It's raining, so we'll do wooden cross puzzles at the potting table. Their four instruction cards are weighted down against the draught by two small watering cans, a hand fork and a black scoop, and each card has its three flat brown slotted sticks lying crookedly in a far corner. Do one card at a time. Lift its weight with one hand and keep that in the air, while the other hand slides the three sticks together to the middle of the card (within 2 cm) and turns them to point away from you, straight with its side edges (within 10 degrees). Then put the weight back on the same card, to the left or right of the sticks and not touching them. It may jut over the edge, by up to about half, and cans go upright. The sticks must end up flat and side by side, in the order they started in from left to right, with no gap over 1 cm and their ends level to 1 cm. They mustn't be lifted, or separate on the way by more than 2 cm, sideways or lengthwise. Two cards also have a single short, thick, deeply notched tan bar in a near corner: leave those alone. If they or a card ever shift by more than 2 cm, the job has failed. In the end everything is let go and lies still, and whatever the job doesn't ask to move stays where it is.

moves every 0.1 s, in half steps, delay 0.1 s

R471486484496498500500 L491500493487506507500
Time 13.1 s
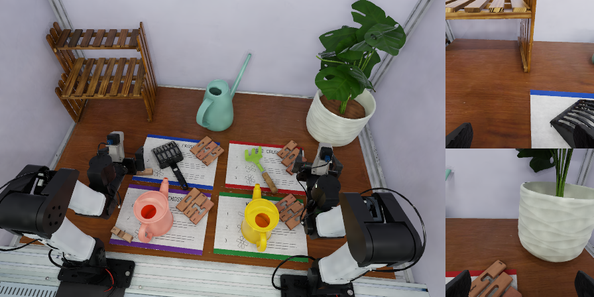C555 R580672374518504598598495482090 L429686386507526596600498493091

R441472467492494501500 L481500486473514514500
R403454444486490501492 L470494476456524526500
R390456431478494502492 L466496473443532533500
R387488423466498499491 L468522459425540539500
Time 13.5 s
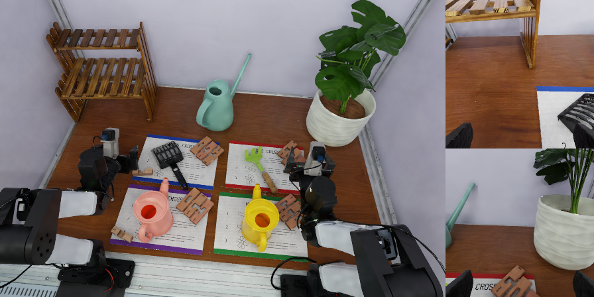C555 R567661369509501600600497491085 L424681385508534594599505489091

R389510425457502496495 L473548440411544540500
R395526425455506492494 L474562426405546538500
R399524420459510489500 L475552418407548536500
R403522418467512489494 L475544418411546534500
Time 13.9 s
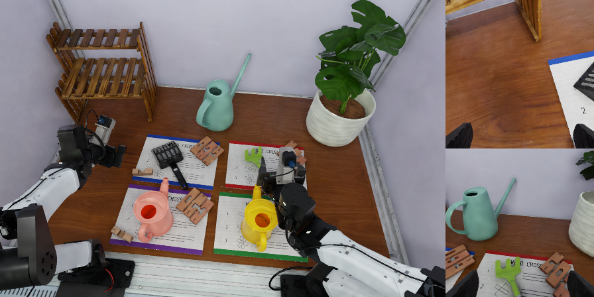C555 R538657354494517598600498506076 L416680383511569572593519468091

R405520418473514490495 L475536418414544531500
R407518420477514492493 L480528425430536526500
R405514420479512494495 L480520433446528521500
R405508420484510497494 L487516445463516513500
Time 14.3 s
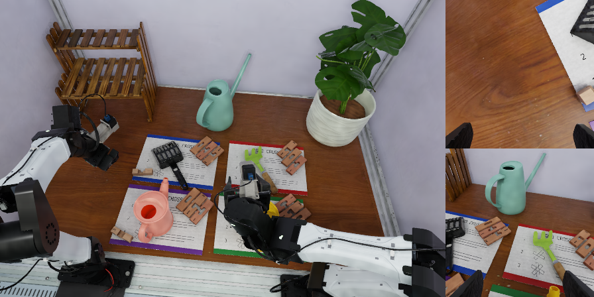C555 R517660342491530595599494511069 L412683377510588546583518447091

R401504420484508499500 L491508461477510508500
R401510420486506497494 L494502476486504503500
R401512422486504497495 L495498488492502503500
R399520422486502497493 L496494494
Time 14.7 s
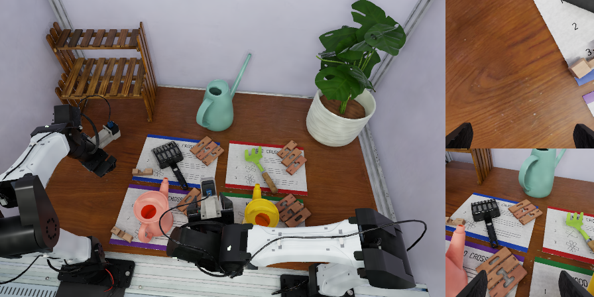C555 R491662327488542590599497515060 L412685372508593535579515441091

R397528425486498495500 L496494498
R393542423484496495494 L496494498
R391554423481494494500 L498498498
R397562425481492494494
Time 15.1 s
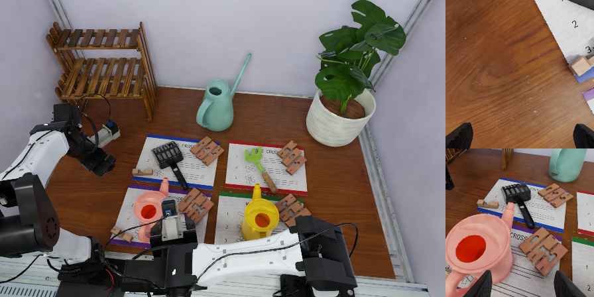C555 R470668314483549586598501519053 L411684371508594534579515441091

R402568430481492494500
R429556444485494493493
R448542458489496493495
R480522476495498492500
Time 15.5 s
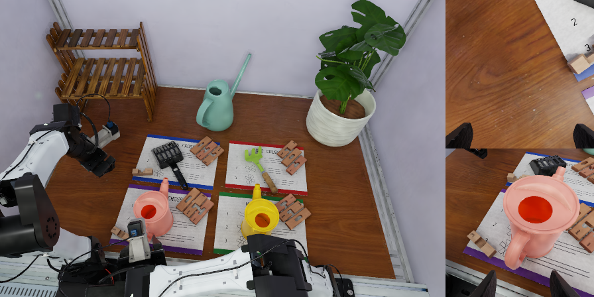C555 R455677305479556580597503523046 L411684371508594533579514441091

R497508488499498492500
R508502495501500492500
R510502495501500492500
R510502497503500492500
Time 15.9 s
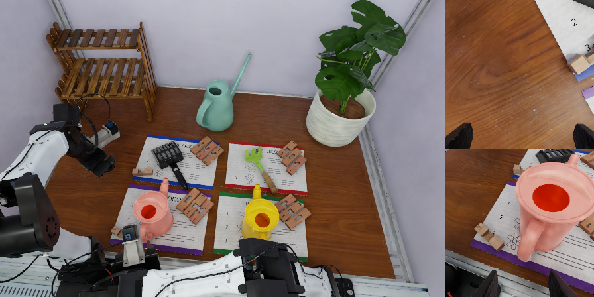C555 R453679304479558579597504523045 L411684371508594533579514441091

R508500497503500492500
R506500497503500494500
R504500498
R504502500
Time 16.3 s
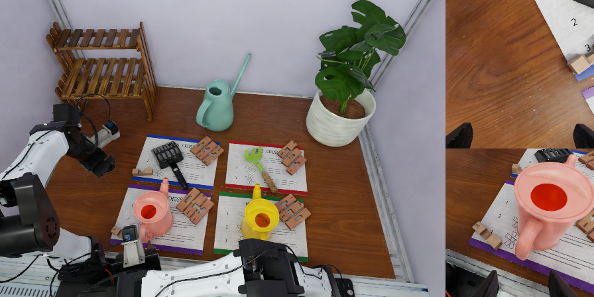C555 R453679303480558579597502523045 L411684371508594533579514441091

hold
hold
R498496502
R498496502
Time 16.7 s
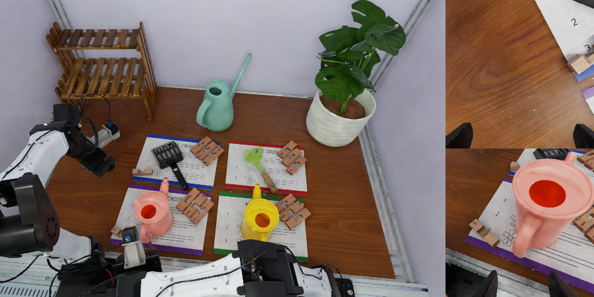C555 R454679303481558579597500523045 L411684371508594533579514441091

R498496502
hold
hold
hold
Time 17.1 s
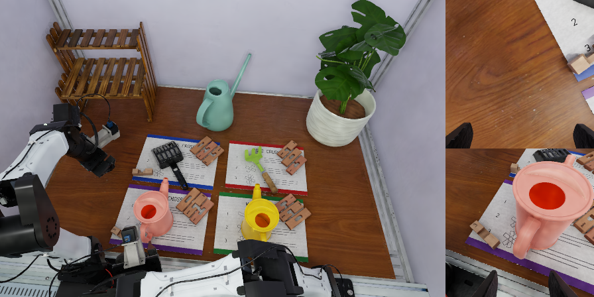C555 R454679303481558579597500523045 L411684371508594533579514441091

hold
hold
R483516517498498504500
R469532535499496508500
R470550553499498506500
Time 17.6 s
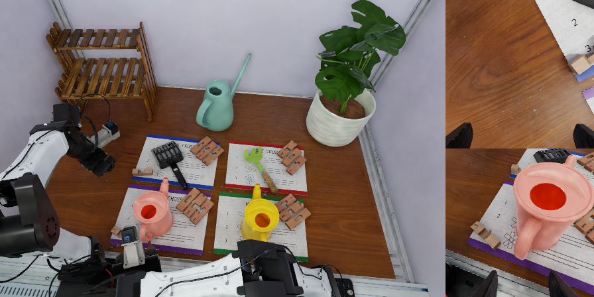C555 R452679303479557579597503524045 L411684371508594534579515441091

R479566564
R493562557499500494500
R499550538497500494500
R500530518
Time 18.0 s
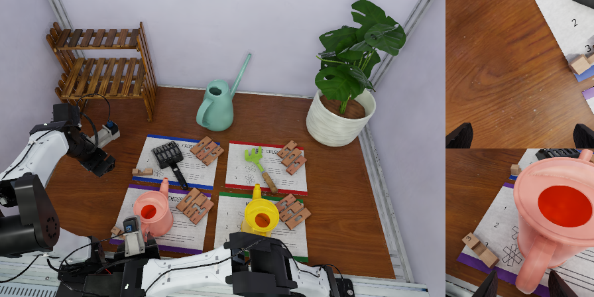C555 R451686312481556581598502522045 L411684371508594534579515441091

R501520506
R502518504496498496500
R504518504496498496500
R506518503496498494500
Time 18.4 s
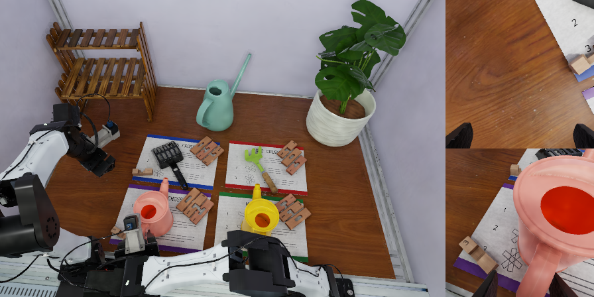C555 R450687313481556581598502522045 L411684371508594534579515441091

R506516503496498494500
R504516502496498496460
R502512500496498498460
R502508502498498498475
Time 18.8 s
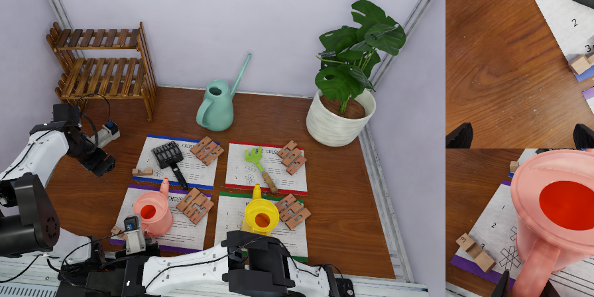C555 R450689313481556580597501523023 L411684371508594534579515441091

R502506502498500498480
R504504502498500498480
R504504502498500498481
R510446501
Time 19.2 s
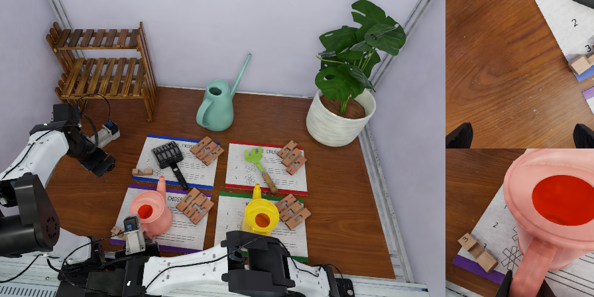C555 R450689313480556580597502523019 L411684371508594534579515441091

R516388499
R545360486498498496490
R568334474500494500490
R590320474504492506490 L531498485
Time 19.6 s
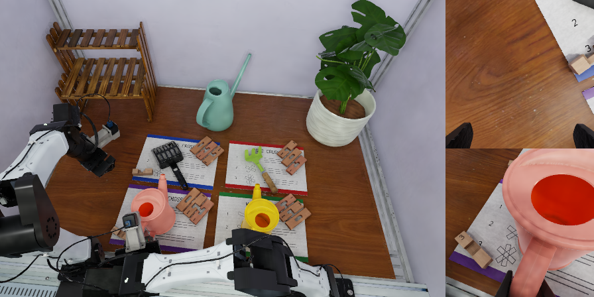C555 R455680313483560578597497524019 L411684371508594534579515441091

R602324475506490505490 L562498473
R613348478506490503490 L604496451
R621366484506490501490 L633496430
R636386488506490501490 L640498420498492498500
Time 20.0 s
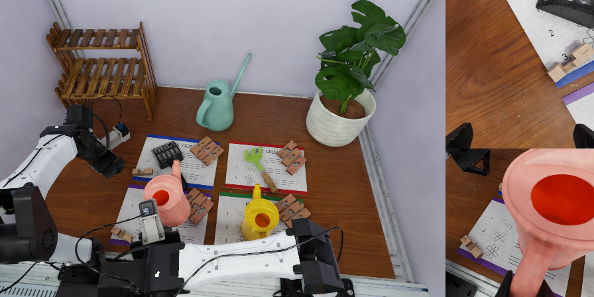C555 R468659310478560577596500528019 L422683368509593535576516437091

R645398488506490501490 L634504418496486498500
R654412489506490501490 L627508417494482501500
R656424489506492503490 L621510417494478503500
R660446490506492503490 L618508420494476503500
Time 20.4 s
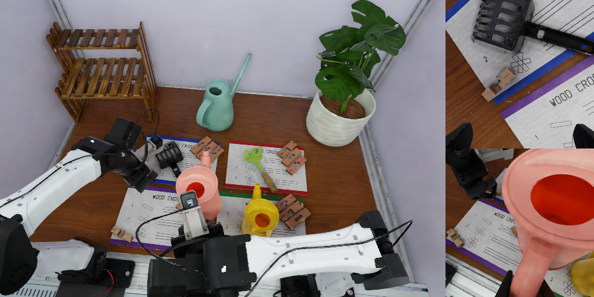C555 R494645308474560576594499533019 L453681355513593534572515433091

R660464492506494505490 L614506426496474502500
R642498492506494505490 L617500436498474504500
R620524494506494505490 L619496442502476502500
R586538497506496505490 L601508455504476502500
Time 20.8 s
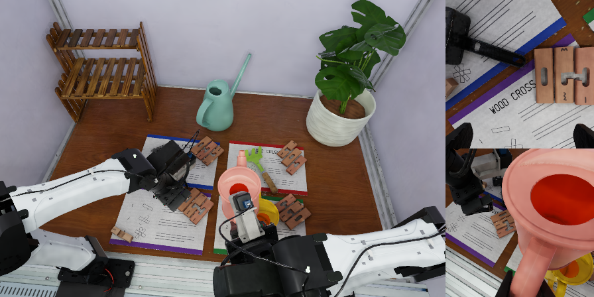C555 R518646305470561573592499539019 L476682342512594531573513433091

R562534501507498507490 L577526467504478504500
R532510503507502511490 L539542487502480504500
R514490505507502513490 L516550503504484504500
R503476506507504513490 L503530508506488499500
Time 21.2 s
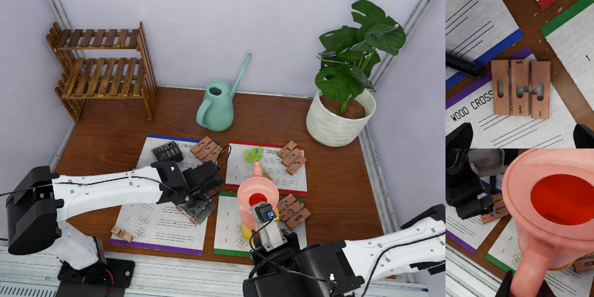C555 R526654305470562572591497541019 L487687338509595531577513438091

R501474506507502513490 L495520506506492501500
R501474506509502511490 L490514501504496504500
R501474506509502511490 L486514499504498506500
R501476508509502509490 L484516497503498508500
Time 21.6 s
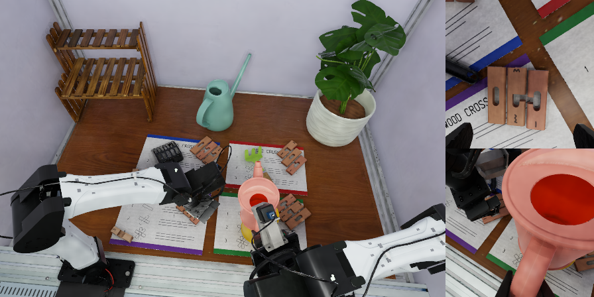C555 R525653304469561573591498541019 L489688339511594533579512439091

R501478508507502509490 L482516498503498508500
R501484506504502506490 L486512497503498506500
R498488504 L490506499
R498494500 L496502500
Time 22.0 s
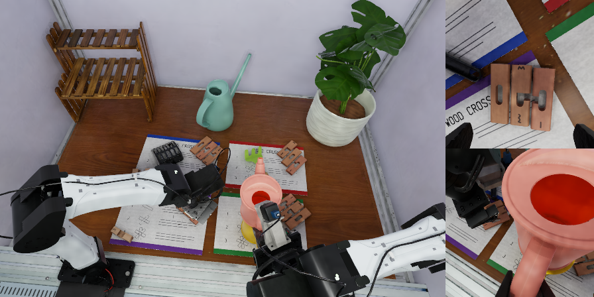C555 R526651305468558575592500539019 L486690339508594534579515440091

R496496498
hold
hold
hold
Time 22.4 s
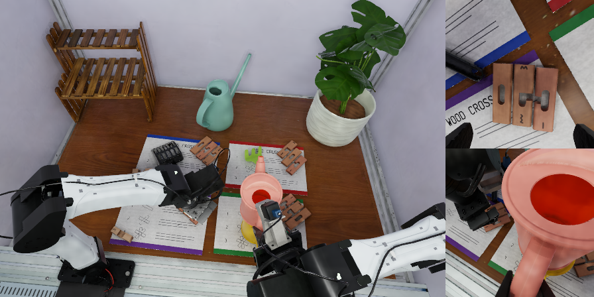C555 R526650306467557575592501539019 L486690339507594534579516441091

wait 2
L512528505503500494500
L525554512507502487500
L519570508503500492500
L513566507502500496500
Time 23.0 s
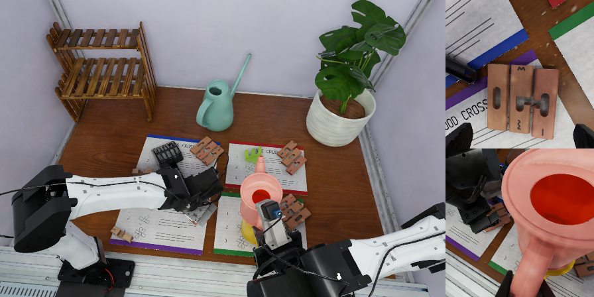C555 R526650306467557575592501539019 L486697339508593535579515441091

L508544505500500498500
L504528502500500500500
L504514504
L502508502
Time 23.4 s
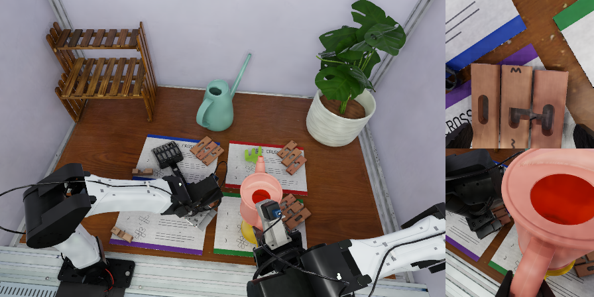C555 R526650306467557575592501539019 L486703339508593535579515441091

L502506502
L500504500
L500504500
L498504500
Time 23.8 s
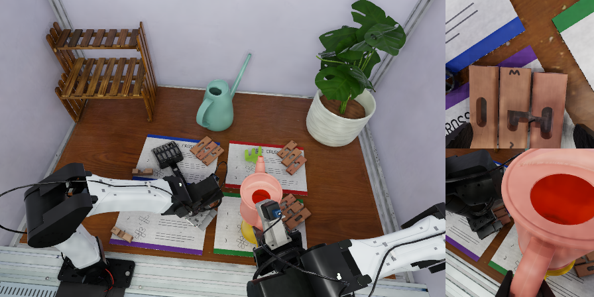C555 R526650306467557575592501539019 L487703339508593535579515441091

L495494510502502498500
L492484519503502494500
L493484517501504492500
L499480516501504490500
L509484509494510482500
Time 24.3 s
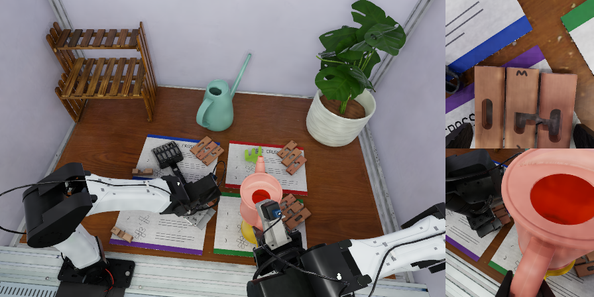C555 R526650306467557575592501539019 L485703340508593535579515441091

L513488507488516475500
L505490510484516473500
L503490512484514473500
L503496506488510483500
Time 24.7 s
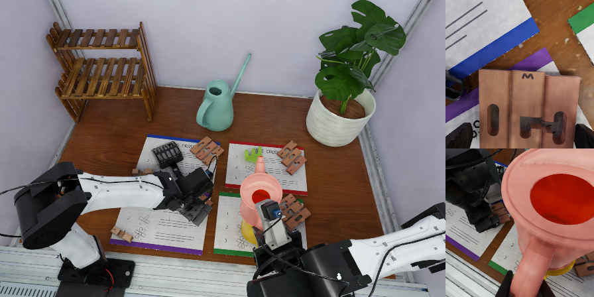C555 R526650306467557575592501539019 L483704343517594529578505438091

L502506498491506493500
L503502494496506496500
L506500497498504496500
L504500498498504496500
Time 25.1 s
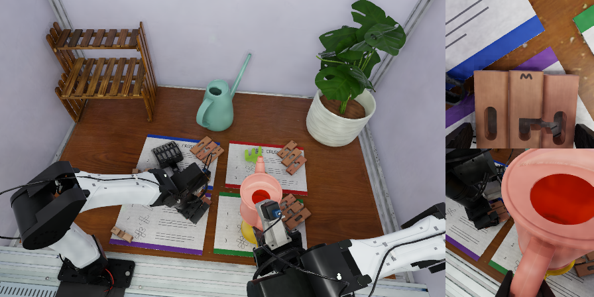C555 R526650306467558575592501539019 L483705343519595526578502437091

L506498497498504496500
L506498497498504496500
L506498497
L504498500
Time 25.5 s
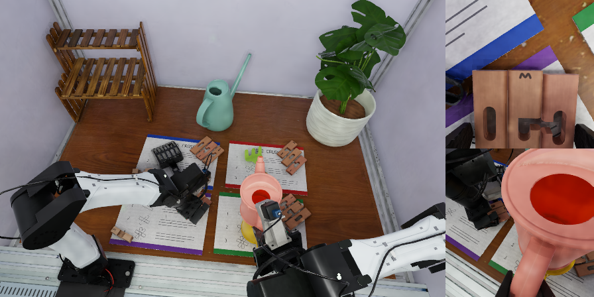C555 R526650306467558575592501539019 L483705342519595526577502437091

hold
hold
hold
hold
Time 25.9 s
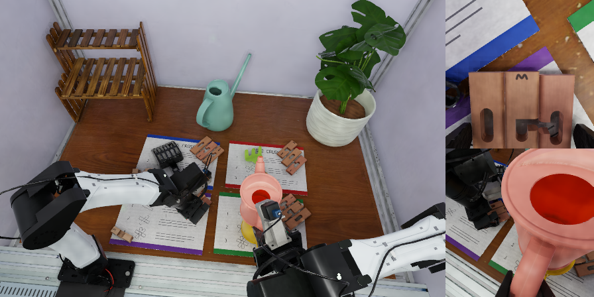C555 R526650306467558575592501539019 L483705342520595525577500436091

hold
L500498500500500500495
L500498500500500500495
L500498500500500500490
L500498500500500500491
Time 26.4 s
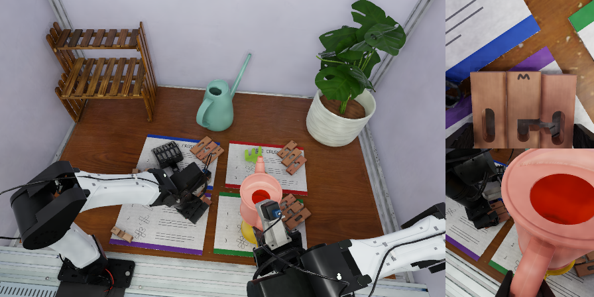C555 R526650306467558575592501539019 L483705342520595525577501436086

L500498500500500500492
L500498500500500500495
L500498500500500500505
L483506483500494502500
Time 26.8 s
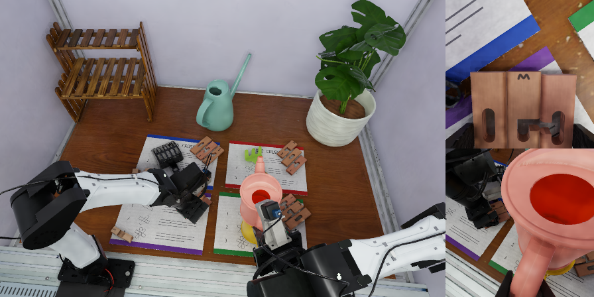C555 R526650306467558575592501539019 L483705342520595525577500436085

L465514465498490504500
L446514454498470504500
L433516450497450506500
L430514452495428506500
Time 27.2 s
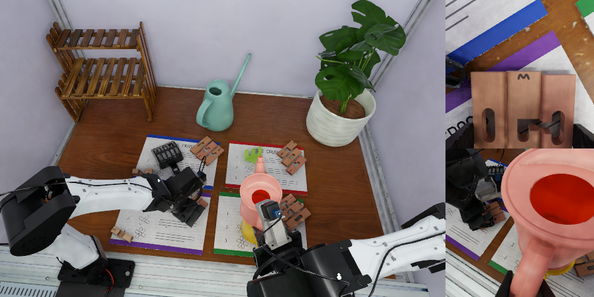C555 R526650306467558575592501539019 L479705338520594528582500443086

L426514452495414506500
L424514454495414508500
L424514456495418508500
L421514465495440510500
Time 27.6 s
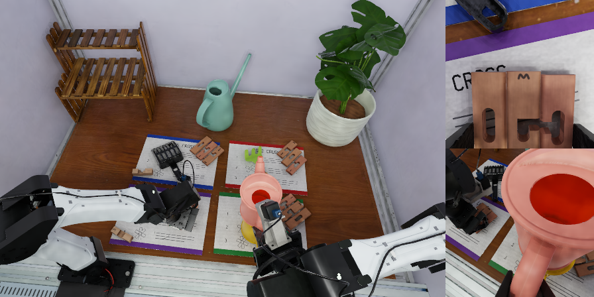C555 R526650306467558575592501539019 L474705334512594533596498471085

L415514469493458513500
L412514477493478513500
L412514483493488513500
L427514486493492515514
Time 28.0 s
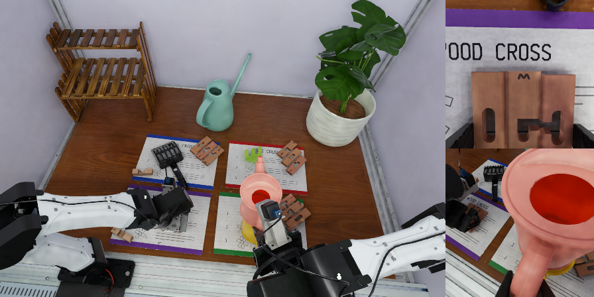C555 R526650306467558575592501539019 L465705331507594534599497490085

L444514483491496517506
R472482500 L473478486495506514500
R442462499 L492440495503514508500
R394476499 L500406524516532503500
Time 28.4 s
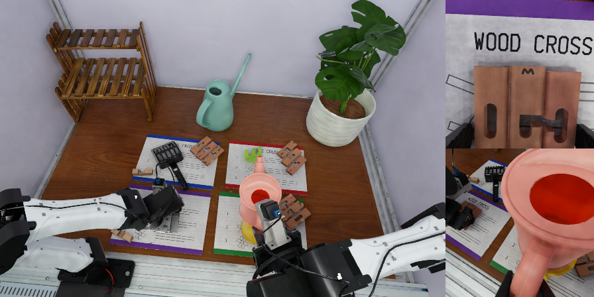C555 R523648305467558575592502540019 L458704330501595532600502491090

R361504500 L507386556528548498500
R352552501 L467424589528540504500
R349576499498498504490 L433466612523526510500
R367598497497500510490 L427486627523530512500
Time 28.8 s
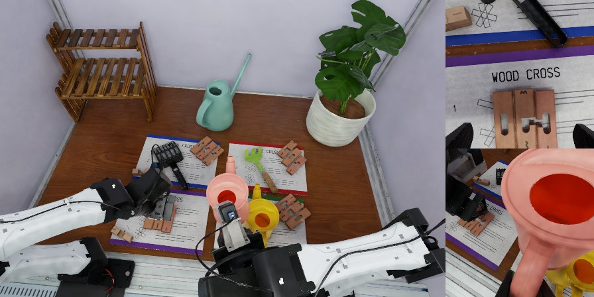C555 R502654305471559576592495539019 L454690343509589544598500480090

R380614500499500512490 L443486633527546508500
R406632500499500512490 L460480638533560505500
R424642505499502510490 L468474647536566503500
R448626504497502512490 L476466647540566503500
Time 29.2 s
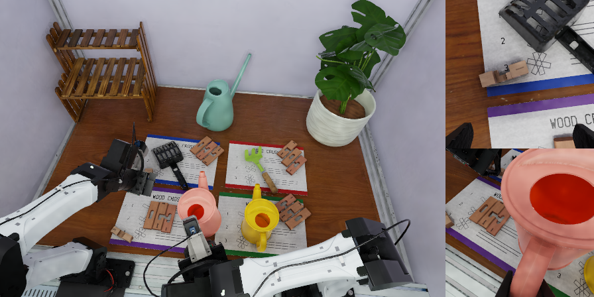C555 R487674304471559576592495539019 L439691362511586549595506469090

R462608505497502512490 L483452652544564500500
R478574506497500512490 L497444631542556498500
R485550507499500512490 L503448606538546497500
R491528507499500508490 L516458565528534498500
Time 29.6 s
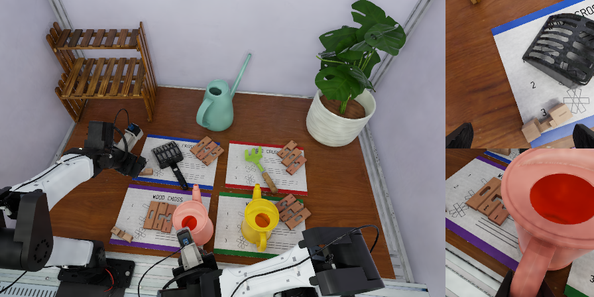C555 R483688304469558575592498539019 L434688380523579556586511450090

R495518508 L517470539520522496500
R501516508 L518476525514514497500
R505516510 L514478523510510497500
R507518509 L510480521510506497500
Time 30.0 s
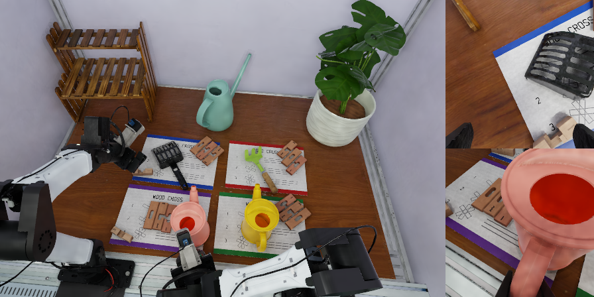C555 R482688303467558575592501539019 L434687382527577558582513444090

R509518509 L510482521508506497500
R509516507 L508484517506504497500
R504510504 L505490512
R506508501 L503494506
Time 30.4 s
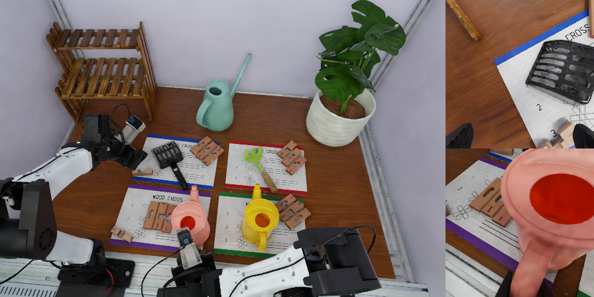C555 R482689304467557575592502539019 L436685385530575560580514442090

R506508501
R506508501
R506508501
R506508501
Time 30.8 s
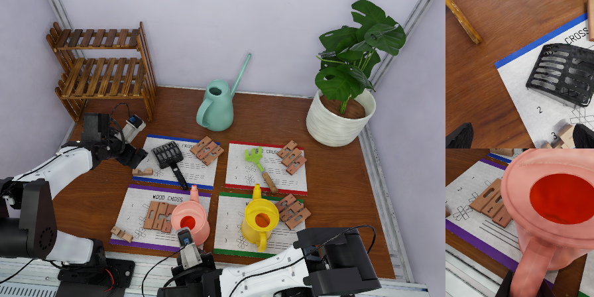C555 R482689304467557575592502539019 L436685385530574560580514442090

R506508501
R506506499
R504506500
R504506500
R504506500
R504506500
R504506500
R504506500
R504506500
R504506500
R504506500
R504506500
R504506500500500498537
R504504500500500498537
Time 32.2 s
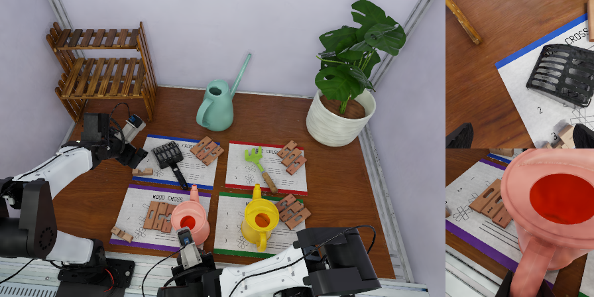C555 R482690305468558575592501539026 L436684385530574560580514442090

R502500500500500500528
R484474497503500512500
R474464496504502518500
R476464498504502518500
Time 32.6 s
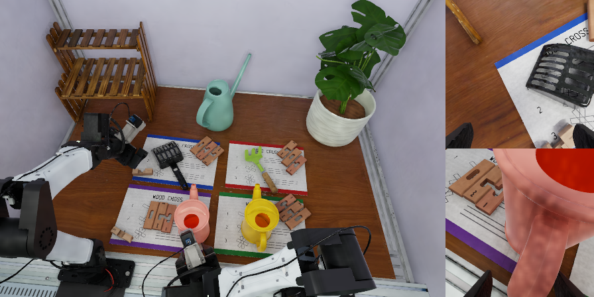C555 R486694305473561574592494539054 L436684385530574560580514442090

R476464500504502518500
R498442482503502512500 L503500530
R521422462503504506500 L505500562
R524406458494496497500 L506498576
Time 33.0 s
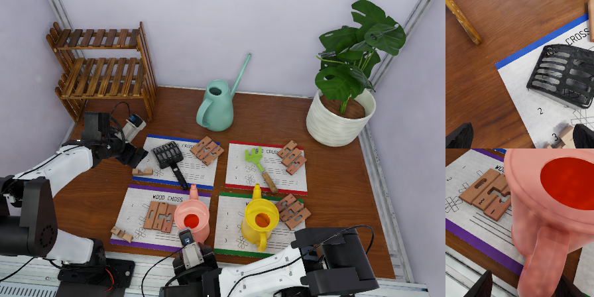C555 R484690304469560574592499539054 L436685387530575559580514442090

R525406468485490485500 L508498570
R507416530478484480500 L505496540
R484426576474480478500 L504496520
R481466630474490476500 L503496506
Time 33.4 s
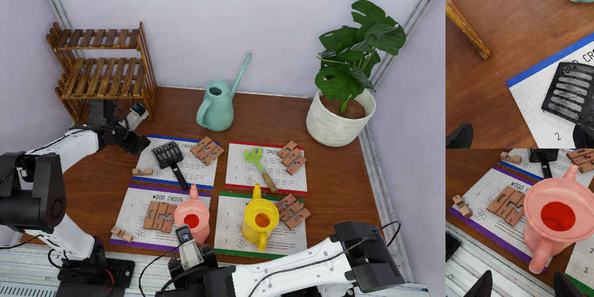C555 R482669304466564568591504542054 L436685397530575559580513442090

R478498646476498476500 L502496504
R472528641472492474494 L502496504
R459546634468482473494 L502496504
R455558628464476475495 L502496504
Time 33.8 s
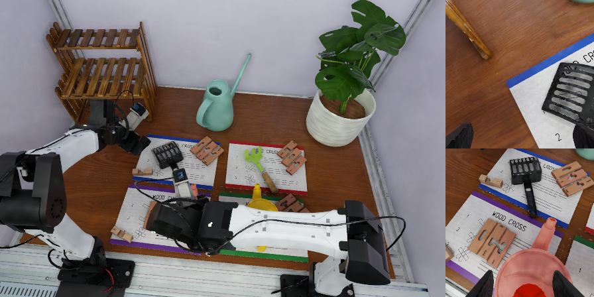C555 R479666333475573563594502535049 L436685397530575559580514442090

R452560625464474479500
R452576619462474481500
R454590614460474481500
R460606600460476481500
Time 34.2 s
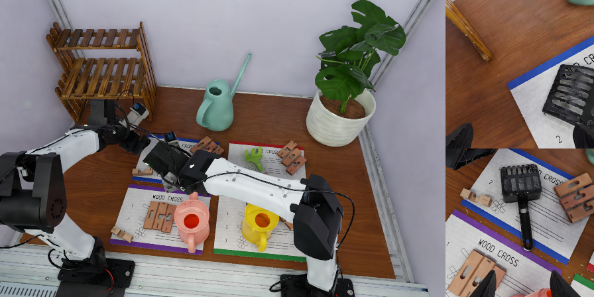C555 R472672358478583551592500539048 L436685397529575560581514442090

R467616587460478481500
R479604554467480485494
R484590529471482488494
R496562500477486490500
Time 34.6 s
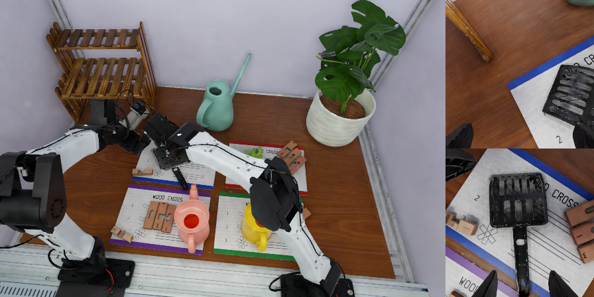C555 R468685374481590540590500543042 L436685397529575560581514442090

R495538490482488496500
R496530482486490497500
R497530484488492497500
R497530486488494497500
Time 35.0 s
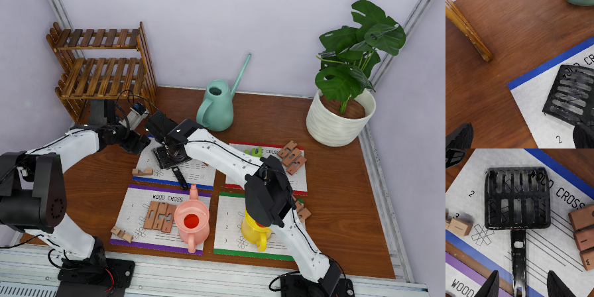C555 R468687375481591536589500546042 L436685397529575560581514442090

R497530488490496497500
R497528490492496499500
R499522492494498499500
R500514496
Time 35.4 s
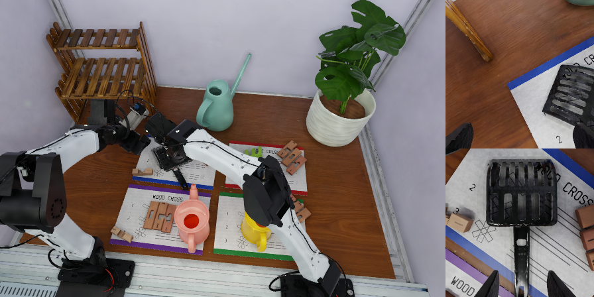C555 R468689373481592533588501548042 L436685397529575560581514442090

R502512496
R502510498
R504506500
R502504500
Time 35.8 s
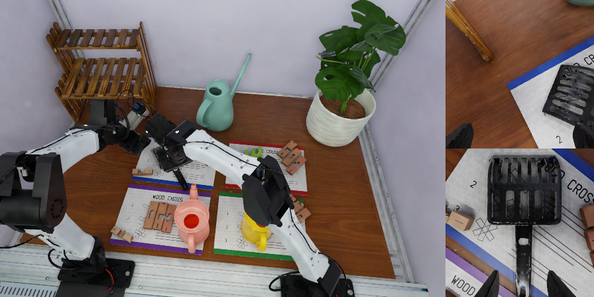C555 R467690373481593532588502548042 L436685397529575560581514442090

R502504500
hold
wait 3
R491522511502500504500
R482546522506498505500
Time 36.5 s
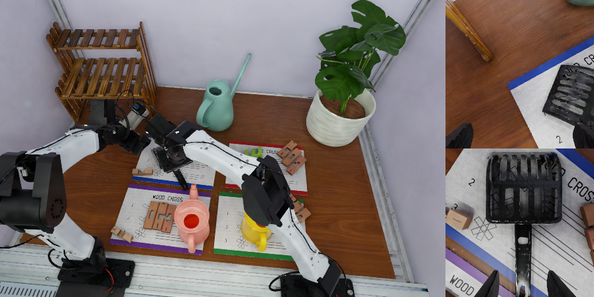C555 R468691373481593532588501548042 L436685397529575560581514442090

R484570523504498504500
R486578521
R493560517502498502500
R497538512502500502500
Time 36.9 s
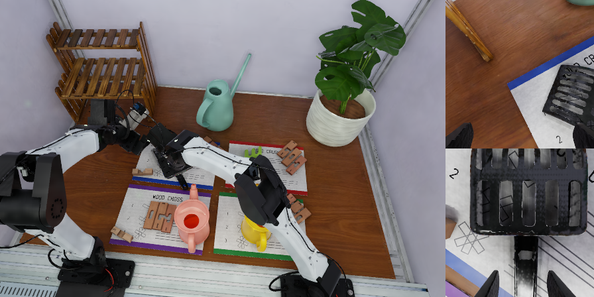C555 R467704373483594530587500549042 L436685397529575560581514442090

R493508513
R493498513
R497498508
R499500508
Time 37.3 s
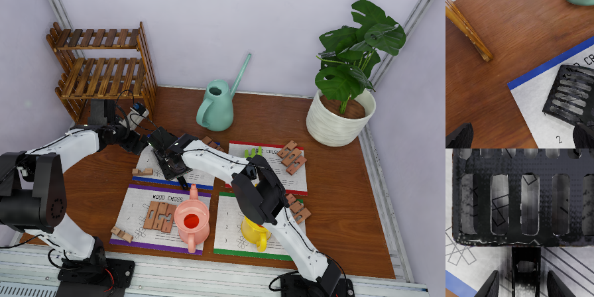C555 R467706374482593531587501549042 L436685397529575560581514442090

R499500506
R499498506
R499498506500500500460
R500500504500500500460
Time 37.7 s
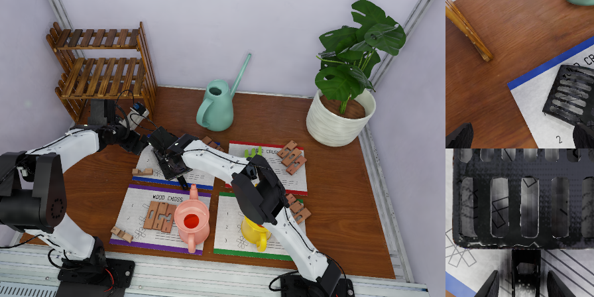C555 R467706375482593532587501548022 L436685397529575560581514442090

R498498504500500500478
R498498502500500500478
R498498502500500500478
R506446501500502500490
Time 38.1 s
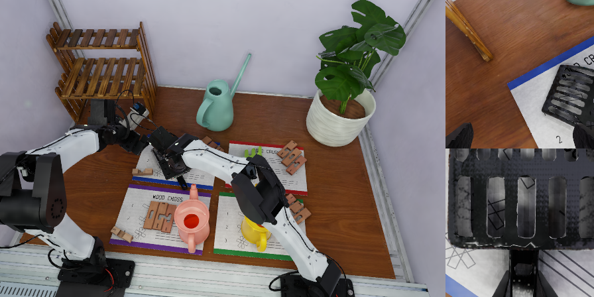C555 R466706375481593532587501549022 L436685397529575560581514442090

R514394499500506502490
R548366498502522502490
R580358493502538504490
R623364485502550504490
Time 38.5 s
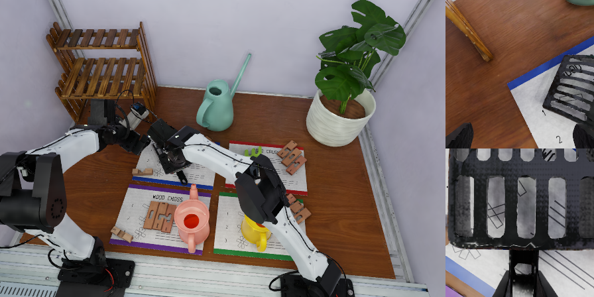C555 R470696375484594531590501544022 L436685397529575560581514442090

R647368487504556504490
R663382486506558503490 L536498495
R667396484506558501490 L571496490
R669408477504556500490 L617492484
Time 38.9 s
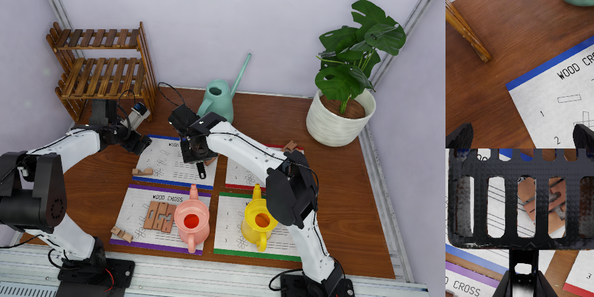C555 R494680374492594534598501518022 L442685397531575559579514441090

R667410476504554500490 L637488484
R651424483504550500490 L641482488504490500500
R637438488504546498490 L640478496506486497500
R607456489504536498490 L639478506506482497500
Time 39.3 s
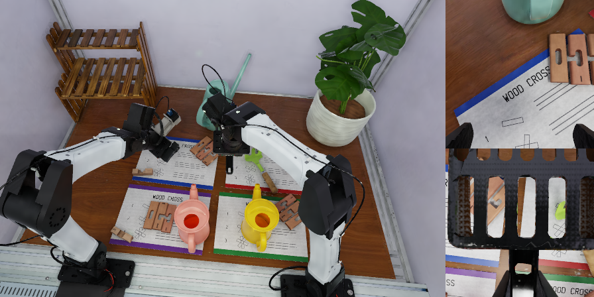C555 R515671374500594535600502496022 L465684391534576556575514436090

R587470483504528498490 L637490506504480500500
R554474479504518498490 L615514506500480502500
R531472481506512499490 L591532508498482502500
R517470487508508499490 L543554514498482504500
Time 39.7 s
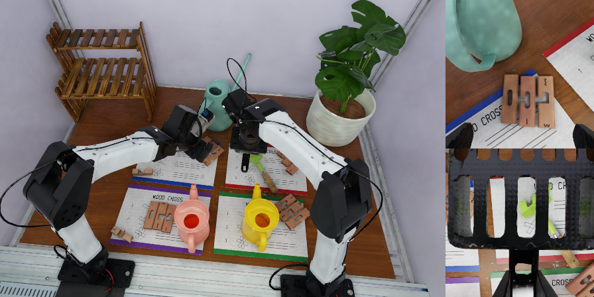C555 R526670374505594533599500483022 L494681388535573558576514436090

R513472487506506499490 L510566523498484504500
R513472487506506499490 L494546523500486502500
R513472487506504499490 L494528519502490500500
R511474489506504499490 L491518515502492500500
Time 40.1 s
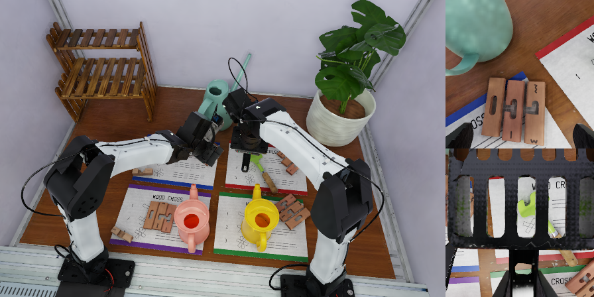C555 R527668373506594534598501481022 L496687390532575558578514439090

R509482491 L491518513502492502500
R506496496 L489520509500494502500
R502506498 L489522509500494504500
R500508500 L489522507500496504500
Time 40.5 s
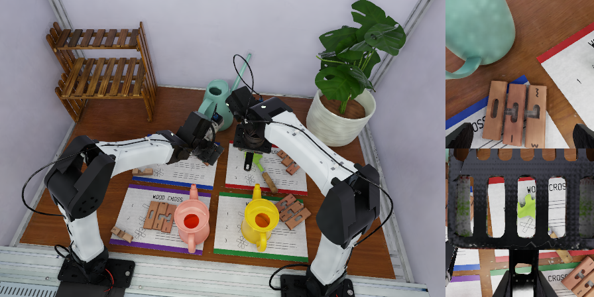C555 R528665372506593536598501480022 L496687391532573560579514440090

R498506502 L490518505
R498506502 L492510503
R498504502 L496502502
R498504502
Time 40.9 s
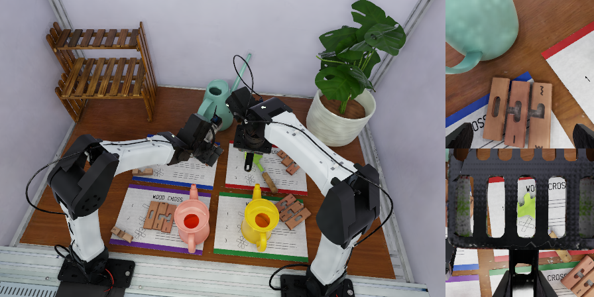C555 R528665372507593536598501480022 L495689391530574560580516441090

R498504502
R498504502
R498504502
R498504502
R498504502 L505522508504500496500
R498504502 L507544515507498493500
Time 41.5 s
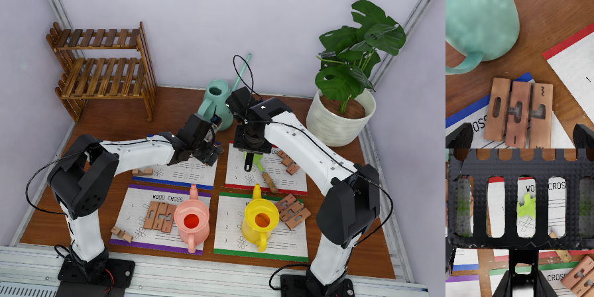C555 R528666372507593536598501480022 L495690391530574561580516442090

R498502500 L505564512504500496500
R498500500 L501568506500500500500
L500544502
L502524502502500498500
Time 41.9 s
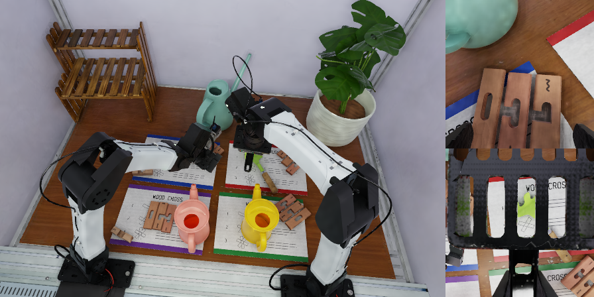C555 R528666372507593536598500480022 L494701391529575560580516442090

L506508503
L506502503
L504500504
L504500502
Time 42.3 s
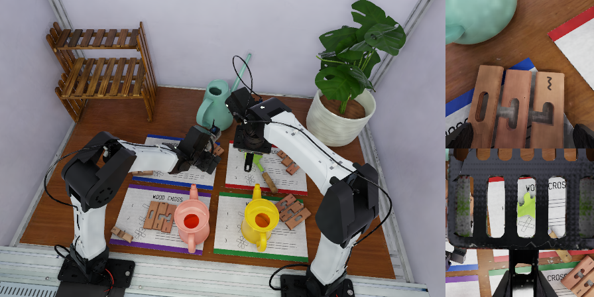C555 R528666372507593536598500480022 L494703392530574561580516442090

hold
hold
L499494512
L496486526504502498500
L496484528502504496500
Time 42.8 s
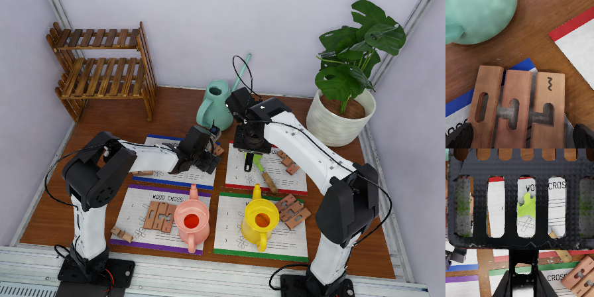C555 R528666372507593536598500480022 L493703392529574561580516443090

L504482528501508494500
L514486519495520486500
L521490510488530481500
L515492515484532479500
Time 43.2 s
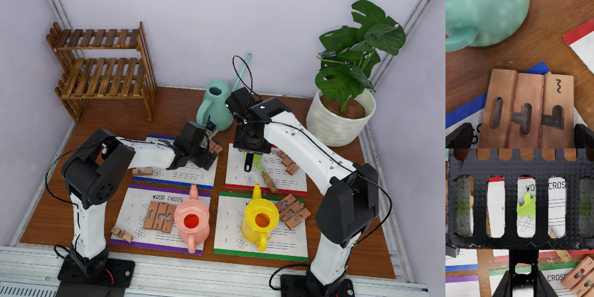C555 R528666372507593536598500480022 L491703395532574559580513441090

L512490519486530479500
L509498507489520487500
L505508492492512495500
L509506485494510499500
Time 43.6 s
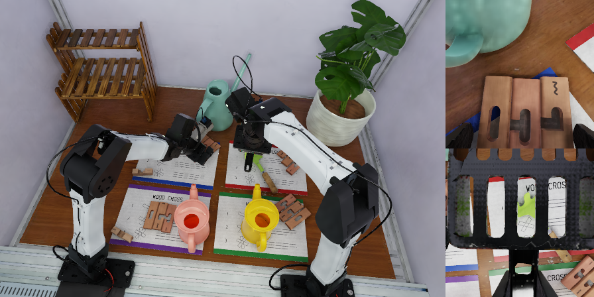C555 R528666372507593536598500480022 L490704399542574552576502435090

L509504487494508501500
L509504487496508500500
L509504487496508500500
L509502489496506500500
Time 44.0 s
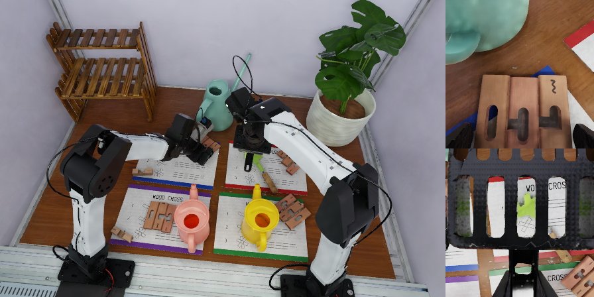C555 R528666372507593536598500480022 L490704399543575551575502434090

L509504489496506500500
L507502491496506500500
L505500494
L506498497
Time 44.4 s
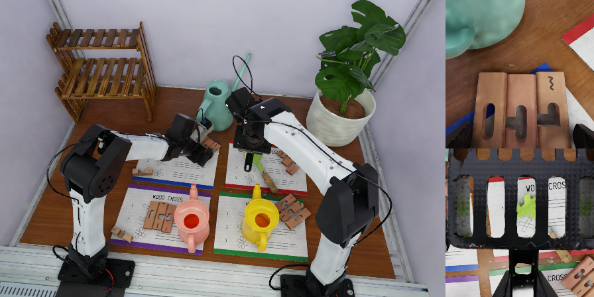C555 R528666372507593536598501480022 L490705397544576549574501433090

L506496499
L504496504
L502494504
L502496504
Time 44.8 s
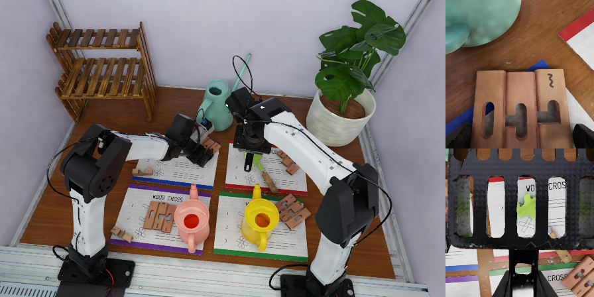C555 R528666372507593536598501480022 L490705397544576548573500432090

L500496504
L500496504
L500496504
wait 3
L500500500502500500495
L500498500502500500495
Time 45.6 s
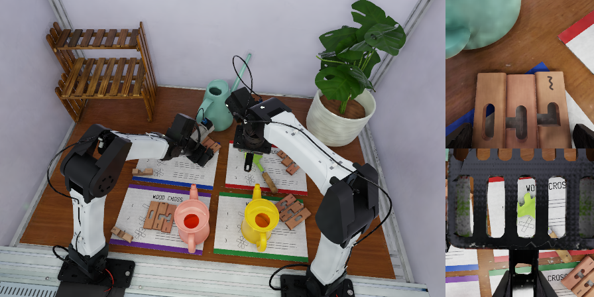C555 R528666372507593536598501480022 L491704397544576548573500432090

L500500500502500500490
L500500502502500500491
L500500502500500500492
L500500500500500500495
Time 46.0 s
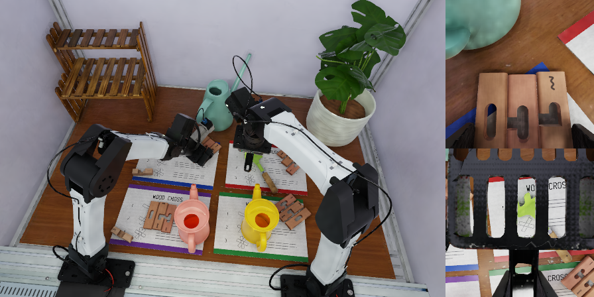C555 R528666372507593536598501480022 L491704397544576548573500432086

L500500500500500500495
L484504495500480500505
L467510489500460500500
L445512471500440500500
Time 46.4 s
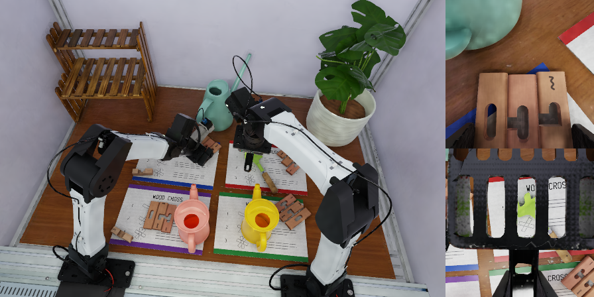C555 R528666372507593536598501480022 L490704398543574551576500435086

L425514450496424500500
L414516433492418503500
L407518428490418505500
L414516431490424505500
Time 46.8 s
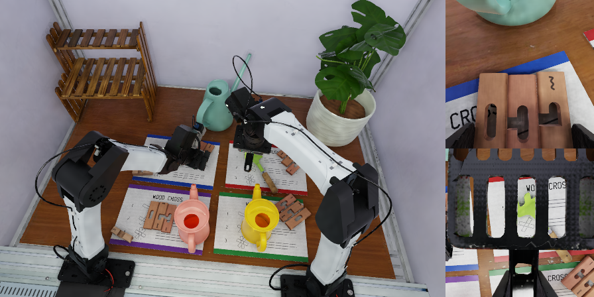C555 R528666372507593536598501480022 L483704391526573563593500463086

L418516433490432505500
L415514449490452505500
L412514461491470507500
L413512473491482507500
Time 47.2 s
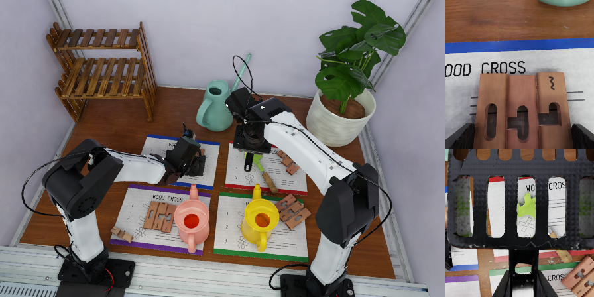C555 R528666372507593536598501480022 L477704384513574566599498483086

L412512481491486509500
L432514482491490509514
L452518476489494509506
R472520502 L481476484496504504500
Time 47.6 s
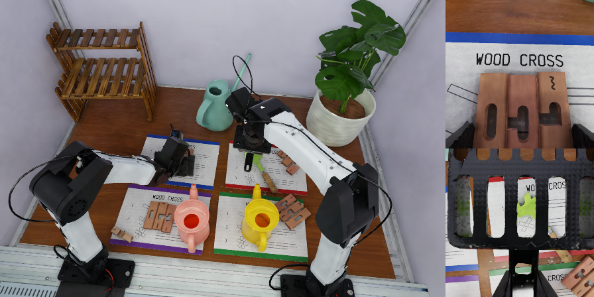C555 R528666372507593536598501480022 L468705384508575566599500489090

R444540507 L502428496504514500500
R405572510 L492396495516536497500
R379596514 L482380496526556496500
R367602521 L428408500526548498500
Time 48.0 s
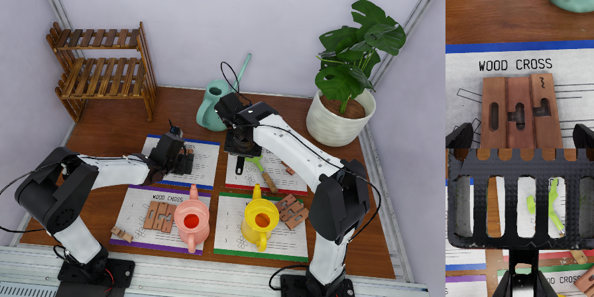C555 R517675371506594533599500483022 L467692384519570569597498476090

R368594525508508501490 L390450501520536500500
R386590528510510503490 L405480498514530501500
R404594524510510503490 L439486493512532501500
R440592521508510501490 L487482489510530499500
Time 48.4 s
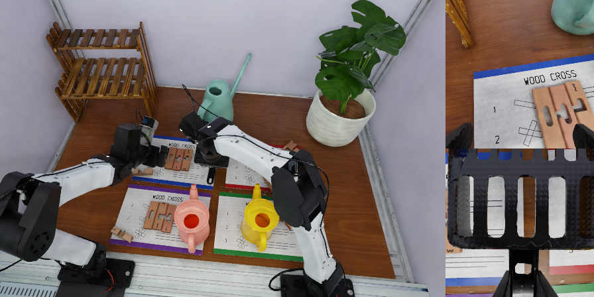C555 R497692373505594533599501484022 L449687386526565572594500466090

R467590519508508499490 L507480489508524497500
R487566515508508499490 L509486491506514497500
R497550510506506497490 L505490492504506498500
R501536506504504496490 L499490494
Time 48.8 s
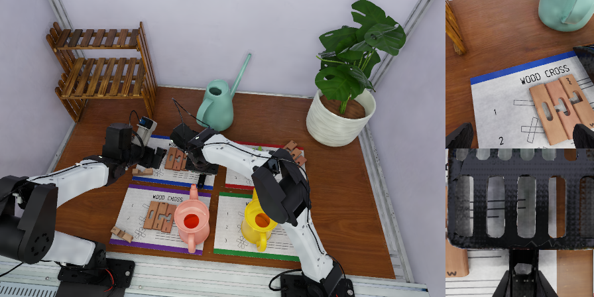C555 R492701375504594535598503482022 L450686386533563570591500457090

R502530502503504494490 L497490494
R508528499501504492490 L498492496
R510528497499504492490 L498496496
R510528495499504490490
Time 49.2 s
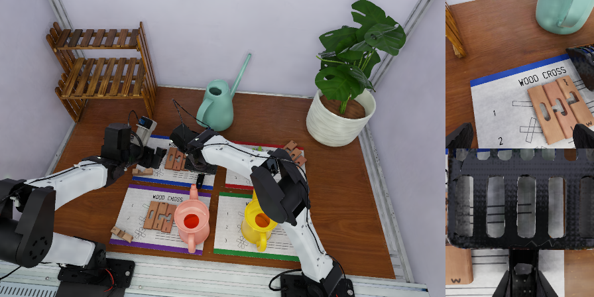C555 R491702376502593537598505481022 L450684385534562571590500457090

R512528495499504490490
R509524493499502492490
R505512494
hold
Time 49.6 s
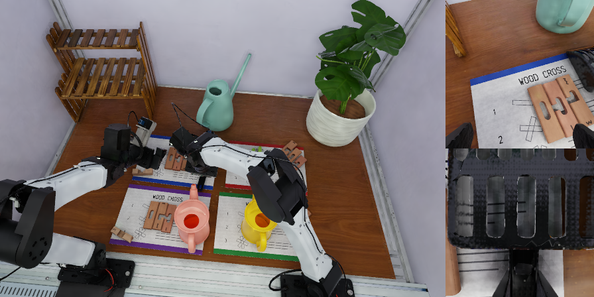C555 R493705375506593536598501480022 L450684385534562571590500457090

hold
hold
hold
R498498500500500500530
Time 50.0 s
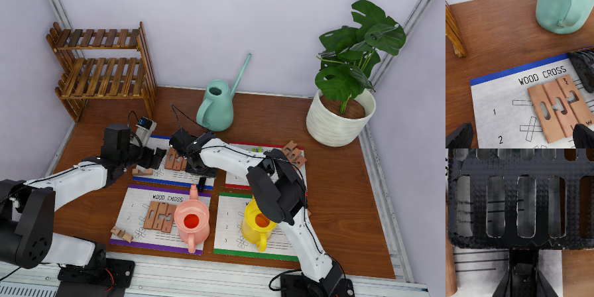C555 R493705375507593536598501480022 L450684385534562571590500457090

R500498500500500500530
R500498500500500500525
hold
hold
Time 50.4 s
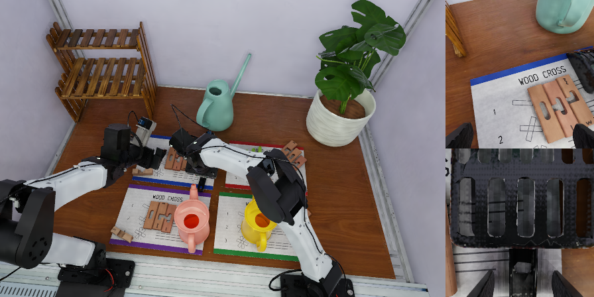C555 R493705375507593536598500480051 L450684385534562571590500457090

hold
R505456490498502500500
R510414477496504498500
R512366471498514502505
R511326469503524508505
R545324462507530511507 L518482480
R584342455507532511505 L537466461
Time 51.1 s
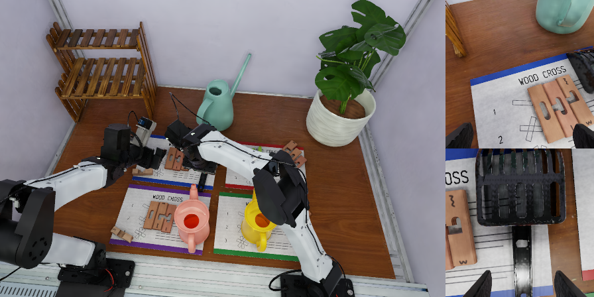C555 R492687373507593537596504472057 L450684385533561571590500457090

R623388441501530506508 L564446430500500500495
R637426438498528502505 L580444409496500500495
R653456437496530502507 L583456394490496503490
R657468434498532504505 L577466395488490505493
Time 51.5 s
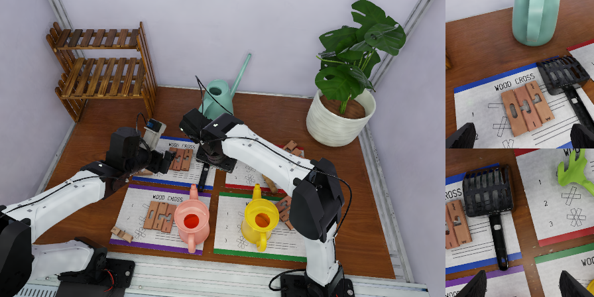C555 R507673364509593537592507461065 L463673374539557572588500452084

R657474432501534508507 L575472397489484507492
R653476435505534512505 L574474401493482507495
R649492435505532512507 L572482401495478506493
R643506434505530512505 L570488404499476506495
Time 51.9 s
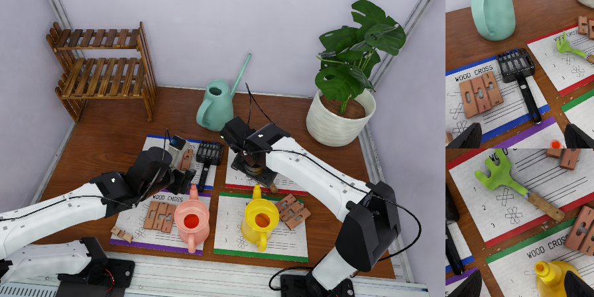C555 R537670351515593534582507444074 L483667352543560568585499447073

R637526434503530514507 L570496408499476506493
R629540437503528514505 L571498410501476506495
R617554442503524514507 L573496411503476506493
R604562449503518514505 L577496409504478504495
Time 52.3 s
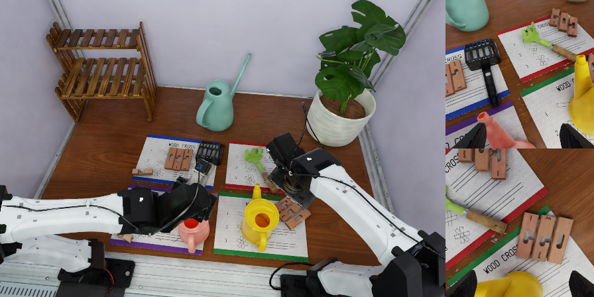C555 R559675341518593532570510429082 L498667335541562567586499449066

R571554466503510512507 L579506409506480503493
R544542480505504510505 L576516407506482503500
R512520499507496509500 L577530409506482505494
R498508504507494507500 L577540409506484505500
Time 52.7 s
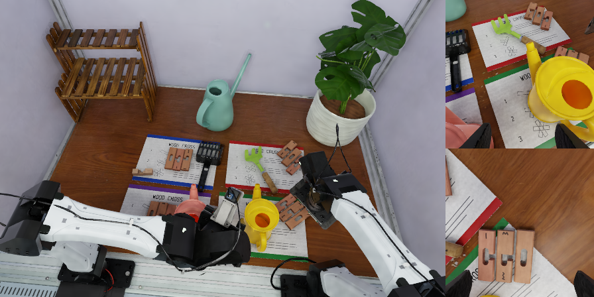C555 R573684334519594529561511422089 L515668317539563567587498451057

R495498506507494507500 L569550416508486505493
R494498504504494506500 L562556422508488505495
R494500501503496506500 L541546444511490507493
R496500500503496506500 L527534462511492507495
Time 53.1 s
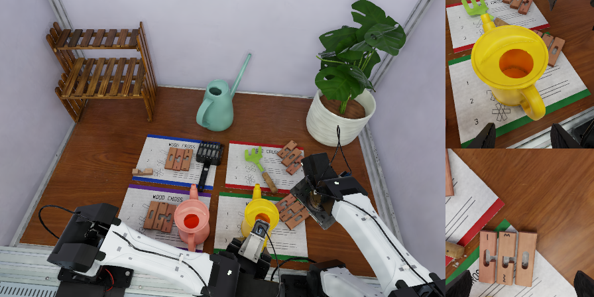C555 R573685335518593531562514423089 L530677300537564567589497454048

L507516485511492507500
L496506498513494507500
L490502503513496507500
L490504503513498509500
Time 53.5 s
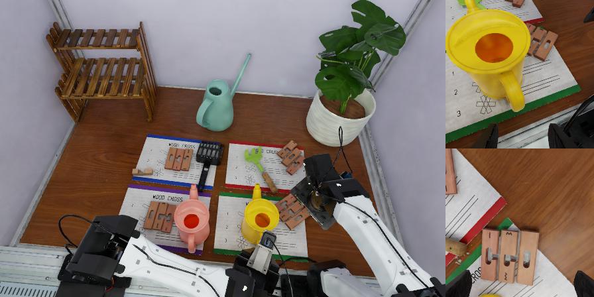C555 R573685335515593532563516424089 L533679298536564568590495457046

L490506503513500511500
L490506501513500511500
L492506501511500509500
L496504500507500507500
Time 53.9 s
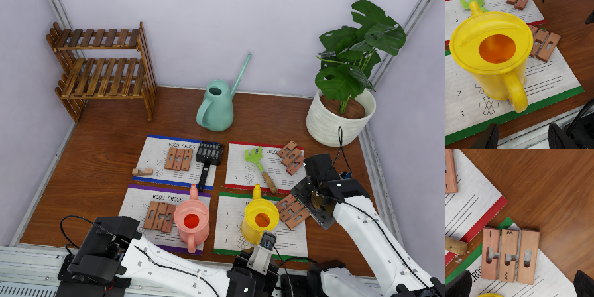C555 R573685335515594532563516424089 L532679298534562571590499457046

hold
hold
hold
hold
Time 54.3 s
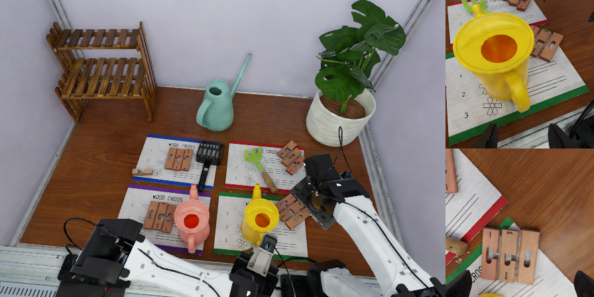C555 R573685335515594532563516424089 L531679298533561572590502457046

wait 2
L519518512497502494500
L536532525497504492500
L537552537497504494500
L528566550
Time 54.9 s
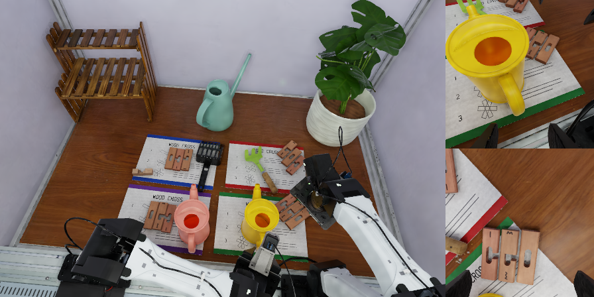C555 R573685335515594532563516424089 L535681300536560572590498457046

L514562543498502504500
L506550528497502506500
L505532510496504504500
L500524502496504502500
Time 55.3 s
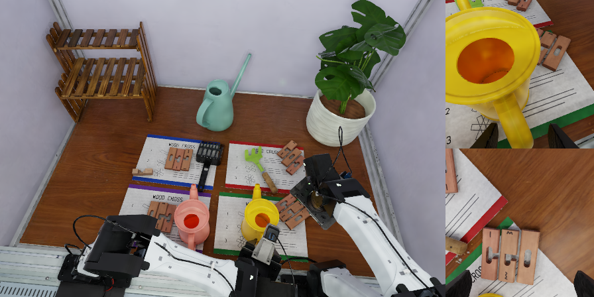C555 R573685335515594532563516424089 L536687307534559573591501458046

L498520500496504502500
L496520500494504504500
L496518500494502504500
L496516500494502504500
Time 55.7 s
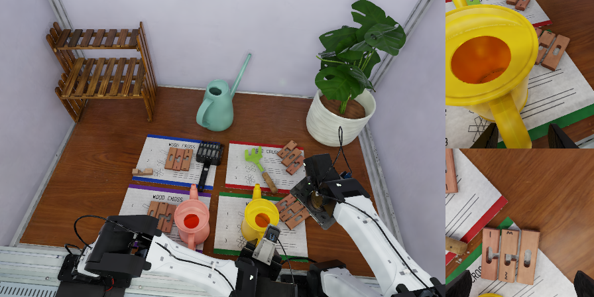C555 R573685335515594532563516424089 L536688306534560573590501457046

L496516502496502502460
L496512502498502502460
L498506500498500500475
L498504500498500502483
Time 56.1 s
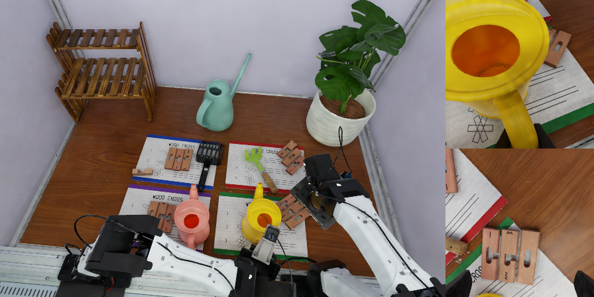C555 R573685335515594532563516424089 L536690307534560572590501457018

L498504500498500502483
L498504500498500502483
L490448501
L482394502
L462352497498502504490
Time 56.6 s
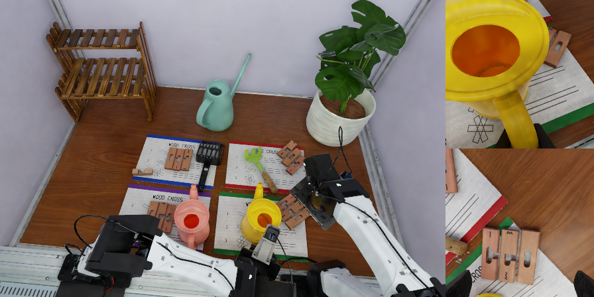C555 R573685335515594532563516424089 L535689307532562571590504456018

L447316492
L434300506503502494490
L425306518505502494490
R480492496 L408334530506504497490
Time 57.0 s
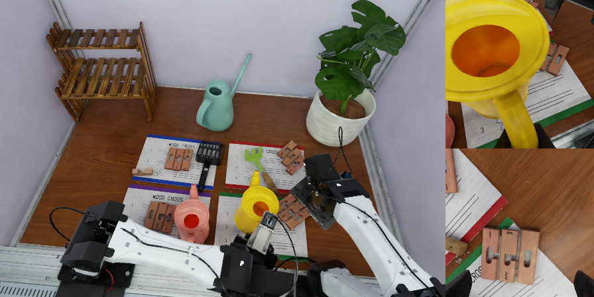C555 R573685335515594532563516424089 L528664308533564569589502455018

R459484493 L395356537506506499490
R448498496 L382378546506506497490
R452512502 L372394555507506493490
R473524508500508500500 L372454555508502497490
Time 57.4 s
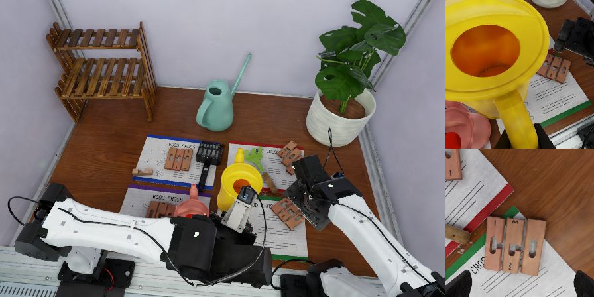C555 R566686333515594531565514425089 L511646314536564568588501453018

R487530513502508502500 L380502552508500497490
R495522510504506502500 L413536538506500499490
R495510508 L448540527505502494490
R495500508 L489510513505502488490
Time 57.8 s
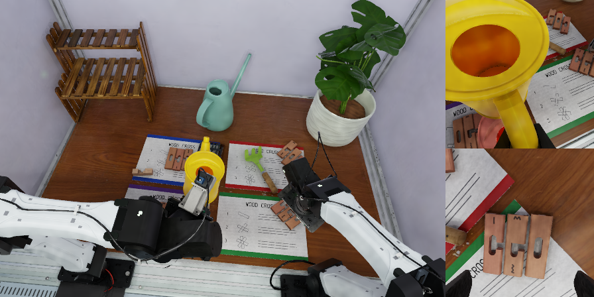C555 R565690334516594530563514423089 L492653321532565569588507453018

R497498506 L506486505505502484490
R496500502 L514466503504500482490
L510466505505500484490
L506468505507498485490
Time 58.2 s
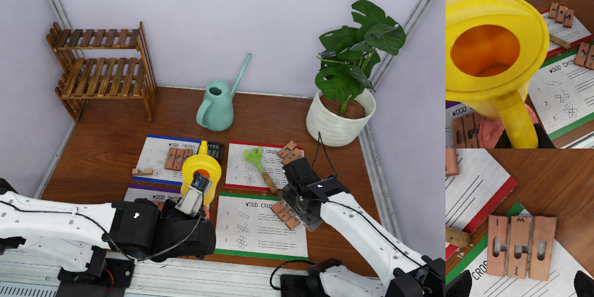C555 R565690335515594532562516423089 L492655321533565568587506452018

L506468505507498485490
L504470506505498488490
L503476506505498492490
L500482504506498496490
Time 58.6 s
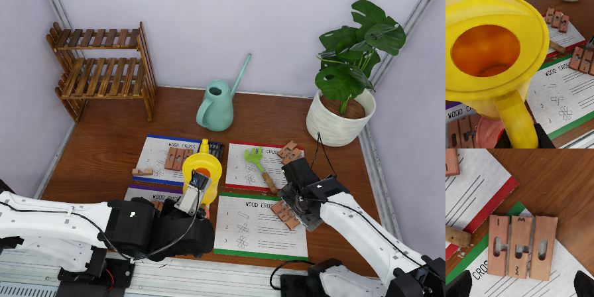C555 R564690335515594532562516423089 L493653321536564568588502452018

L500486504504498496490
L502490502
L502492502
L502494500
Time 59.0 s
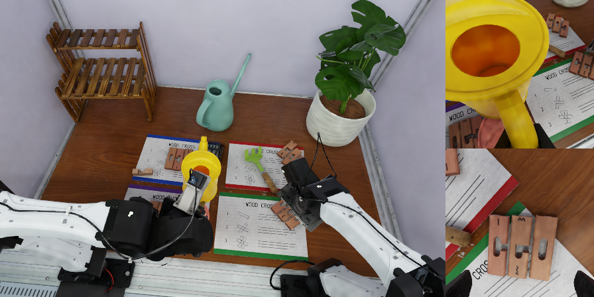C555 R564690335515594532562516423089 L493652322536562570588501453018

L502496498
hold
hold
hold
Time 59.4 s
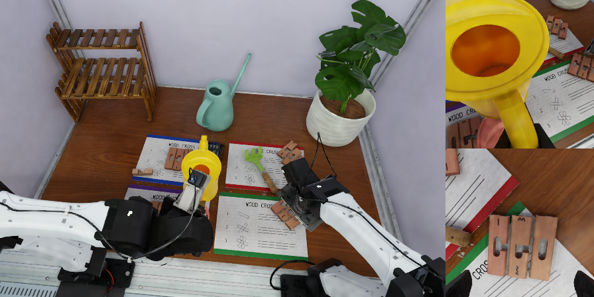C555 R564690335515594532562516423089 L493651322537562570588501453018

hold
R493526513504500502500
R488554523510502505500
R491570517506500503500
R493566511504500502500
R495542510502500502500
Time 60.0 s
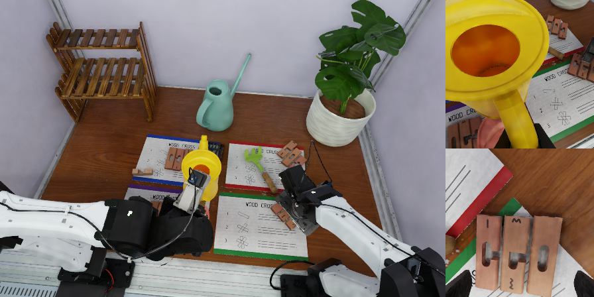C555 R564700334516594531562515423089 L493651322537562570588501453018

R497528506502500500500
R499512506
R498506504
R498502504
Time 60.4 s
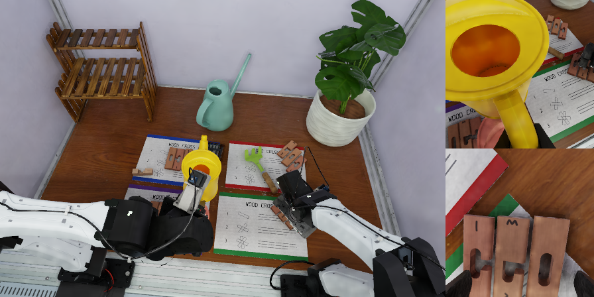C555 R564703334516594532563516424089 L493651322537562570588501453018

hold
hold
hold
R491496517502502502500
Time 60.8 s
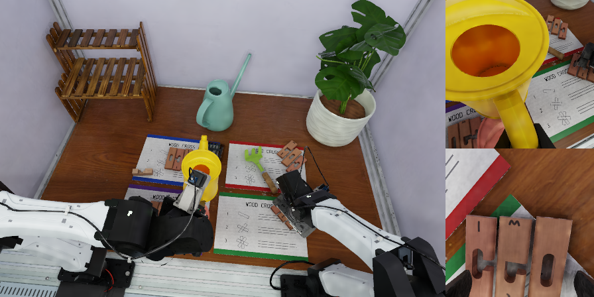C555 R564703335516593532563516424089 L493651322537562570588501453018

R481488532504502504500
R477486532
R476484530504502502500
R486488519496506496500
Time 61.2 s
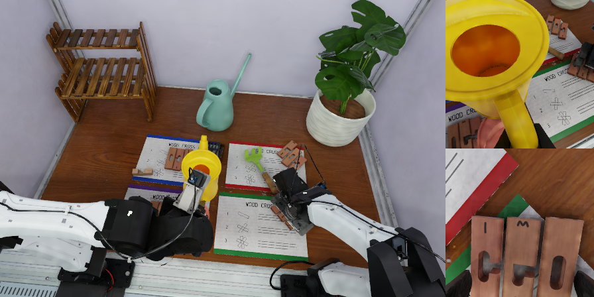C555 R562703337516594532562516423089 L493651322537562570588501453018

R493494515487510489500
R495496516483510485500
R495498516481510486500
R500502504485506489500
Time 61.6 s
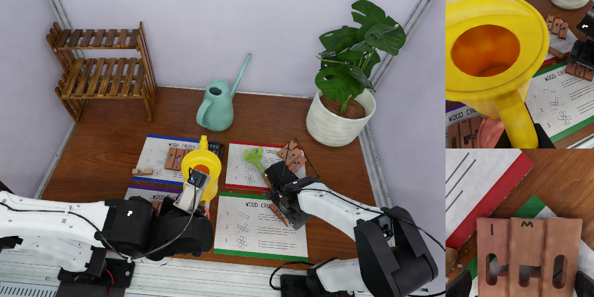C555 R560704340522594524560507420089 L493651322537562570588501453018

R505504494489504493500
R509502487494502497500
R507500489494500497500
R507500489494500497500
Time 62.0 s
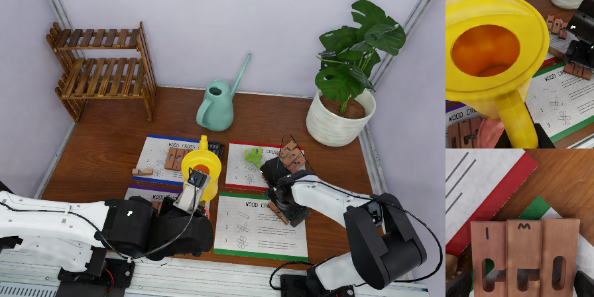C555 R560705341524595522559504419089 L493651322537562570588501453018

R507500489494500497500
R507500489494500497500
R507500489
R505500492
R503500494
R502500498
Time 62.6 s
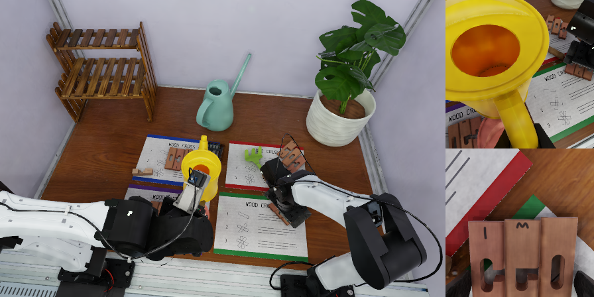C555 R560705339525595520559501419089 L493651322537562570588501453018

R500498500
R500496502
R498496504
R499496506
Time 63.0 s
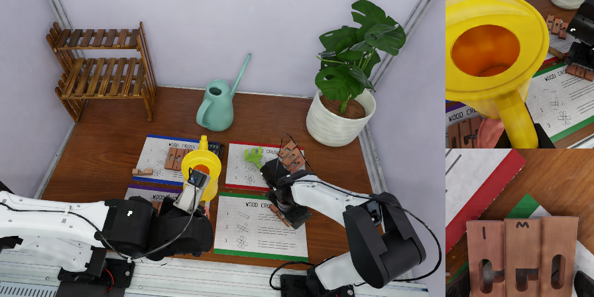C555 R561705339526595518559500419089 L493651322537562570588501453018

R499496506
R499498506
R498498504
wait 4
R498500502502500502495
R498500502502500502495
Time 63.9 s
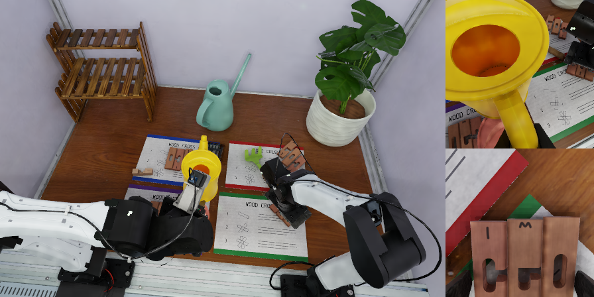C555 R561705339525595519559500419089 L493651322537562570588501453018

R498500502502500502490
R498500502502500502490
R498500502502500502491
R498500502502500502495
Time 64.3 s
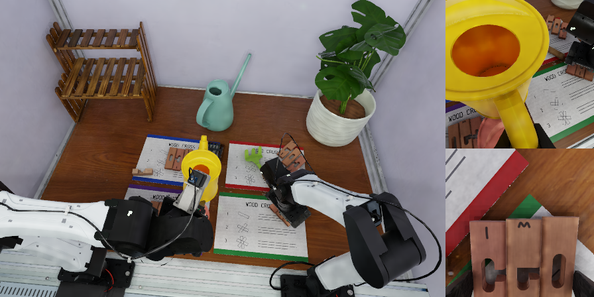C555 R561705339525595519559500419085 L493651322537562570588501453018

R498500500502500502495
R489506489500480500495
R482512475498460498505
R470514456494436497500
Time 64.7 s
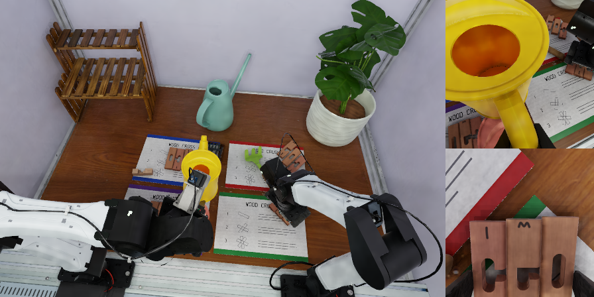C555 R560704340524595522562503421085 L493651322537562570588501453018

R459516443490422495500
R456518435487416493500
R454518434486416495500
R454518434488420495500
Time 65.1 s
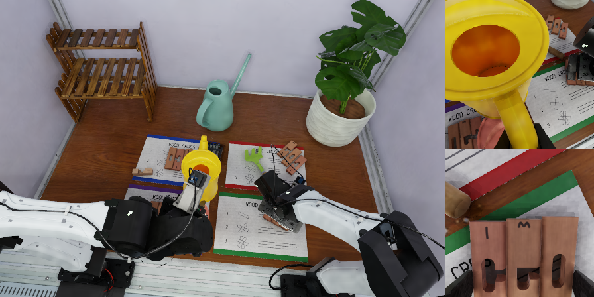C555 R553704334516594531586502449085 L493651322537562570588501453018

R454516436488424497500
R447514448488444499500
R441514463488462499500
R438512477490480497500
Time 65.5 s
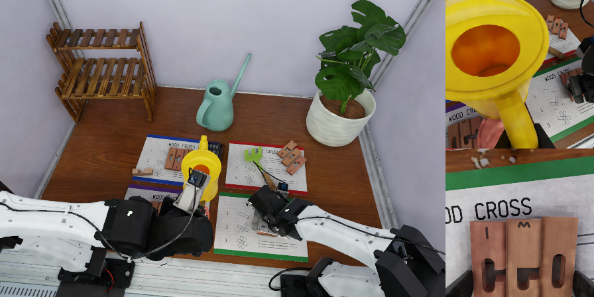C555 R545704327506594534599500483085 L493651322537562570588501453018

R437512487490490499500
R463512485490496497514
R490514481488498495505
R504480478490500499500
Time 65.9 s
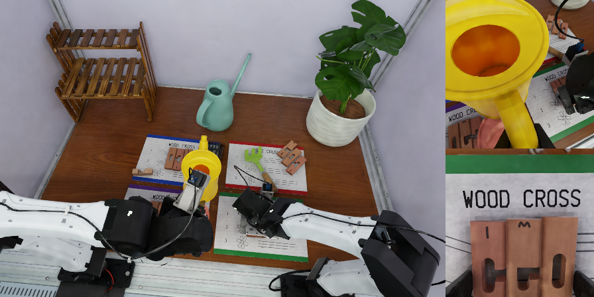C555 R538705327505594533599498489088 L493651322537562570588501453018

R504442480492504503500
R518412494495510506500
R531402507493518509500
R579442527488530503500 L510470499500494500490
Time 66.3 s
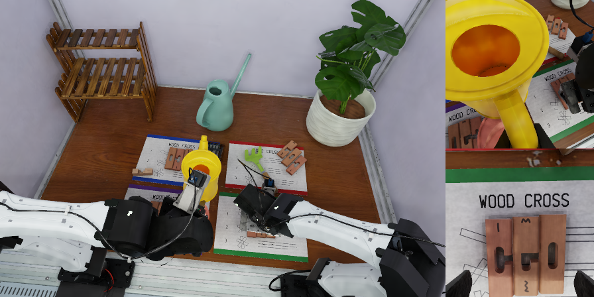C555 R538693328502593536599504484089 L493651322537562570588501453018

R616480540482538498500 L522442498500488500490
R634500545480538498500 L556424495502478500490
R629496547482532502500 L578434491503470506490
R617488554486524505500 L584508493505464512490
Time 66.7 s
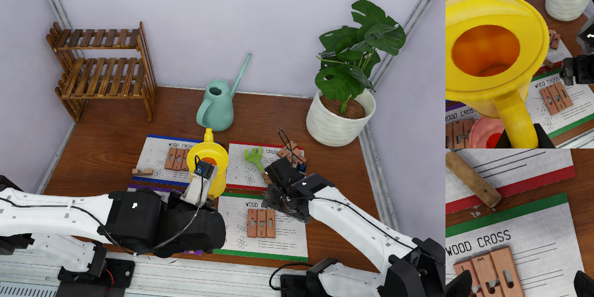C555 R557689337511595530591502459089 L501640320536561570590495458018

R613486559489522507500 L576576495505462514490
R612486563489520507500 L548632498505462516490
R612488565489522509500 L540644501505462510490
R604488563491520509500 L532642501506462501490
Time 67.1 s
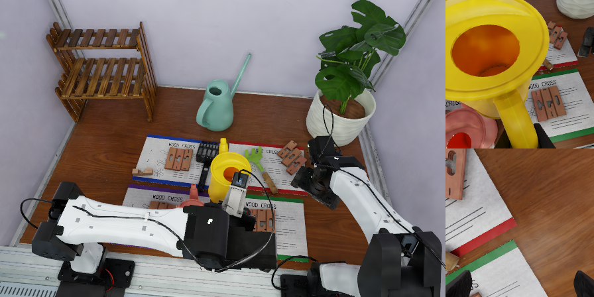C555 R580687347516596523580501440089 L515651318520564574596501473018

R597490558491520511500 L526644502508460497490
R570494542493514511500 L518644502510466497490
R549498530493510511500 L510642503510472499490
R517504513493502509500 L500620504508482501490
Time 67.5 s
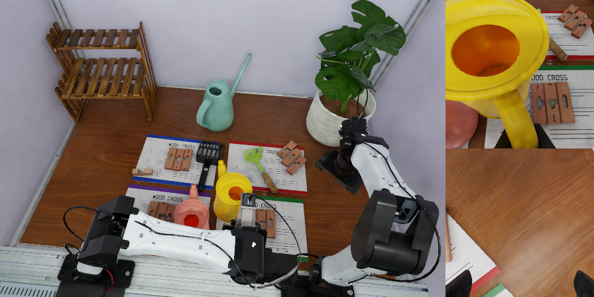C555 R598684358518596519569501428089 L521676318505564576600500493018

R500506504493498509500 L497602506508490501490
R492508497495496508500 L493574507508496501490
R490508497495498508500 L493556507508498503490
R492508499497498508500 L493538507508498505490
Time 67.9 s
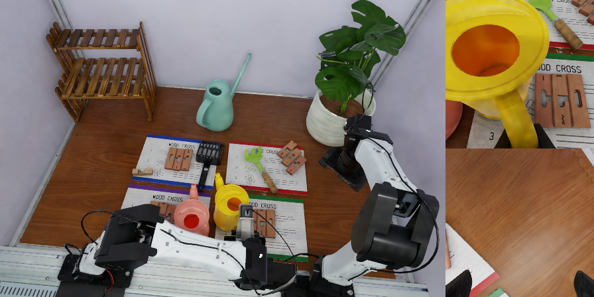C555 R599684358518597518569501428089 L521687318504564576600497497018

R492506499497498508500 L491530507509500509490
R494506499497498506500 L485524507509500513490
R496504500 L483522508509500513490
L481522508509500515490
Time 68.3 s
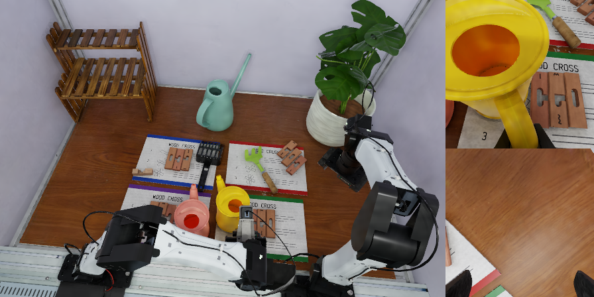C555 R598685358515598516569502428089 L522688317505564576600494498018

L481522508509500515490
L481520508509500513490
L484512505505500512490
L486508501501500508490
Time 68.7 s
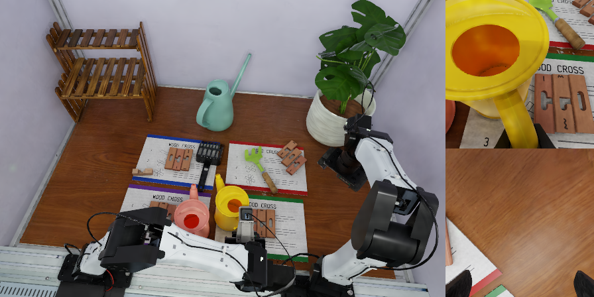C555 R598685358514598516570502428089 L521690319503561579600498498018

L490508499499500506490
L492508499
L494506497
L496506496
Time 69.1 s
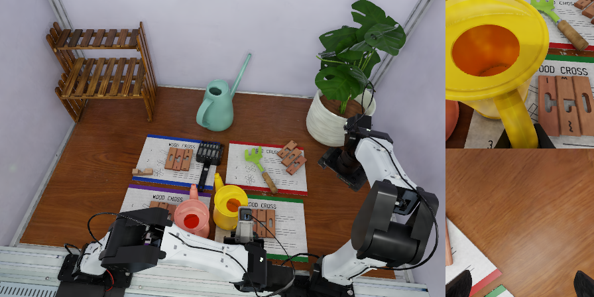C555 R598685358514598516570502428089 L521690319502560580600499498018

L496506496
L498506496
L500506496
L500506496
L500506496
L500506496
L500506496
L500506496
L500506498
L500504498
L500504498
L500504498
L500504498
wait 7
L500502498498500500538
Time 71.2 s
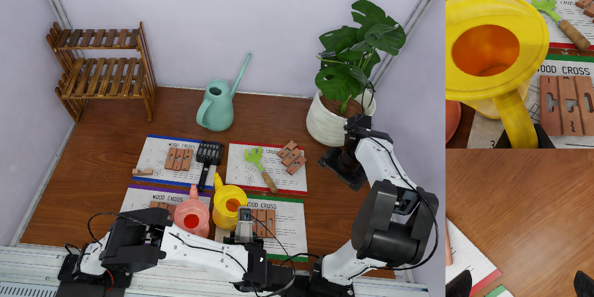C555 R598685358514598516570502428089 L520690319502560580600500498018

L500502498498500500538
L502498502502500500530
L507478509510502495500
L511470511511502493500
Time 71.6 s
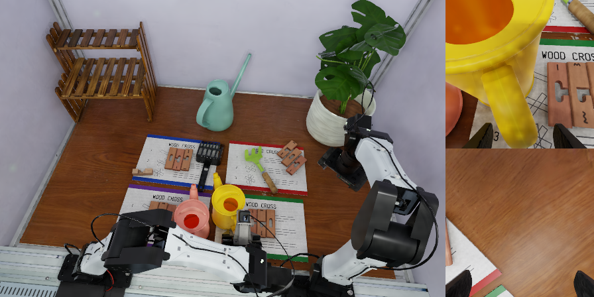C555 R598685358514598516570502428089 L519694317499565576600504498055

L511470511511502493500
L511470511511502493500
L497448488510500497500
L483428465506498503500
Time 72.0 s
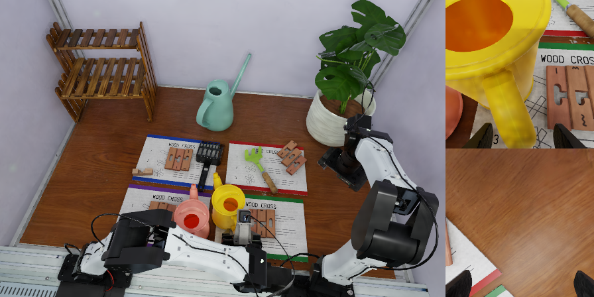C555 R598685358514598516570502428089 L519693318499562578600504498055

L488380449498500500500
L492346449492500497500
L512340495486500495500
L525352538482502496500
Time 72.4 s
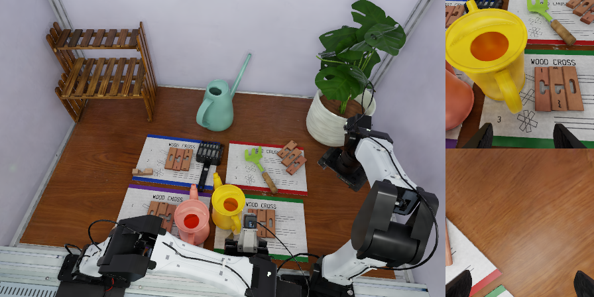C555 R598685358514598516570502428089 L522677310503562578600501495055

L524406596482496498500
L518454639482490500500
L520494659482492502500
L536506658480500496500
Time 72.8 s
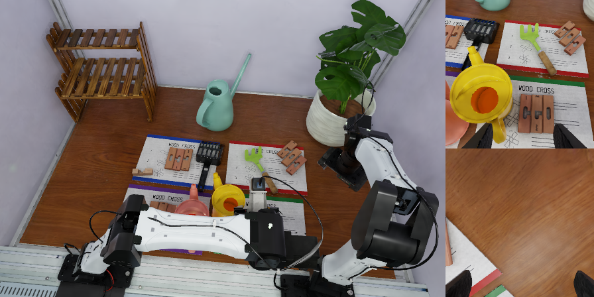C555 R598685358514598516570502428089 L526660326503566575600495501055

L555522650479506494500
L569538647479510492500
L579578630477510492495
L584608611477510492495
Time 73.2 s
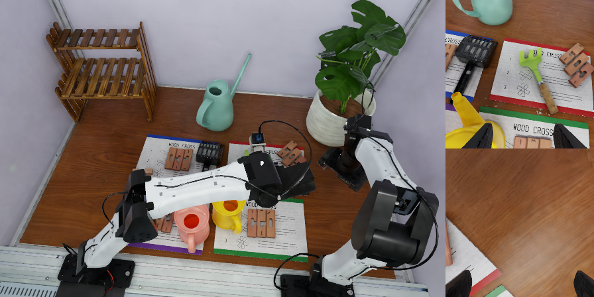C555 R598685358514598516570502428089 L529661353500572570600494506054

L586634571477510492500
L586646539479510488500
L572622516483508487500
L561592507487506483500
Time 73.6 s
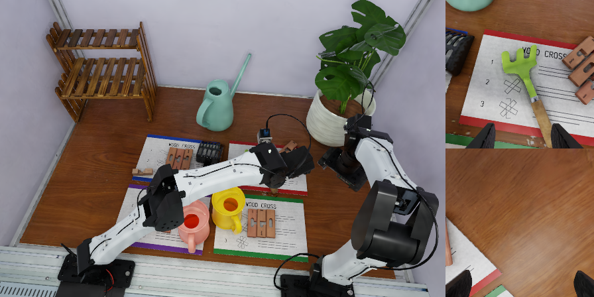C555 R598685358514598516570502428089 L539683365501578562600495505051

L547554504491504485500
L534530503495504486500
L526520502495502490500
L522518502495502492500
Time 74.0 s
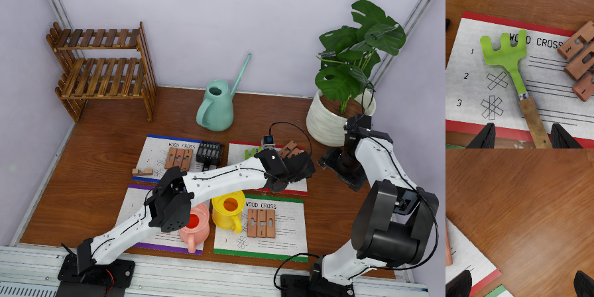C555 R598685358514598516570502428089 L542688365504579561600492504051

L518520500495502492500
L516518501495502492500
L514516501496502494500
L508512501
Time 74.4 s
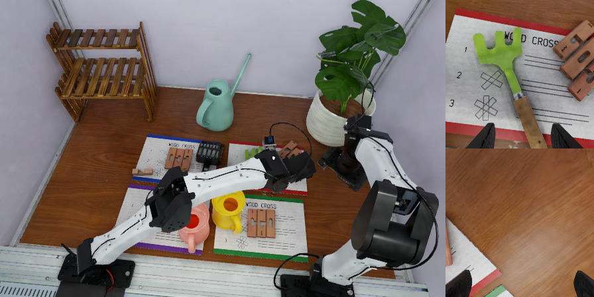C555 R598685358514598516570502428089 L544689365506580560599490503051

L504510502
L502504504
L500498504
L499494506
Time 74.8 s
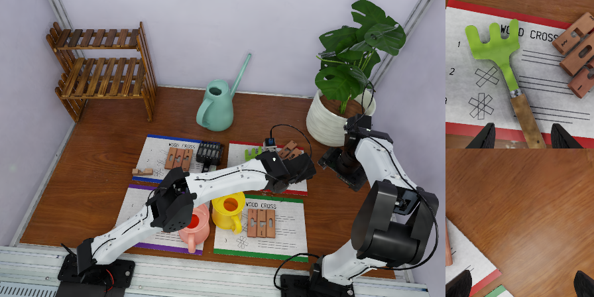C555 R598685358514598516570502428089 L545691365507581559599490503051

L499494506
L498494504
L498494502
L500494500
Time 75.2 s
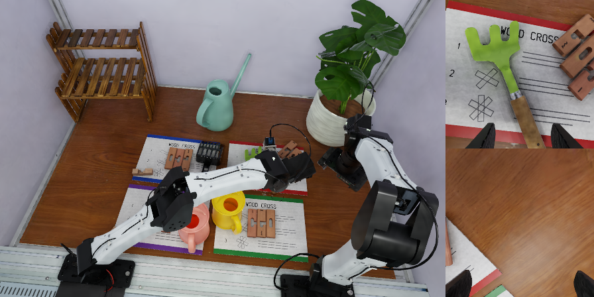C555 R598685358514598516570502428089 L545691365507581559599489503051

L500494498
L500494500
L500494500
L509516509504500496500
L518538521505500492500
L514562525503500494500
L504576526
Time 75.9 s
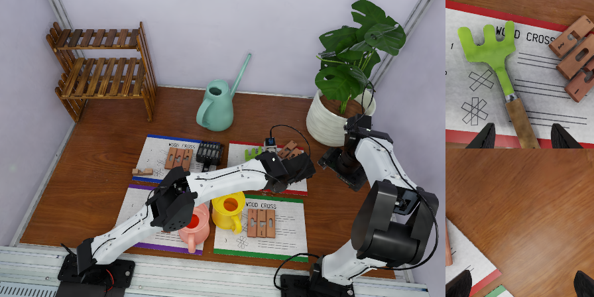C555 R598685358514598516570502428089 L546694367509580560599487503051

L498570520500498502500
L493566511499498506500
L496548502
L496532498
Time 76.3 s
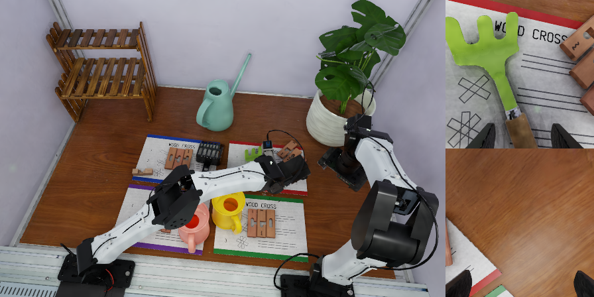C555 R598685358514598516570502428089 L546701370508580560599487504051

L496522498
L496520498
L494520499
L494520497
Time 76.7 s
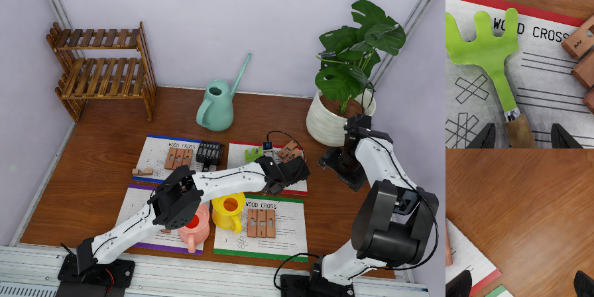C555 R598685358514598516570502428089 L546701370508579560599487504051

L494520497
L494518499
L498512498
L498506500
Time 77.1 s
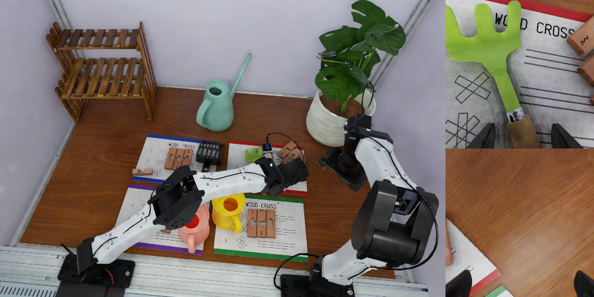C555 R598685358514598516570502428089 L545704369507580560599488504051

hold
hold
hold
hold
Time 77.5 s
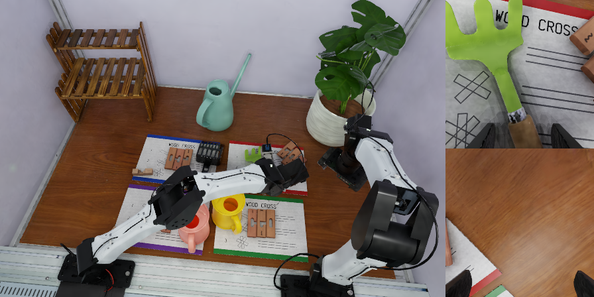C555 R598685358514598516570502428089 L545704369507580560599489504051

hold
L500498500500500500460
L500498500500500500460
L500498500500500500468
L498498498500500500480
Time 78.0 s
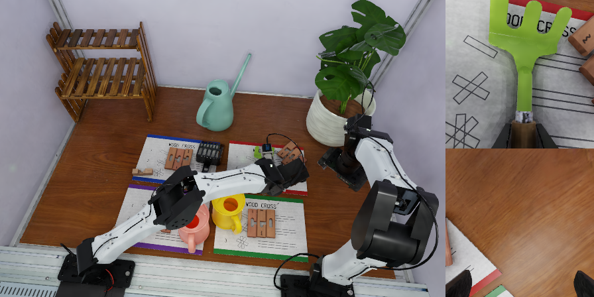C555 R598685358514598516570502428089 L546704369507580560599488504021

L498498498500500500480
L498498498500500500480
hold
hold
L508440503500508496490
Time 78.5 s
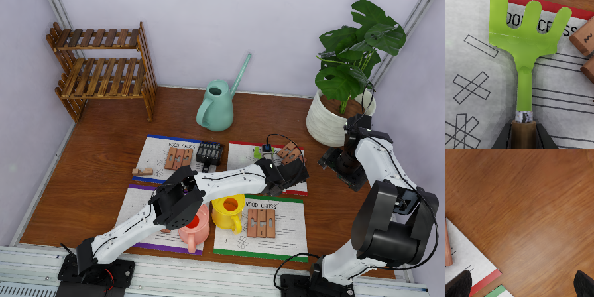C555 R598685358514598516570502428089 L545705369507580560599488504021

L517382507501516492490
R476496482500500500487 L498350522505542490490
R453494462500500500487 L481326538509564485490
R410488456500500500478 L430342554509576487490
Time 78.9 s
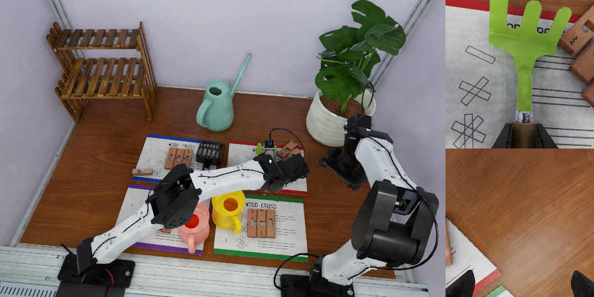C555 R597685358514598516570502428081 L543698369510581557599492494021

R374482459500502500485 L416356573513580483490
R363478496500504500478 L400408579509564485490
R370484523498510500486 L398450577503550492490
R397486563498514498479 L437466556503544490490
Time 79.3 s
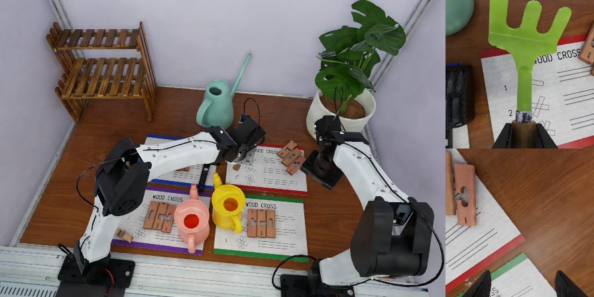C555 R574682355513598516574502433049 L517684383525583550594492466021

R418488593500516498485 L467466535505542488490
R447508587500514498485 L507452513509536483490
R466528567498512498492 L530440503512526481490
R485542533498508496500 L539434505512518481490
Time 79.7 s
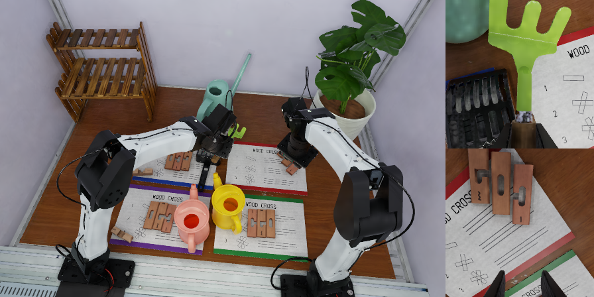C555 R563682371513598516571502429028 L509687387529585543589492455021

R492546519500506496500 L533438505512512481490
R495530510 L531442505511510483490
R496518504 L529442506511508483490
R498514500 L525448506509506485490
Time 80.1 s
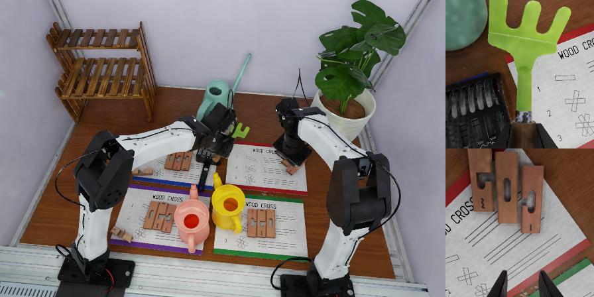C555 R562686374514598515569501428028 L510685387532584543587491452021

R498514496 L519460506507504489490
R497514492 L514476505505502494490
R497514492 L510488505
R497512494 L506494501
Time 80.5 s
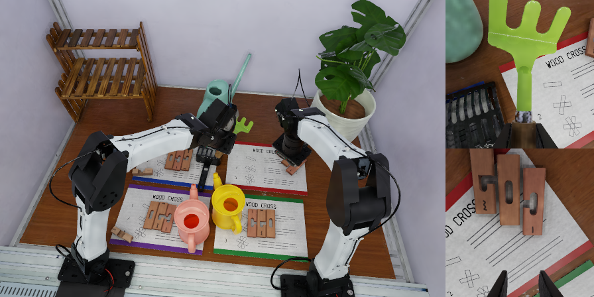C555 R562687374515598516569501428028 L512680387538581546586488450021

R500506496 L502496502
hold
hold
hold
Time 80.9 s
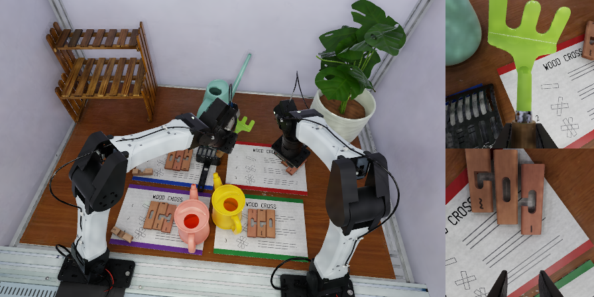C555 R562688373515598515569500428028 L513679387538580546586488450021

hold
R490522505499498508500
R481544512497498514500
R483560512499498512500
R487566511501498510500
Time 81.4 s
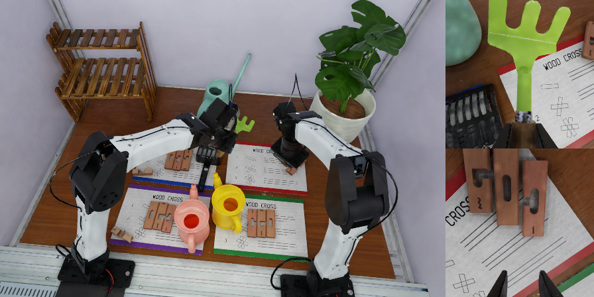C555 R561693374514598514569501428028 L513679388538580546586488450021

R493560507501500508500
R495554508501500506500
R494540504
R496530498499500506500
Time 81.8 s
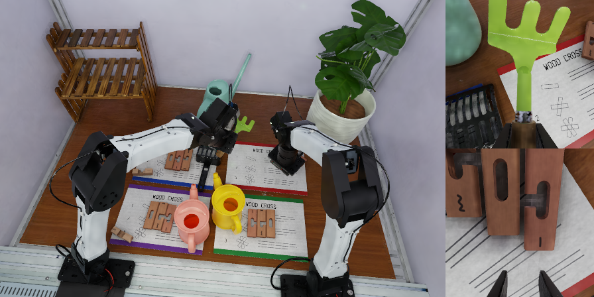C555 R561702373514598513569500428028 L513679388538580546586488450021

R496516498
R494506503
R494504503
R496504500
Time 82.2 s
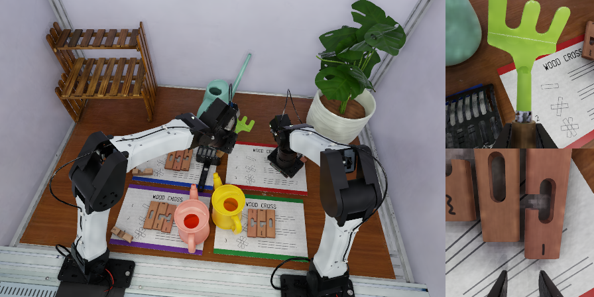C555 R561704373513598513569500428028 L513679388538580546586488450021

R496504500
R496504500
R503496514500498504500
R513488529504498504500
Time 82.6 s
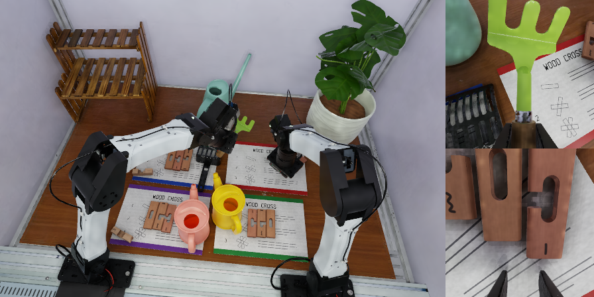C555 R560705373512599512569501428028 L513679388538580546586488450021

R521486538
R526484542
R525486538
R525488534
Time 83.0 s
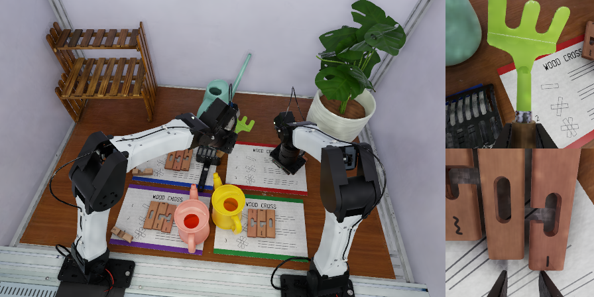C555 R563705377511599513568502427028 L513679388538580546586488450021

R525488532
R525488532
R517494515498496498500
R510502499496498498500
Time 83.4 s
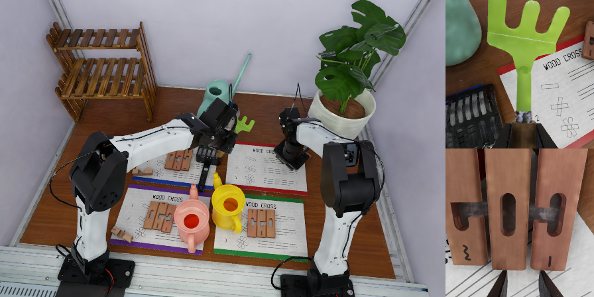C555 R567705381511598514568503427028 L513679388538580546586488450021

R505500494
R503498494
R504498496
R504498496
R503498494
R503498494
R504498496
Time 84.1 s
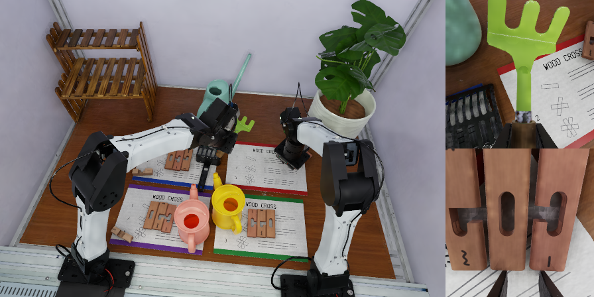C555 R567705381511599513569502427028 L513679387538580546586488450021

R504498498
R504498500
R502498502
R502498504
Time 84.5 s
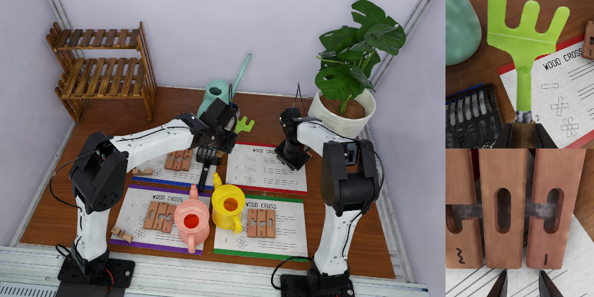C555 R567705380511599512569501428028 L513679387538580546586488450021

R502498504
R502498504
R502498504
R500498504
R500498504
R500498504
R499464510508498497500
R497430516516498497500
R504400522535496487525
R512376525554494477525
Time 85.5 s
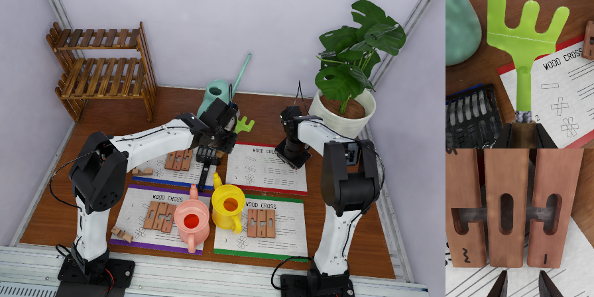C555 R568701382512598515569503428039 L513679387538580546586488450021

R526382526558494475538
R534406527552492477525
R537454539540494480526
R536488545533496483514
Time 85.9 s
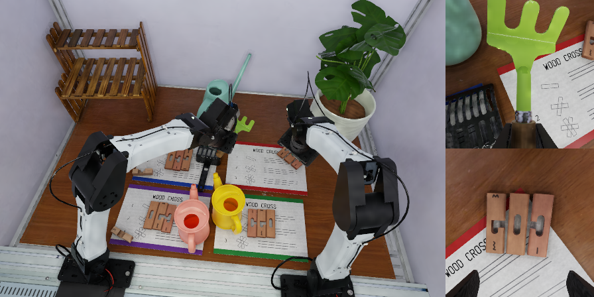C555 R571687384521590539573512432082 L513679387538580546586488450021

R528508540525498488507
R517518535519498492500
R506516526514498497500
R502512518510500497500
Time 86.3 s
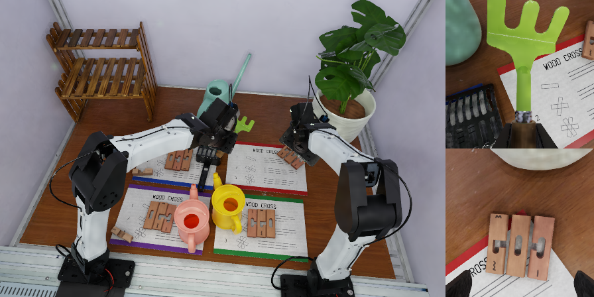C555 R574689388524586545574514434089 L513679387538580546586488450021

R503504510508500497500
R503502506508500497500
R502502504506500497500
R502502504
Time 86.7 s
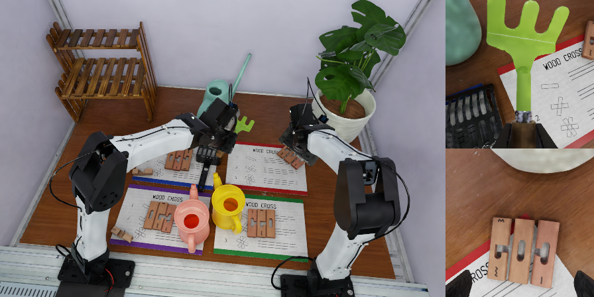C555 R575690389524585547574515435089 L513679387538580546586488450021

R502498504
R500496504
hold
hold
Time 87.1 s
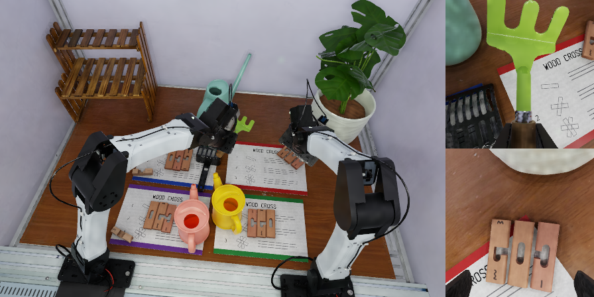C555 R575690389525584548574515435089 L513679387538580546586488450021

R498496500
hold
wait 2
R499520506504500502500
R497544514508500503500
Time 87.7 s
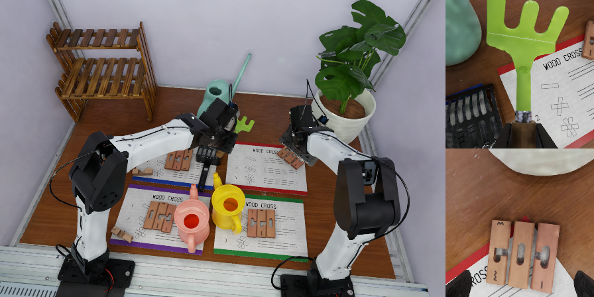C555 R575690390525584548574516435089 L513679387538580546586488450021

R497562510506500501500
R497568508502500502500
R496558504498500502500
R498544500496500500500
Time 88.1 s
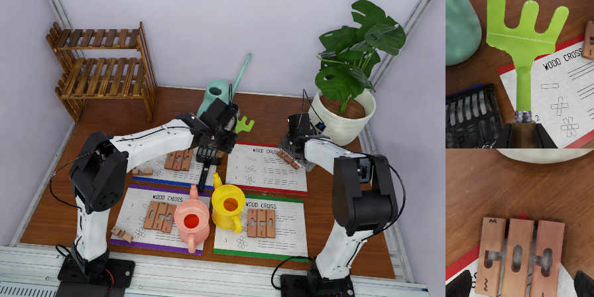C555 R575698389525584549574516435089 L513679387538580546586488450021

R496526502
R496520502
R498518500
R500518498
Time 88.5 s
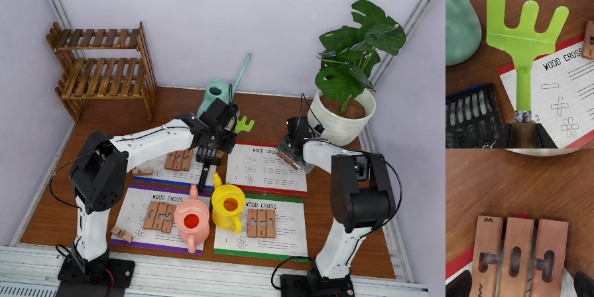C555 R575700390525583550574517435089 L513679387538580546586488450021

R500520498
R500520498
R493510509498502502500
R484494521502502502500
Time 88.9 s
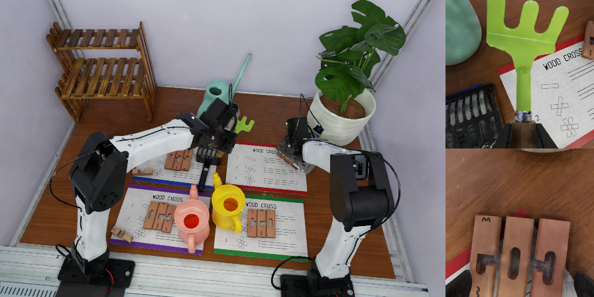C555 R575702389525584548574516435089 L513679387538580546586488450021

R482488524502504500500
R480484522
R489490511491510493500
R498498500483518485500
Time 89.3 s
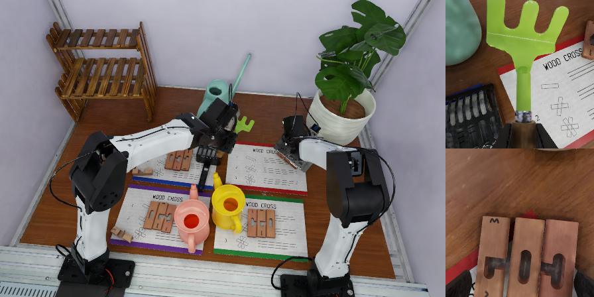C555 R573702392526584548574515434089 L513679387538580546586488450021

R497500508480520482500
R493500511480518482500
R494504503485512489500
R497506492490508495500
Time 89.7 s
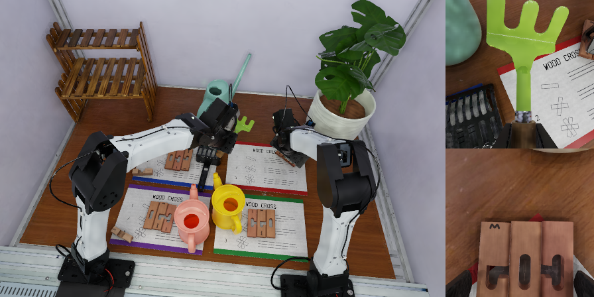C555 R572703395535585540570505429089 L513679387538580546586488450021

R503504486494504499500
R501500490
R501500492
R501500492
R501500492
R501500492
R501500494
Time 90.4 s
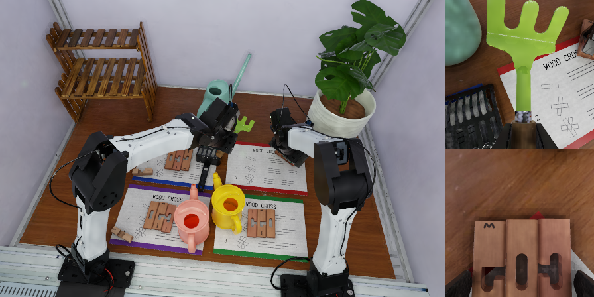C555 R572704394536585537569502428089 L513679387538580546586488450021

R499498494
hold
hold
R498496502
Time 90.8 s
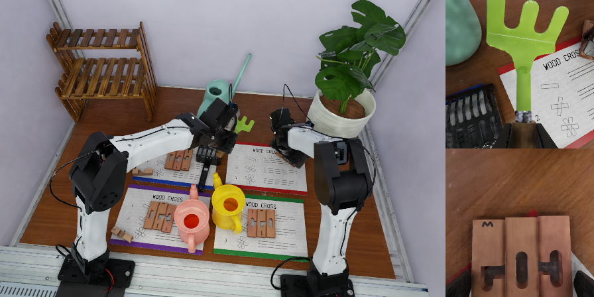C555 R572704393537586536568501427089 L513679387538580546586488450021

R498496502
R498496504
R498496504
R498496504
R498496504
R498496504502500500495
R498496504502500500495
R498496504502500500490
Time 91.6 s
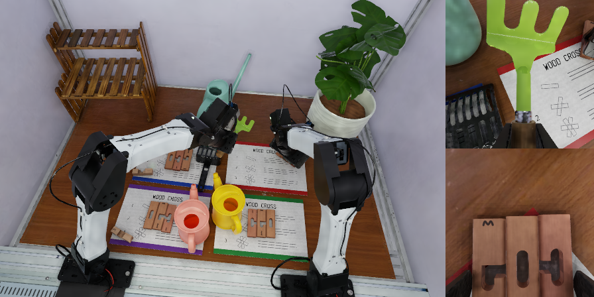C555 R572704393537586536569500427086 L513679387538580546586488450021

R500496504500500500490
R500496504500500500491
R500496504502500500495
R500498504502500500495
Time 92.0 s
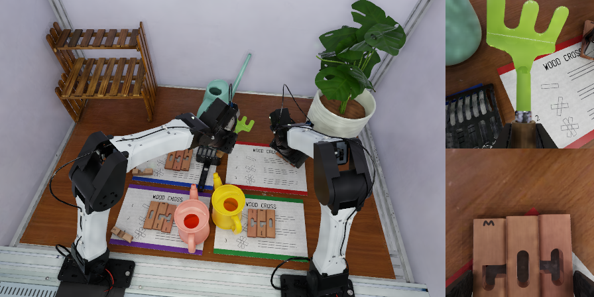C555 R572704393537586535569500427085 L513679387538580546586488450021

R488506497502482500495
R473510494502466500505
R454510474502444500500
R436508455498428502500
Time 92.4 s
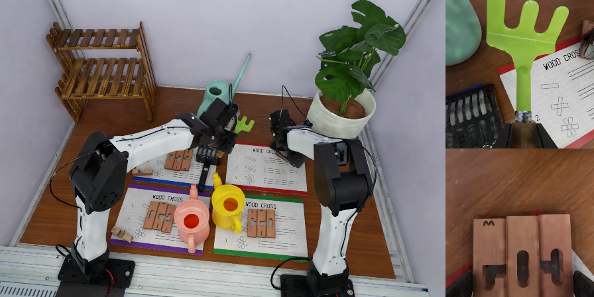C555 R571704393535584541575501434085 L513679387538580546586488450021

R425510440494420504500
R420510437494418504500
R424510438494422504500
R428512436494426504500
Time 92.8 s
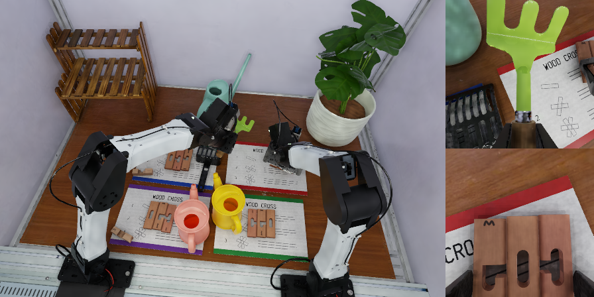C555 R563704384522585548591499459085 L513679387538580546586488450021

R428508454494446504500
R425506470496464504500
R424514484494478504500
R433520488492488503500
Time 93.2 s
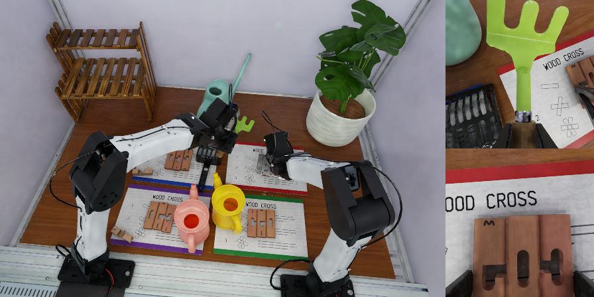C555 R551704378509585552599499484085 L513679387538580546586488450021

R459522489490492503514
R481524488488496501505
R496482482492496503500
R497434486499496506500
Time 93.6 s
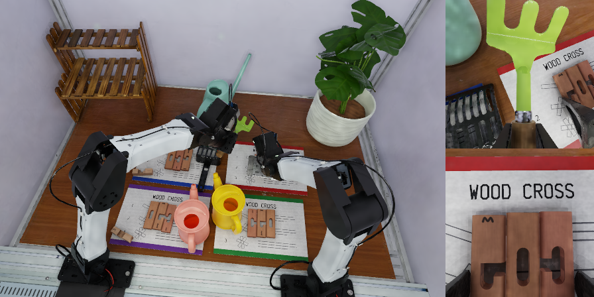C555 R547705378508586550599498487089 L513679387538580546586488450021

R513400487501494506500
R526374494503492508500
R558404495503494506500 L520524496500482500490
R591448490496500504500 L540546493500464498490
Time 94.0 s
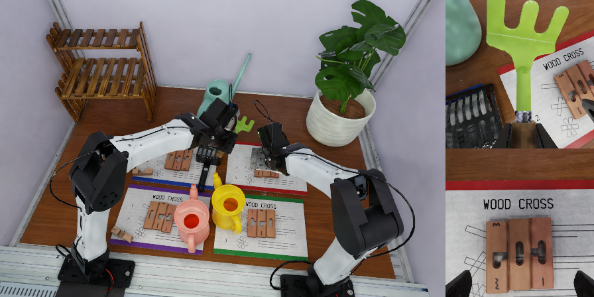C555 R550687379506584554599501487089 L513679387538580546586488451021

R585486481490498503500 L555582491500448498490
R560496479490494503500 L560610493500438500490
R522498480492488503500 L535612505502448500490
R501498484496488504500 L511600515504462500490
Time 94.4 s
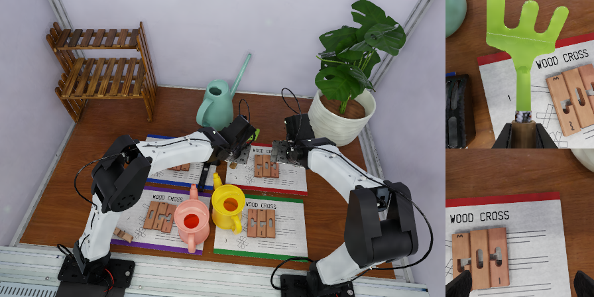C555 R564685378510585552598499482089 L523692383529582550593488466021

R493500489499490506500 L496564520508476497490
R491502491499492506500 L488544523508482497490
R493502491499492506500 L485536515506488499490
R493502491499494506500 L483534512504490504490
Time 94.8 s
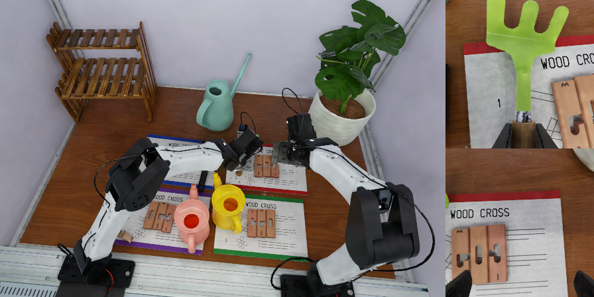C555 R563684377508586551599499485089 L526700384526580554596485476021

R495502492498494504500 L481534508503492506490
R499504494 L480532506501494508490
R500504496 L478532504501494508490
L478534504499494508490
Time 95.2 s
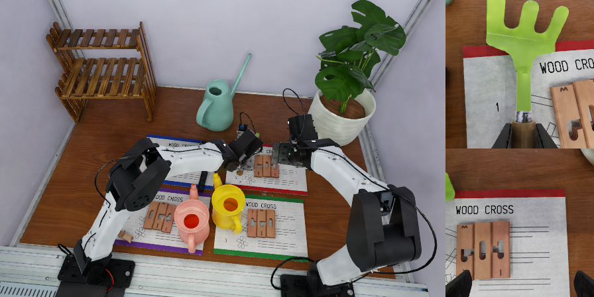C555 R563684376505586551599501488089 L526700385526579555596485477021

L480530502499496508490
L486520503499496506490
L492506503
L496498502
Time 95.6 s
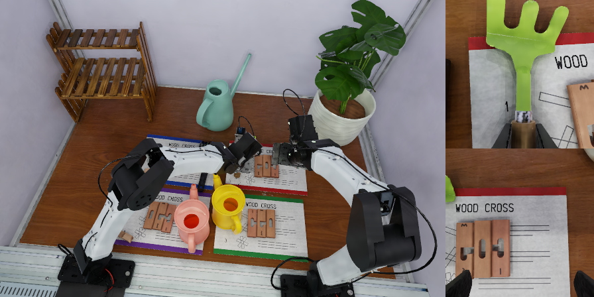C555 R562685376505586550599501488089 L524704385522580555597488479021

L500496500
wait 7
L502496500
L500496500500500498515
L502496500500500498515
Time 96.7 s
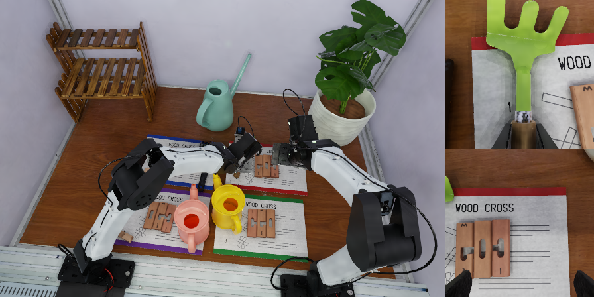C555 R562685376505586550599501488089 L523704385521580555597489479021

L502496500500500498513
hold
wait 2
L496458494500502500500
L491416489498502502500
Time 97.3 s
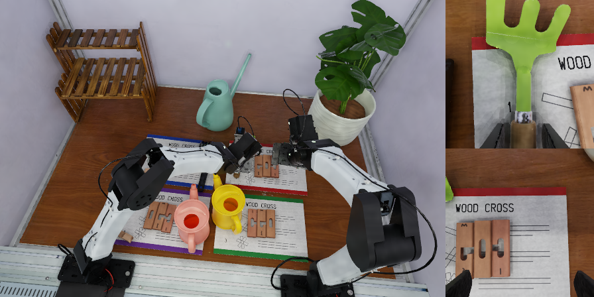C555 R563685376505586550599501488089 L523705385521581555597489479034

L485370489498502502519
L485328491502502500519
L473318490504502496529
L457332488502500498520
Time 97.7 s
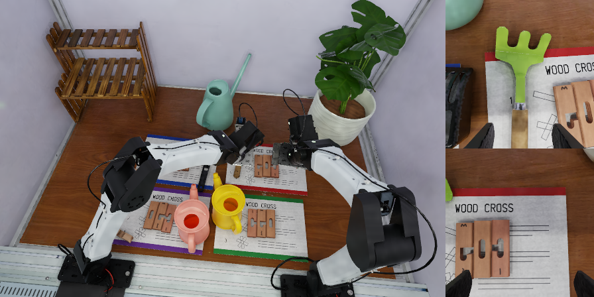C555 R563684376505586550599501488089 L523683385522580556597487479061

L457396486498500502529
L469448491497502506519
L483490487495504506510
L491502489497504506500
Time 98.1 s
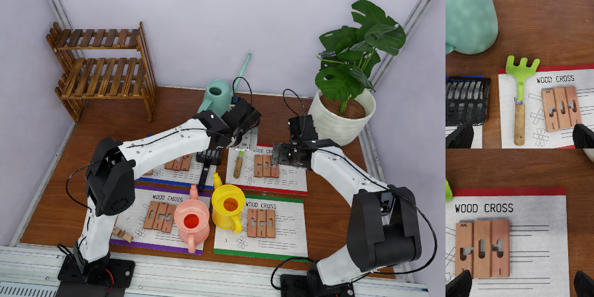C555 R563684376505586550599501488089 L518670384522579557597487481090

L497498494
L500496496
L500496496
L500496496
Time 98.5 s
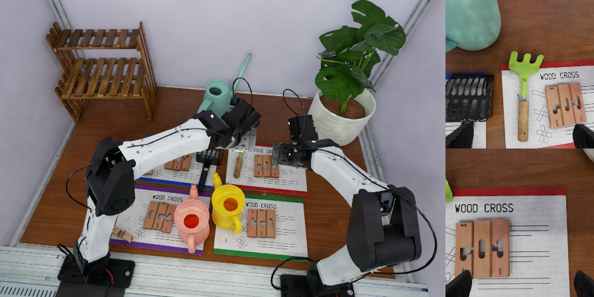C555 R563684376505586550599501488089 L517670384521580556597488481090

L502496496
L500496496
L500496496
L500496496
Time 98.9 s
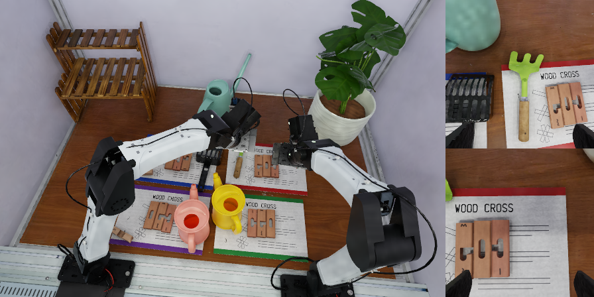C555 R563684376505586550599501488089 L517670384521580556597489480090

L500496498
L500496498
hold
hold
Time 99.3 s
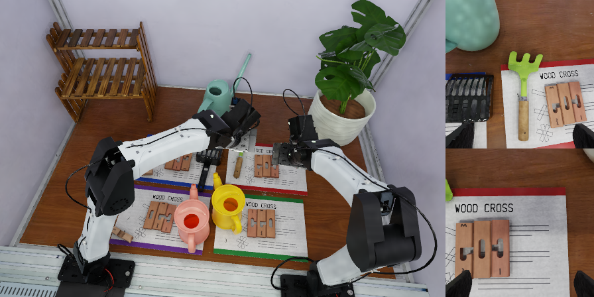C555 R563684376505586550599501488089 L518670384521580556597488479090

hold
hold
hold
hold
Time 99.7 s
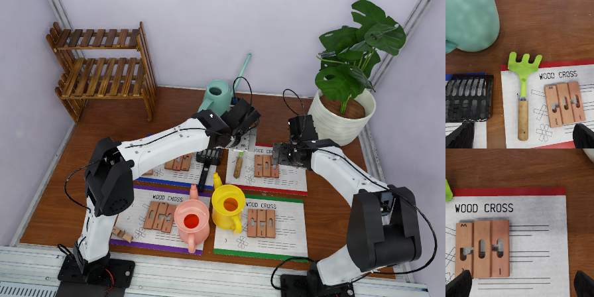C555 R563684376505586550599501488089 L518669383522580556597488479090

hold
hold
hold
hold
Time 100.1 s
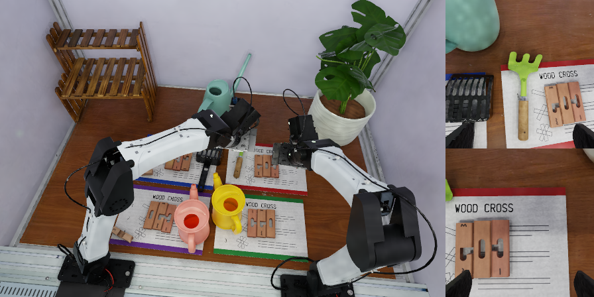C555 R563684376505586550599501488089 L517670383522580556597488479090

hold
hold
hold
hold
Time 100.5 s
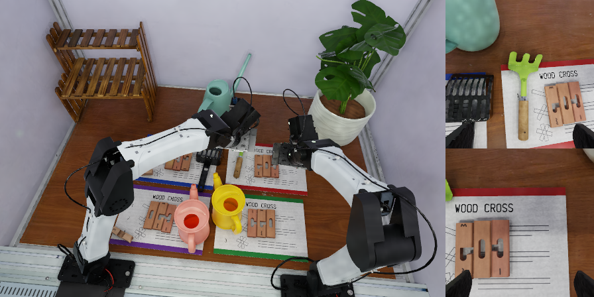C555 R563684376505586550599501488089 L517670383522580556597488479090

hold
hold
hold
hold
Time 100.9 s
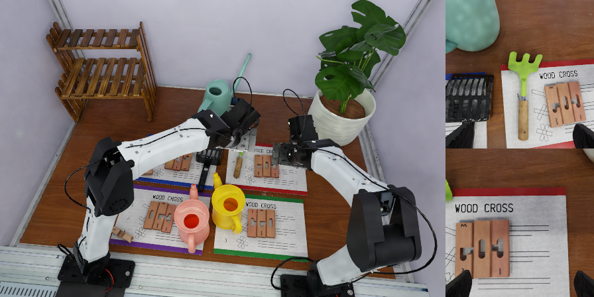C555 R563684376505586550599501488089 L517670383522580556597488479090

done
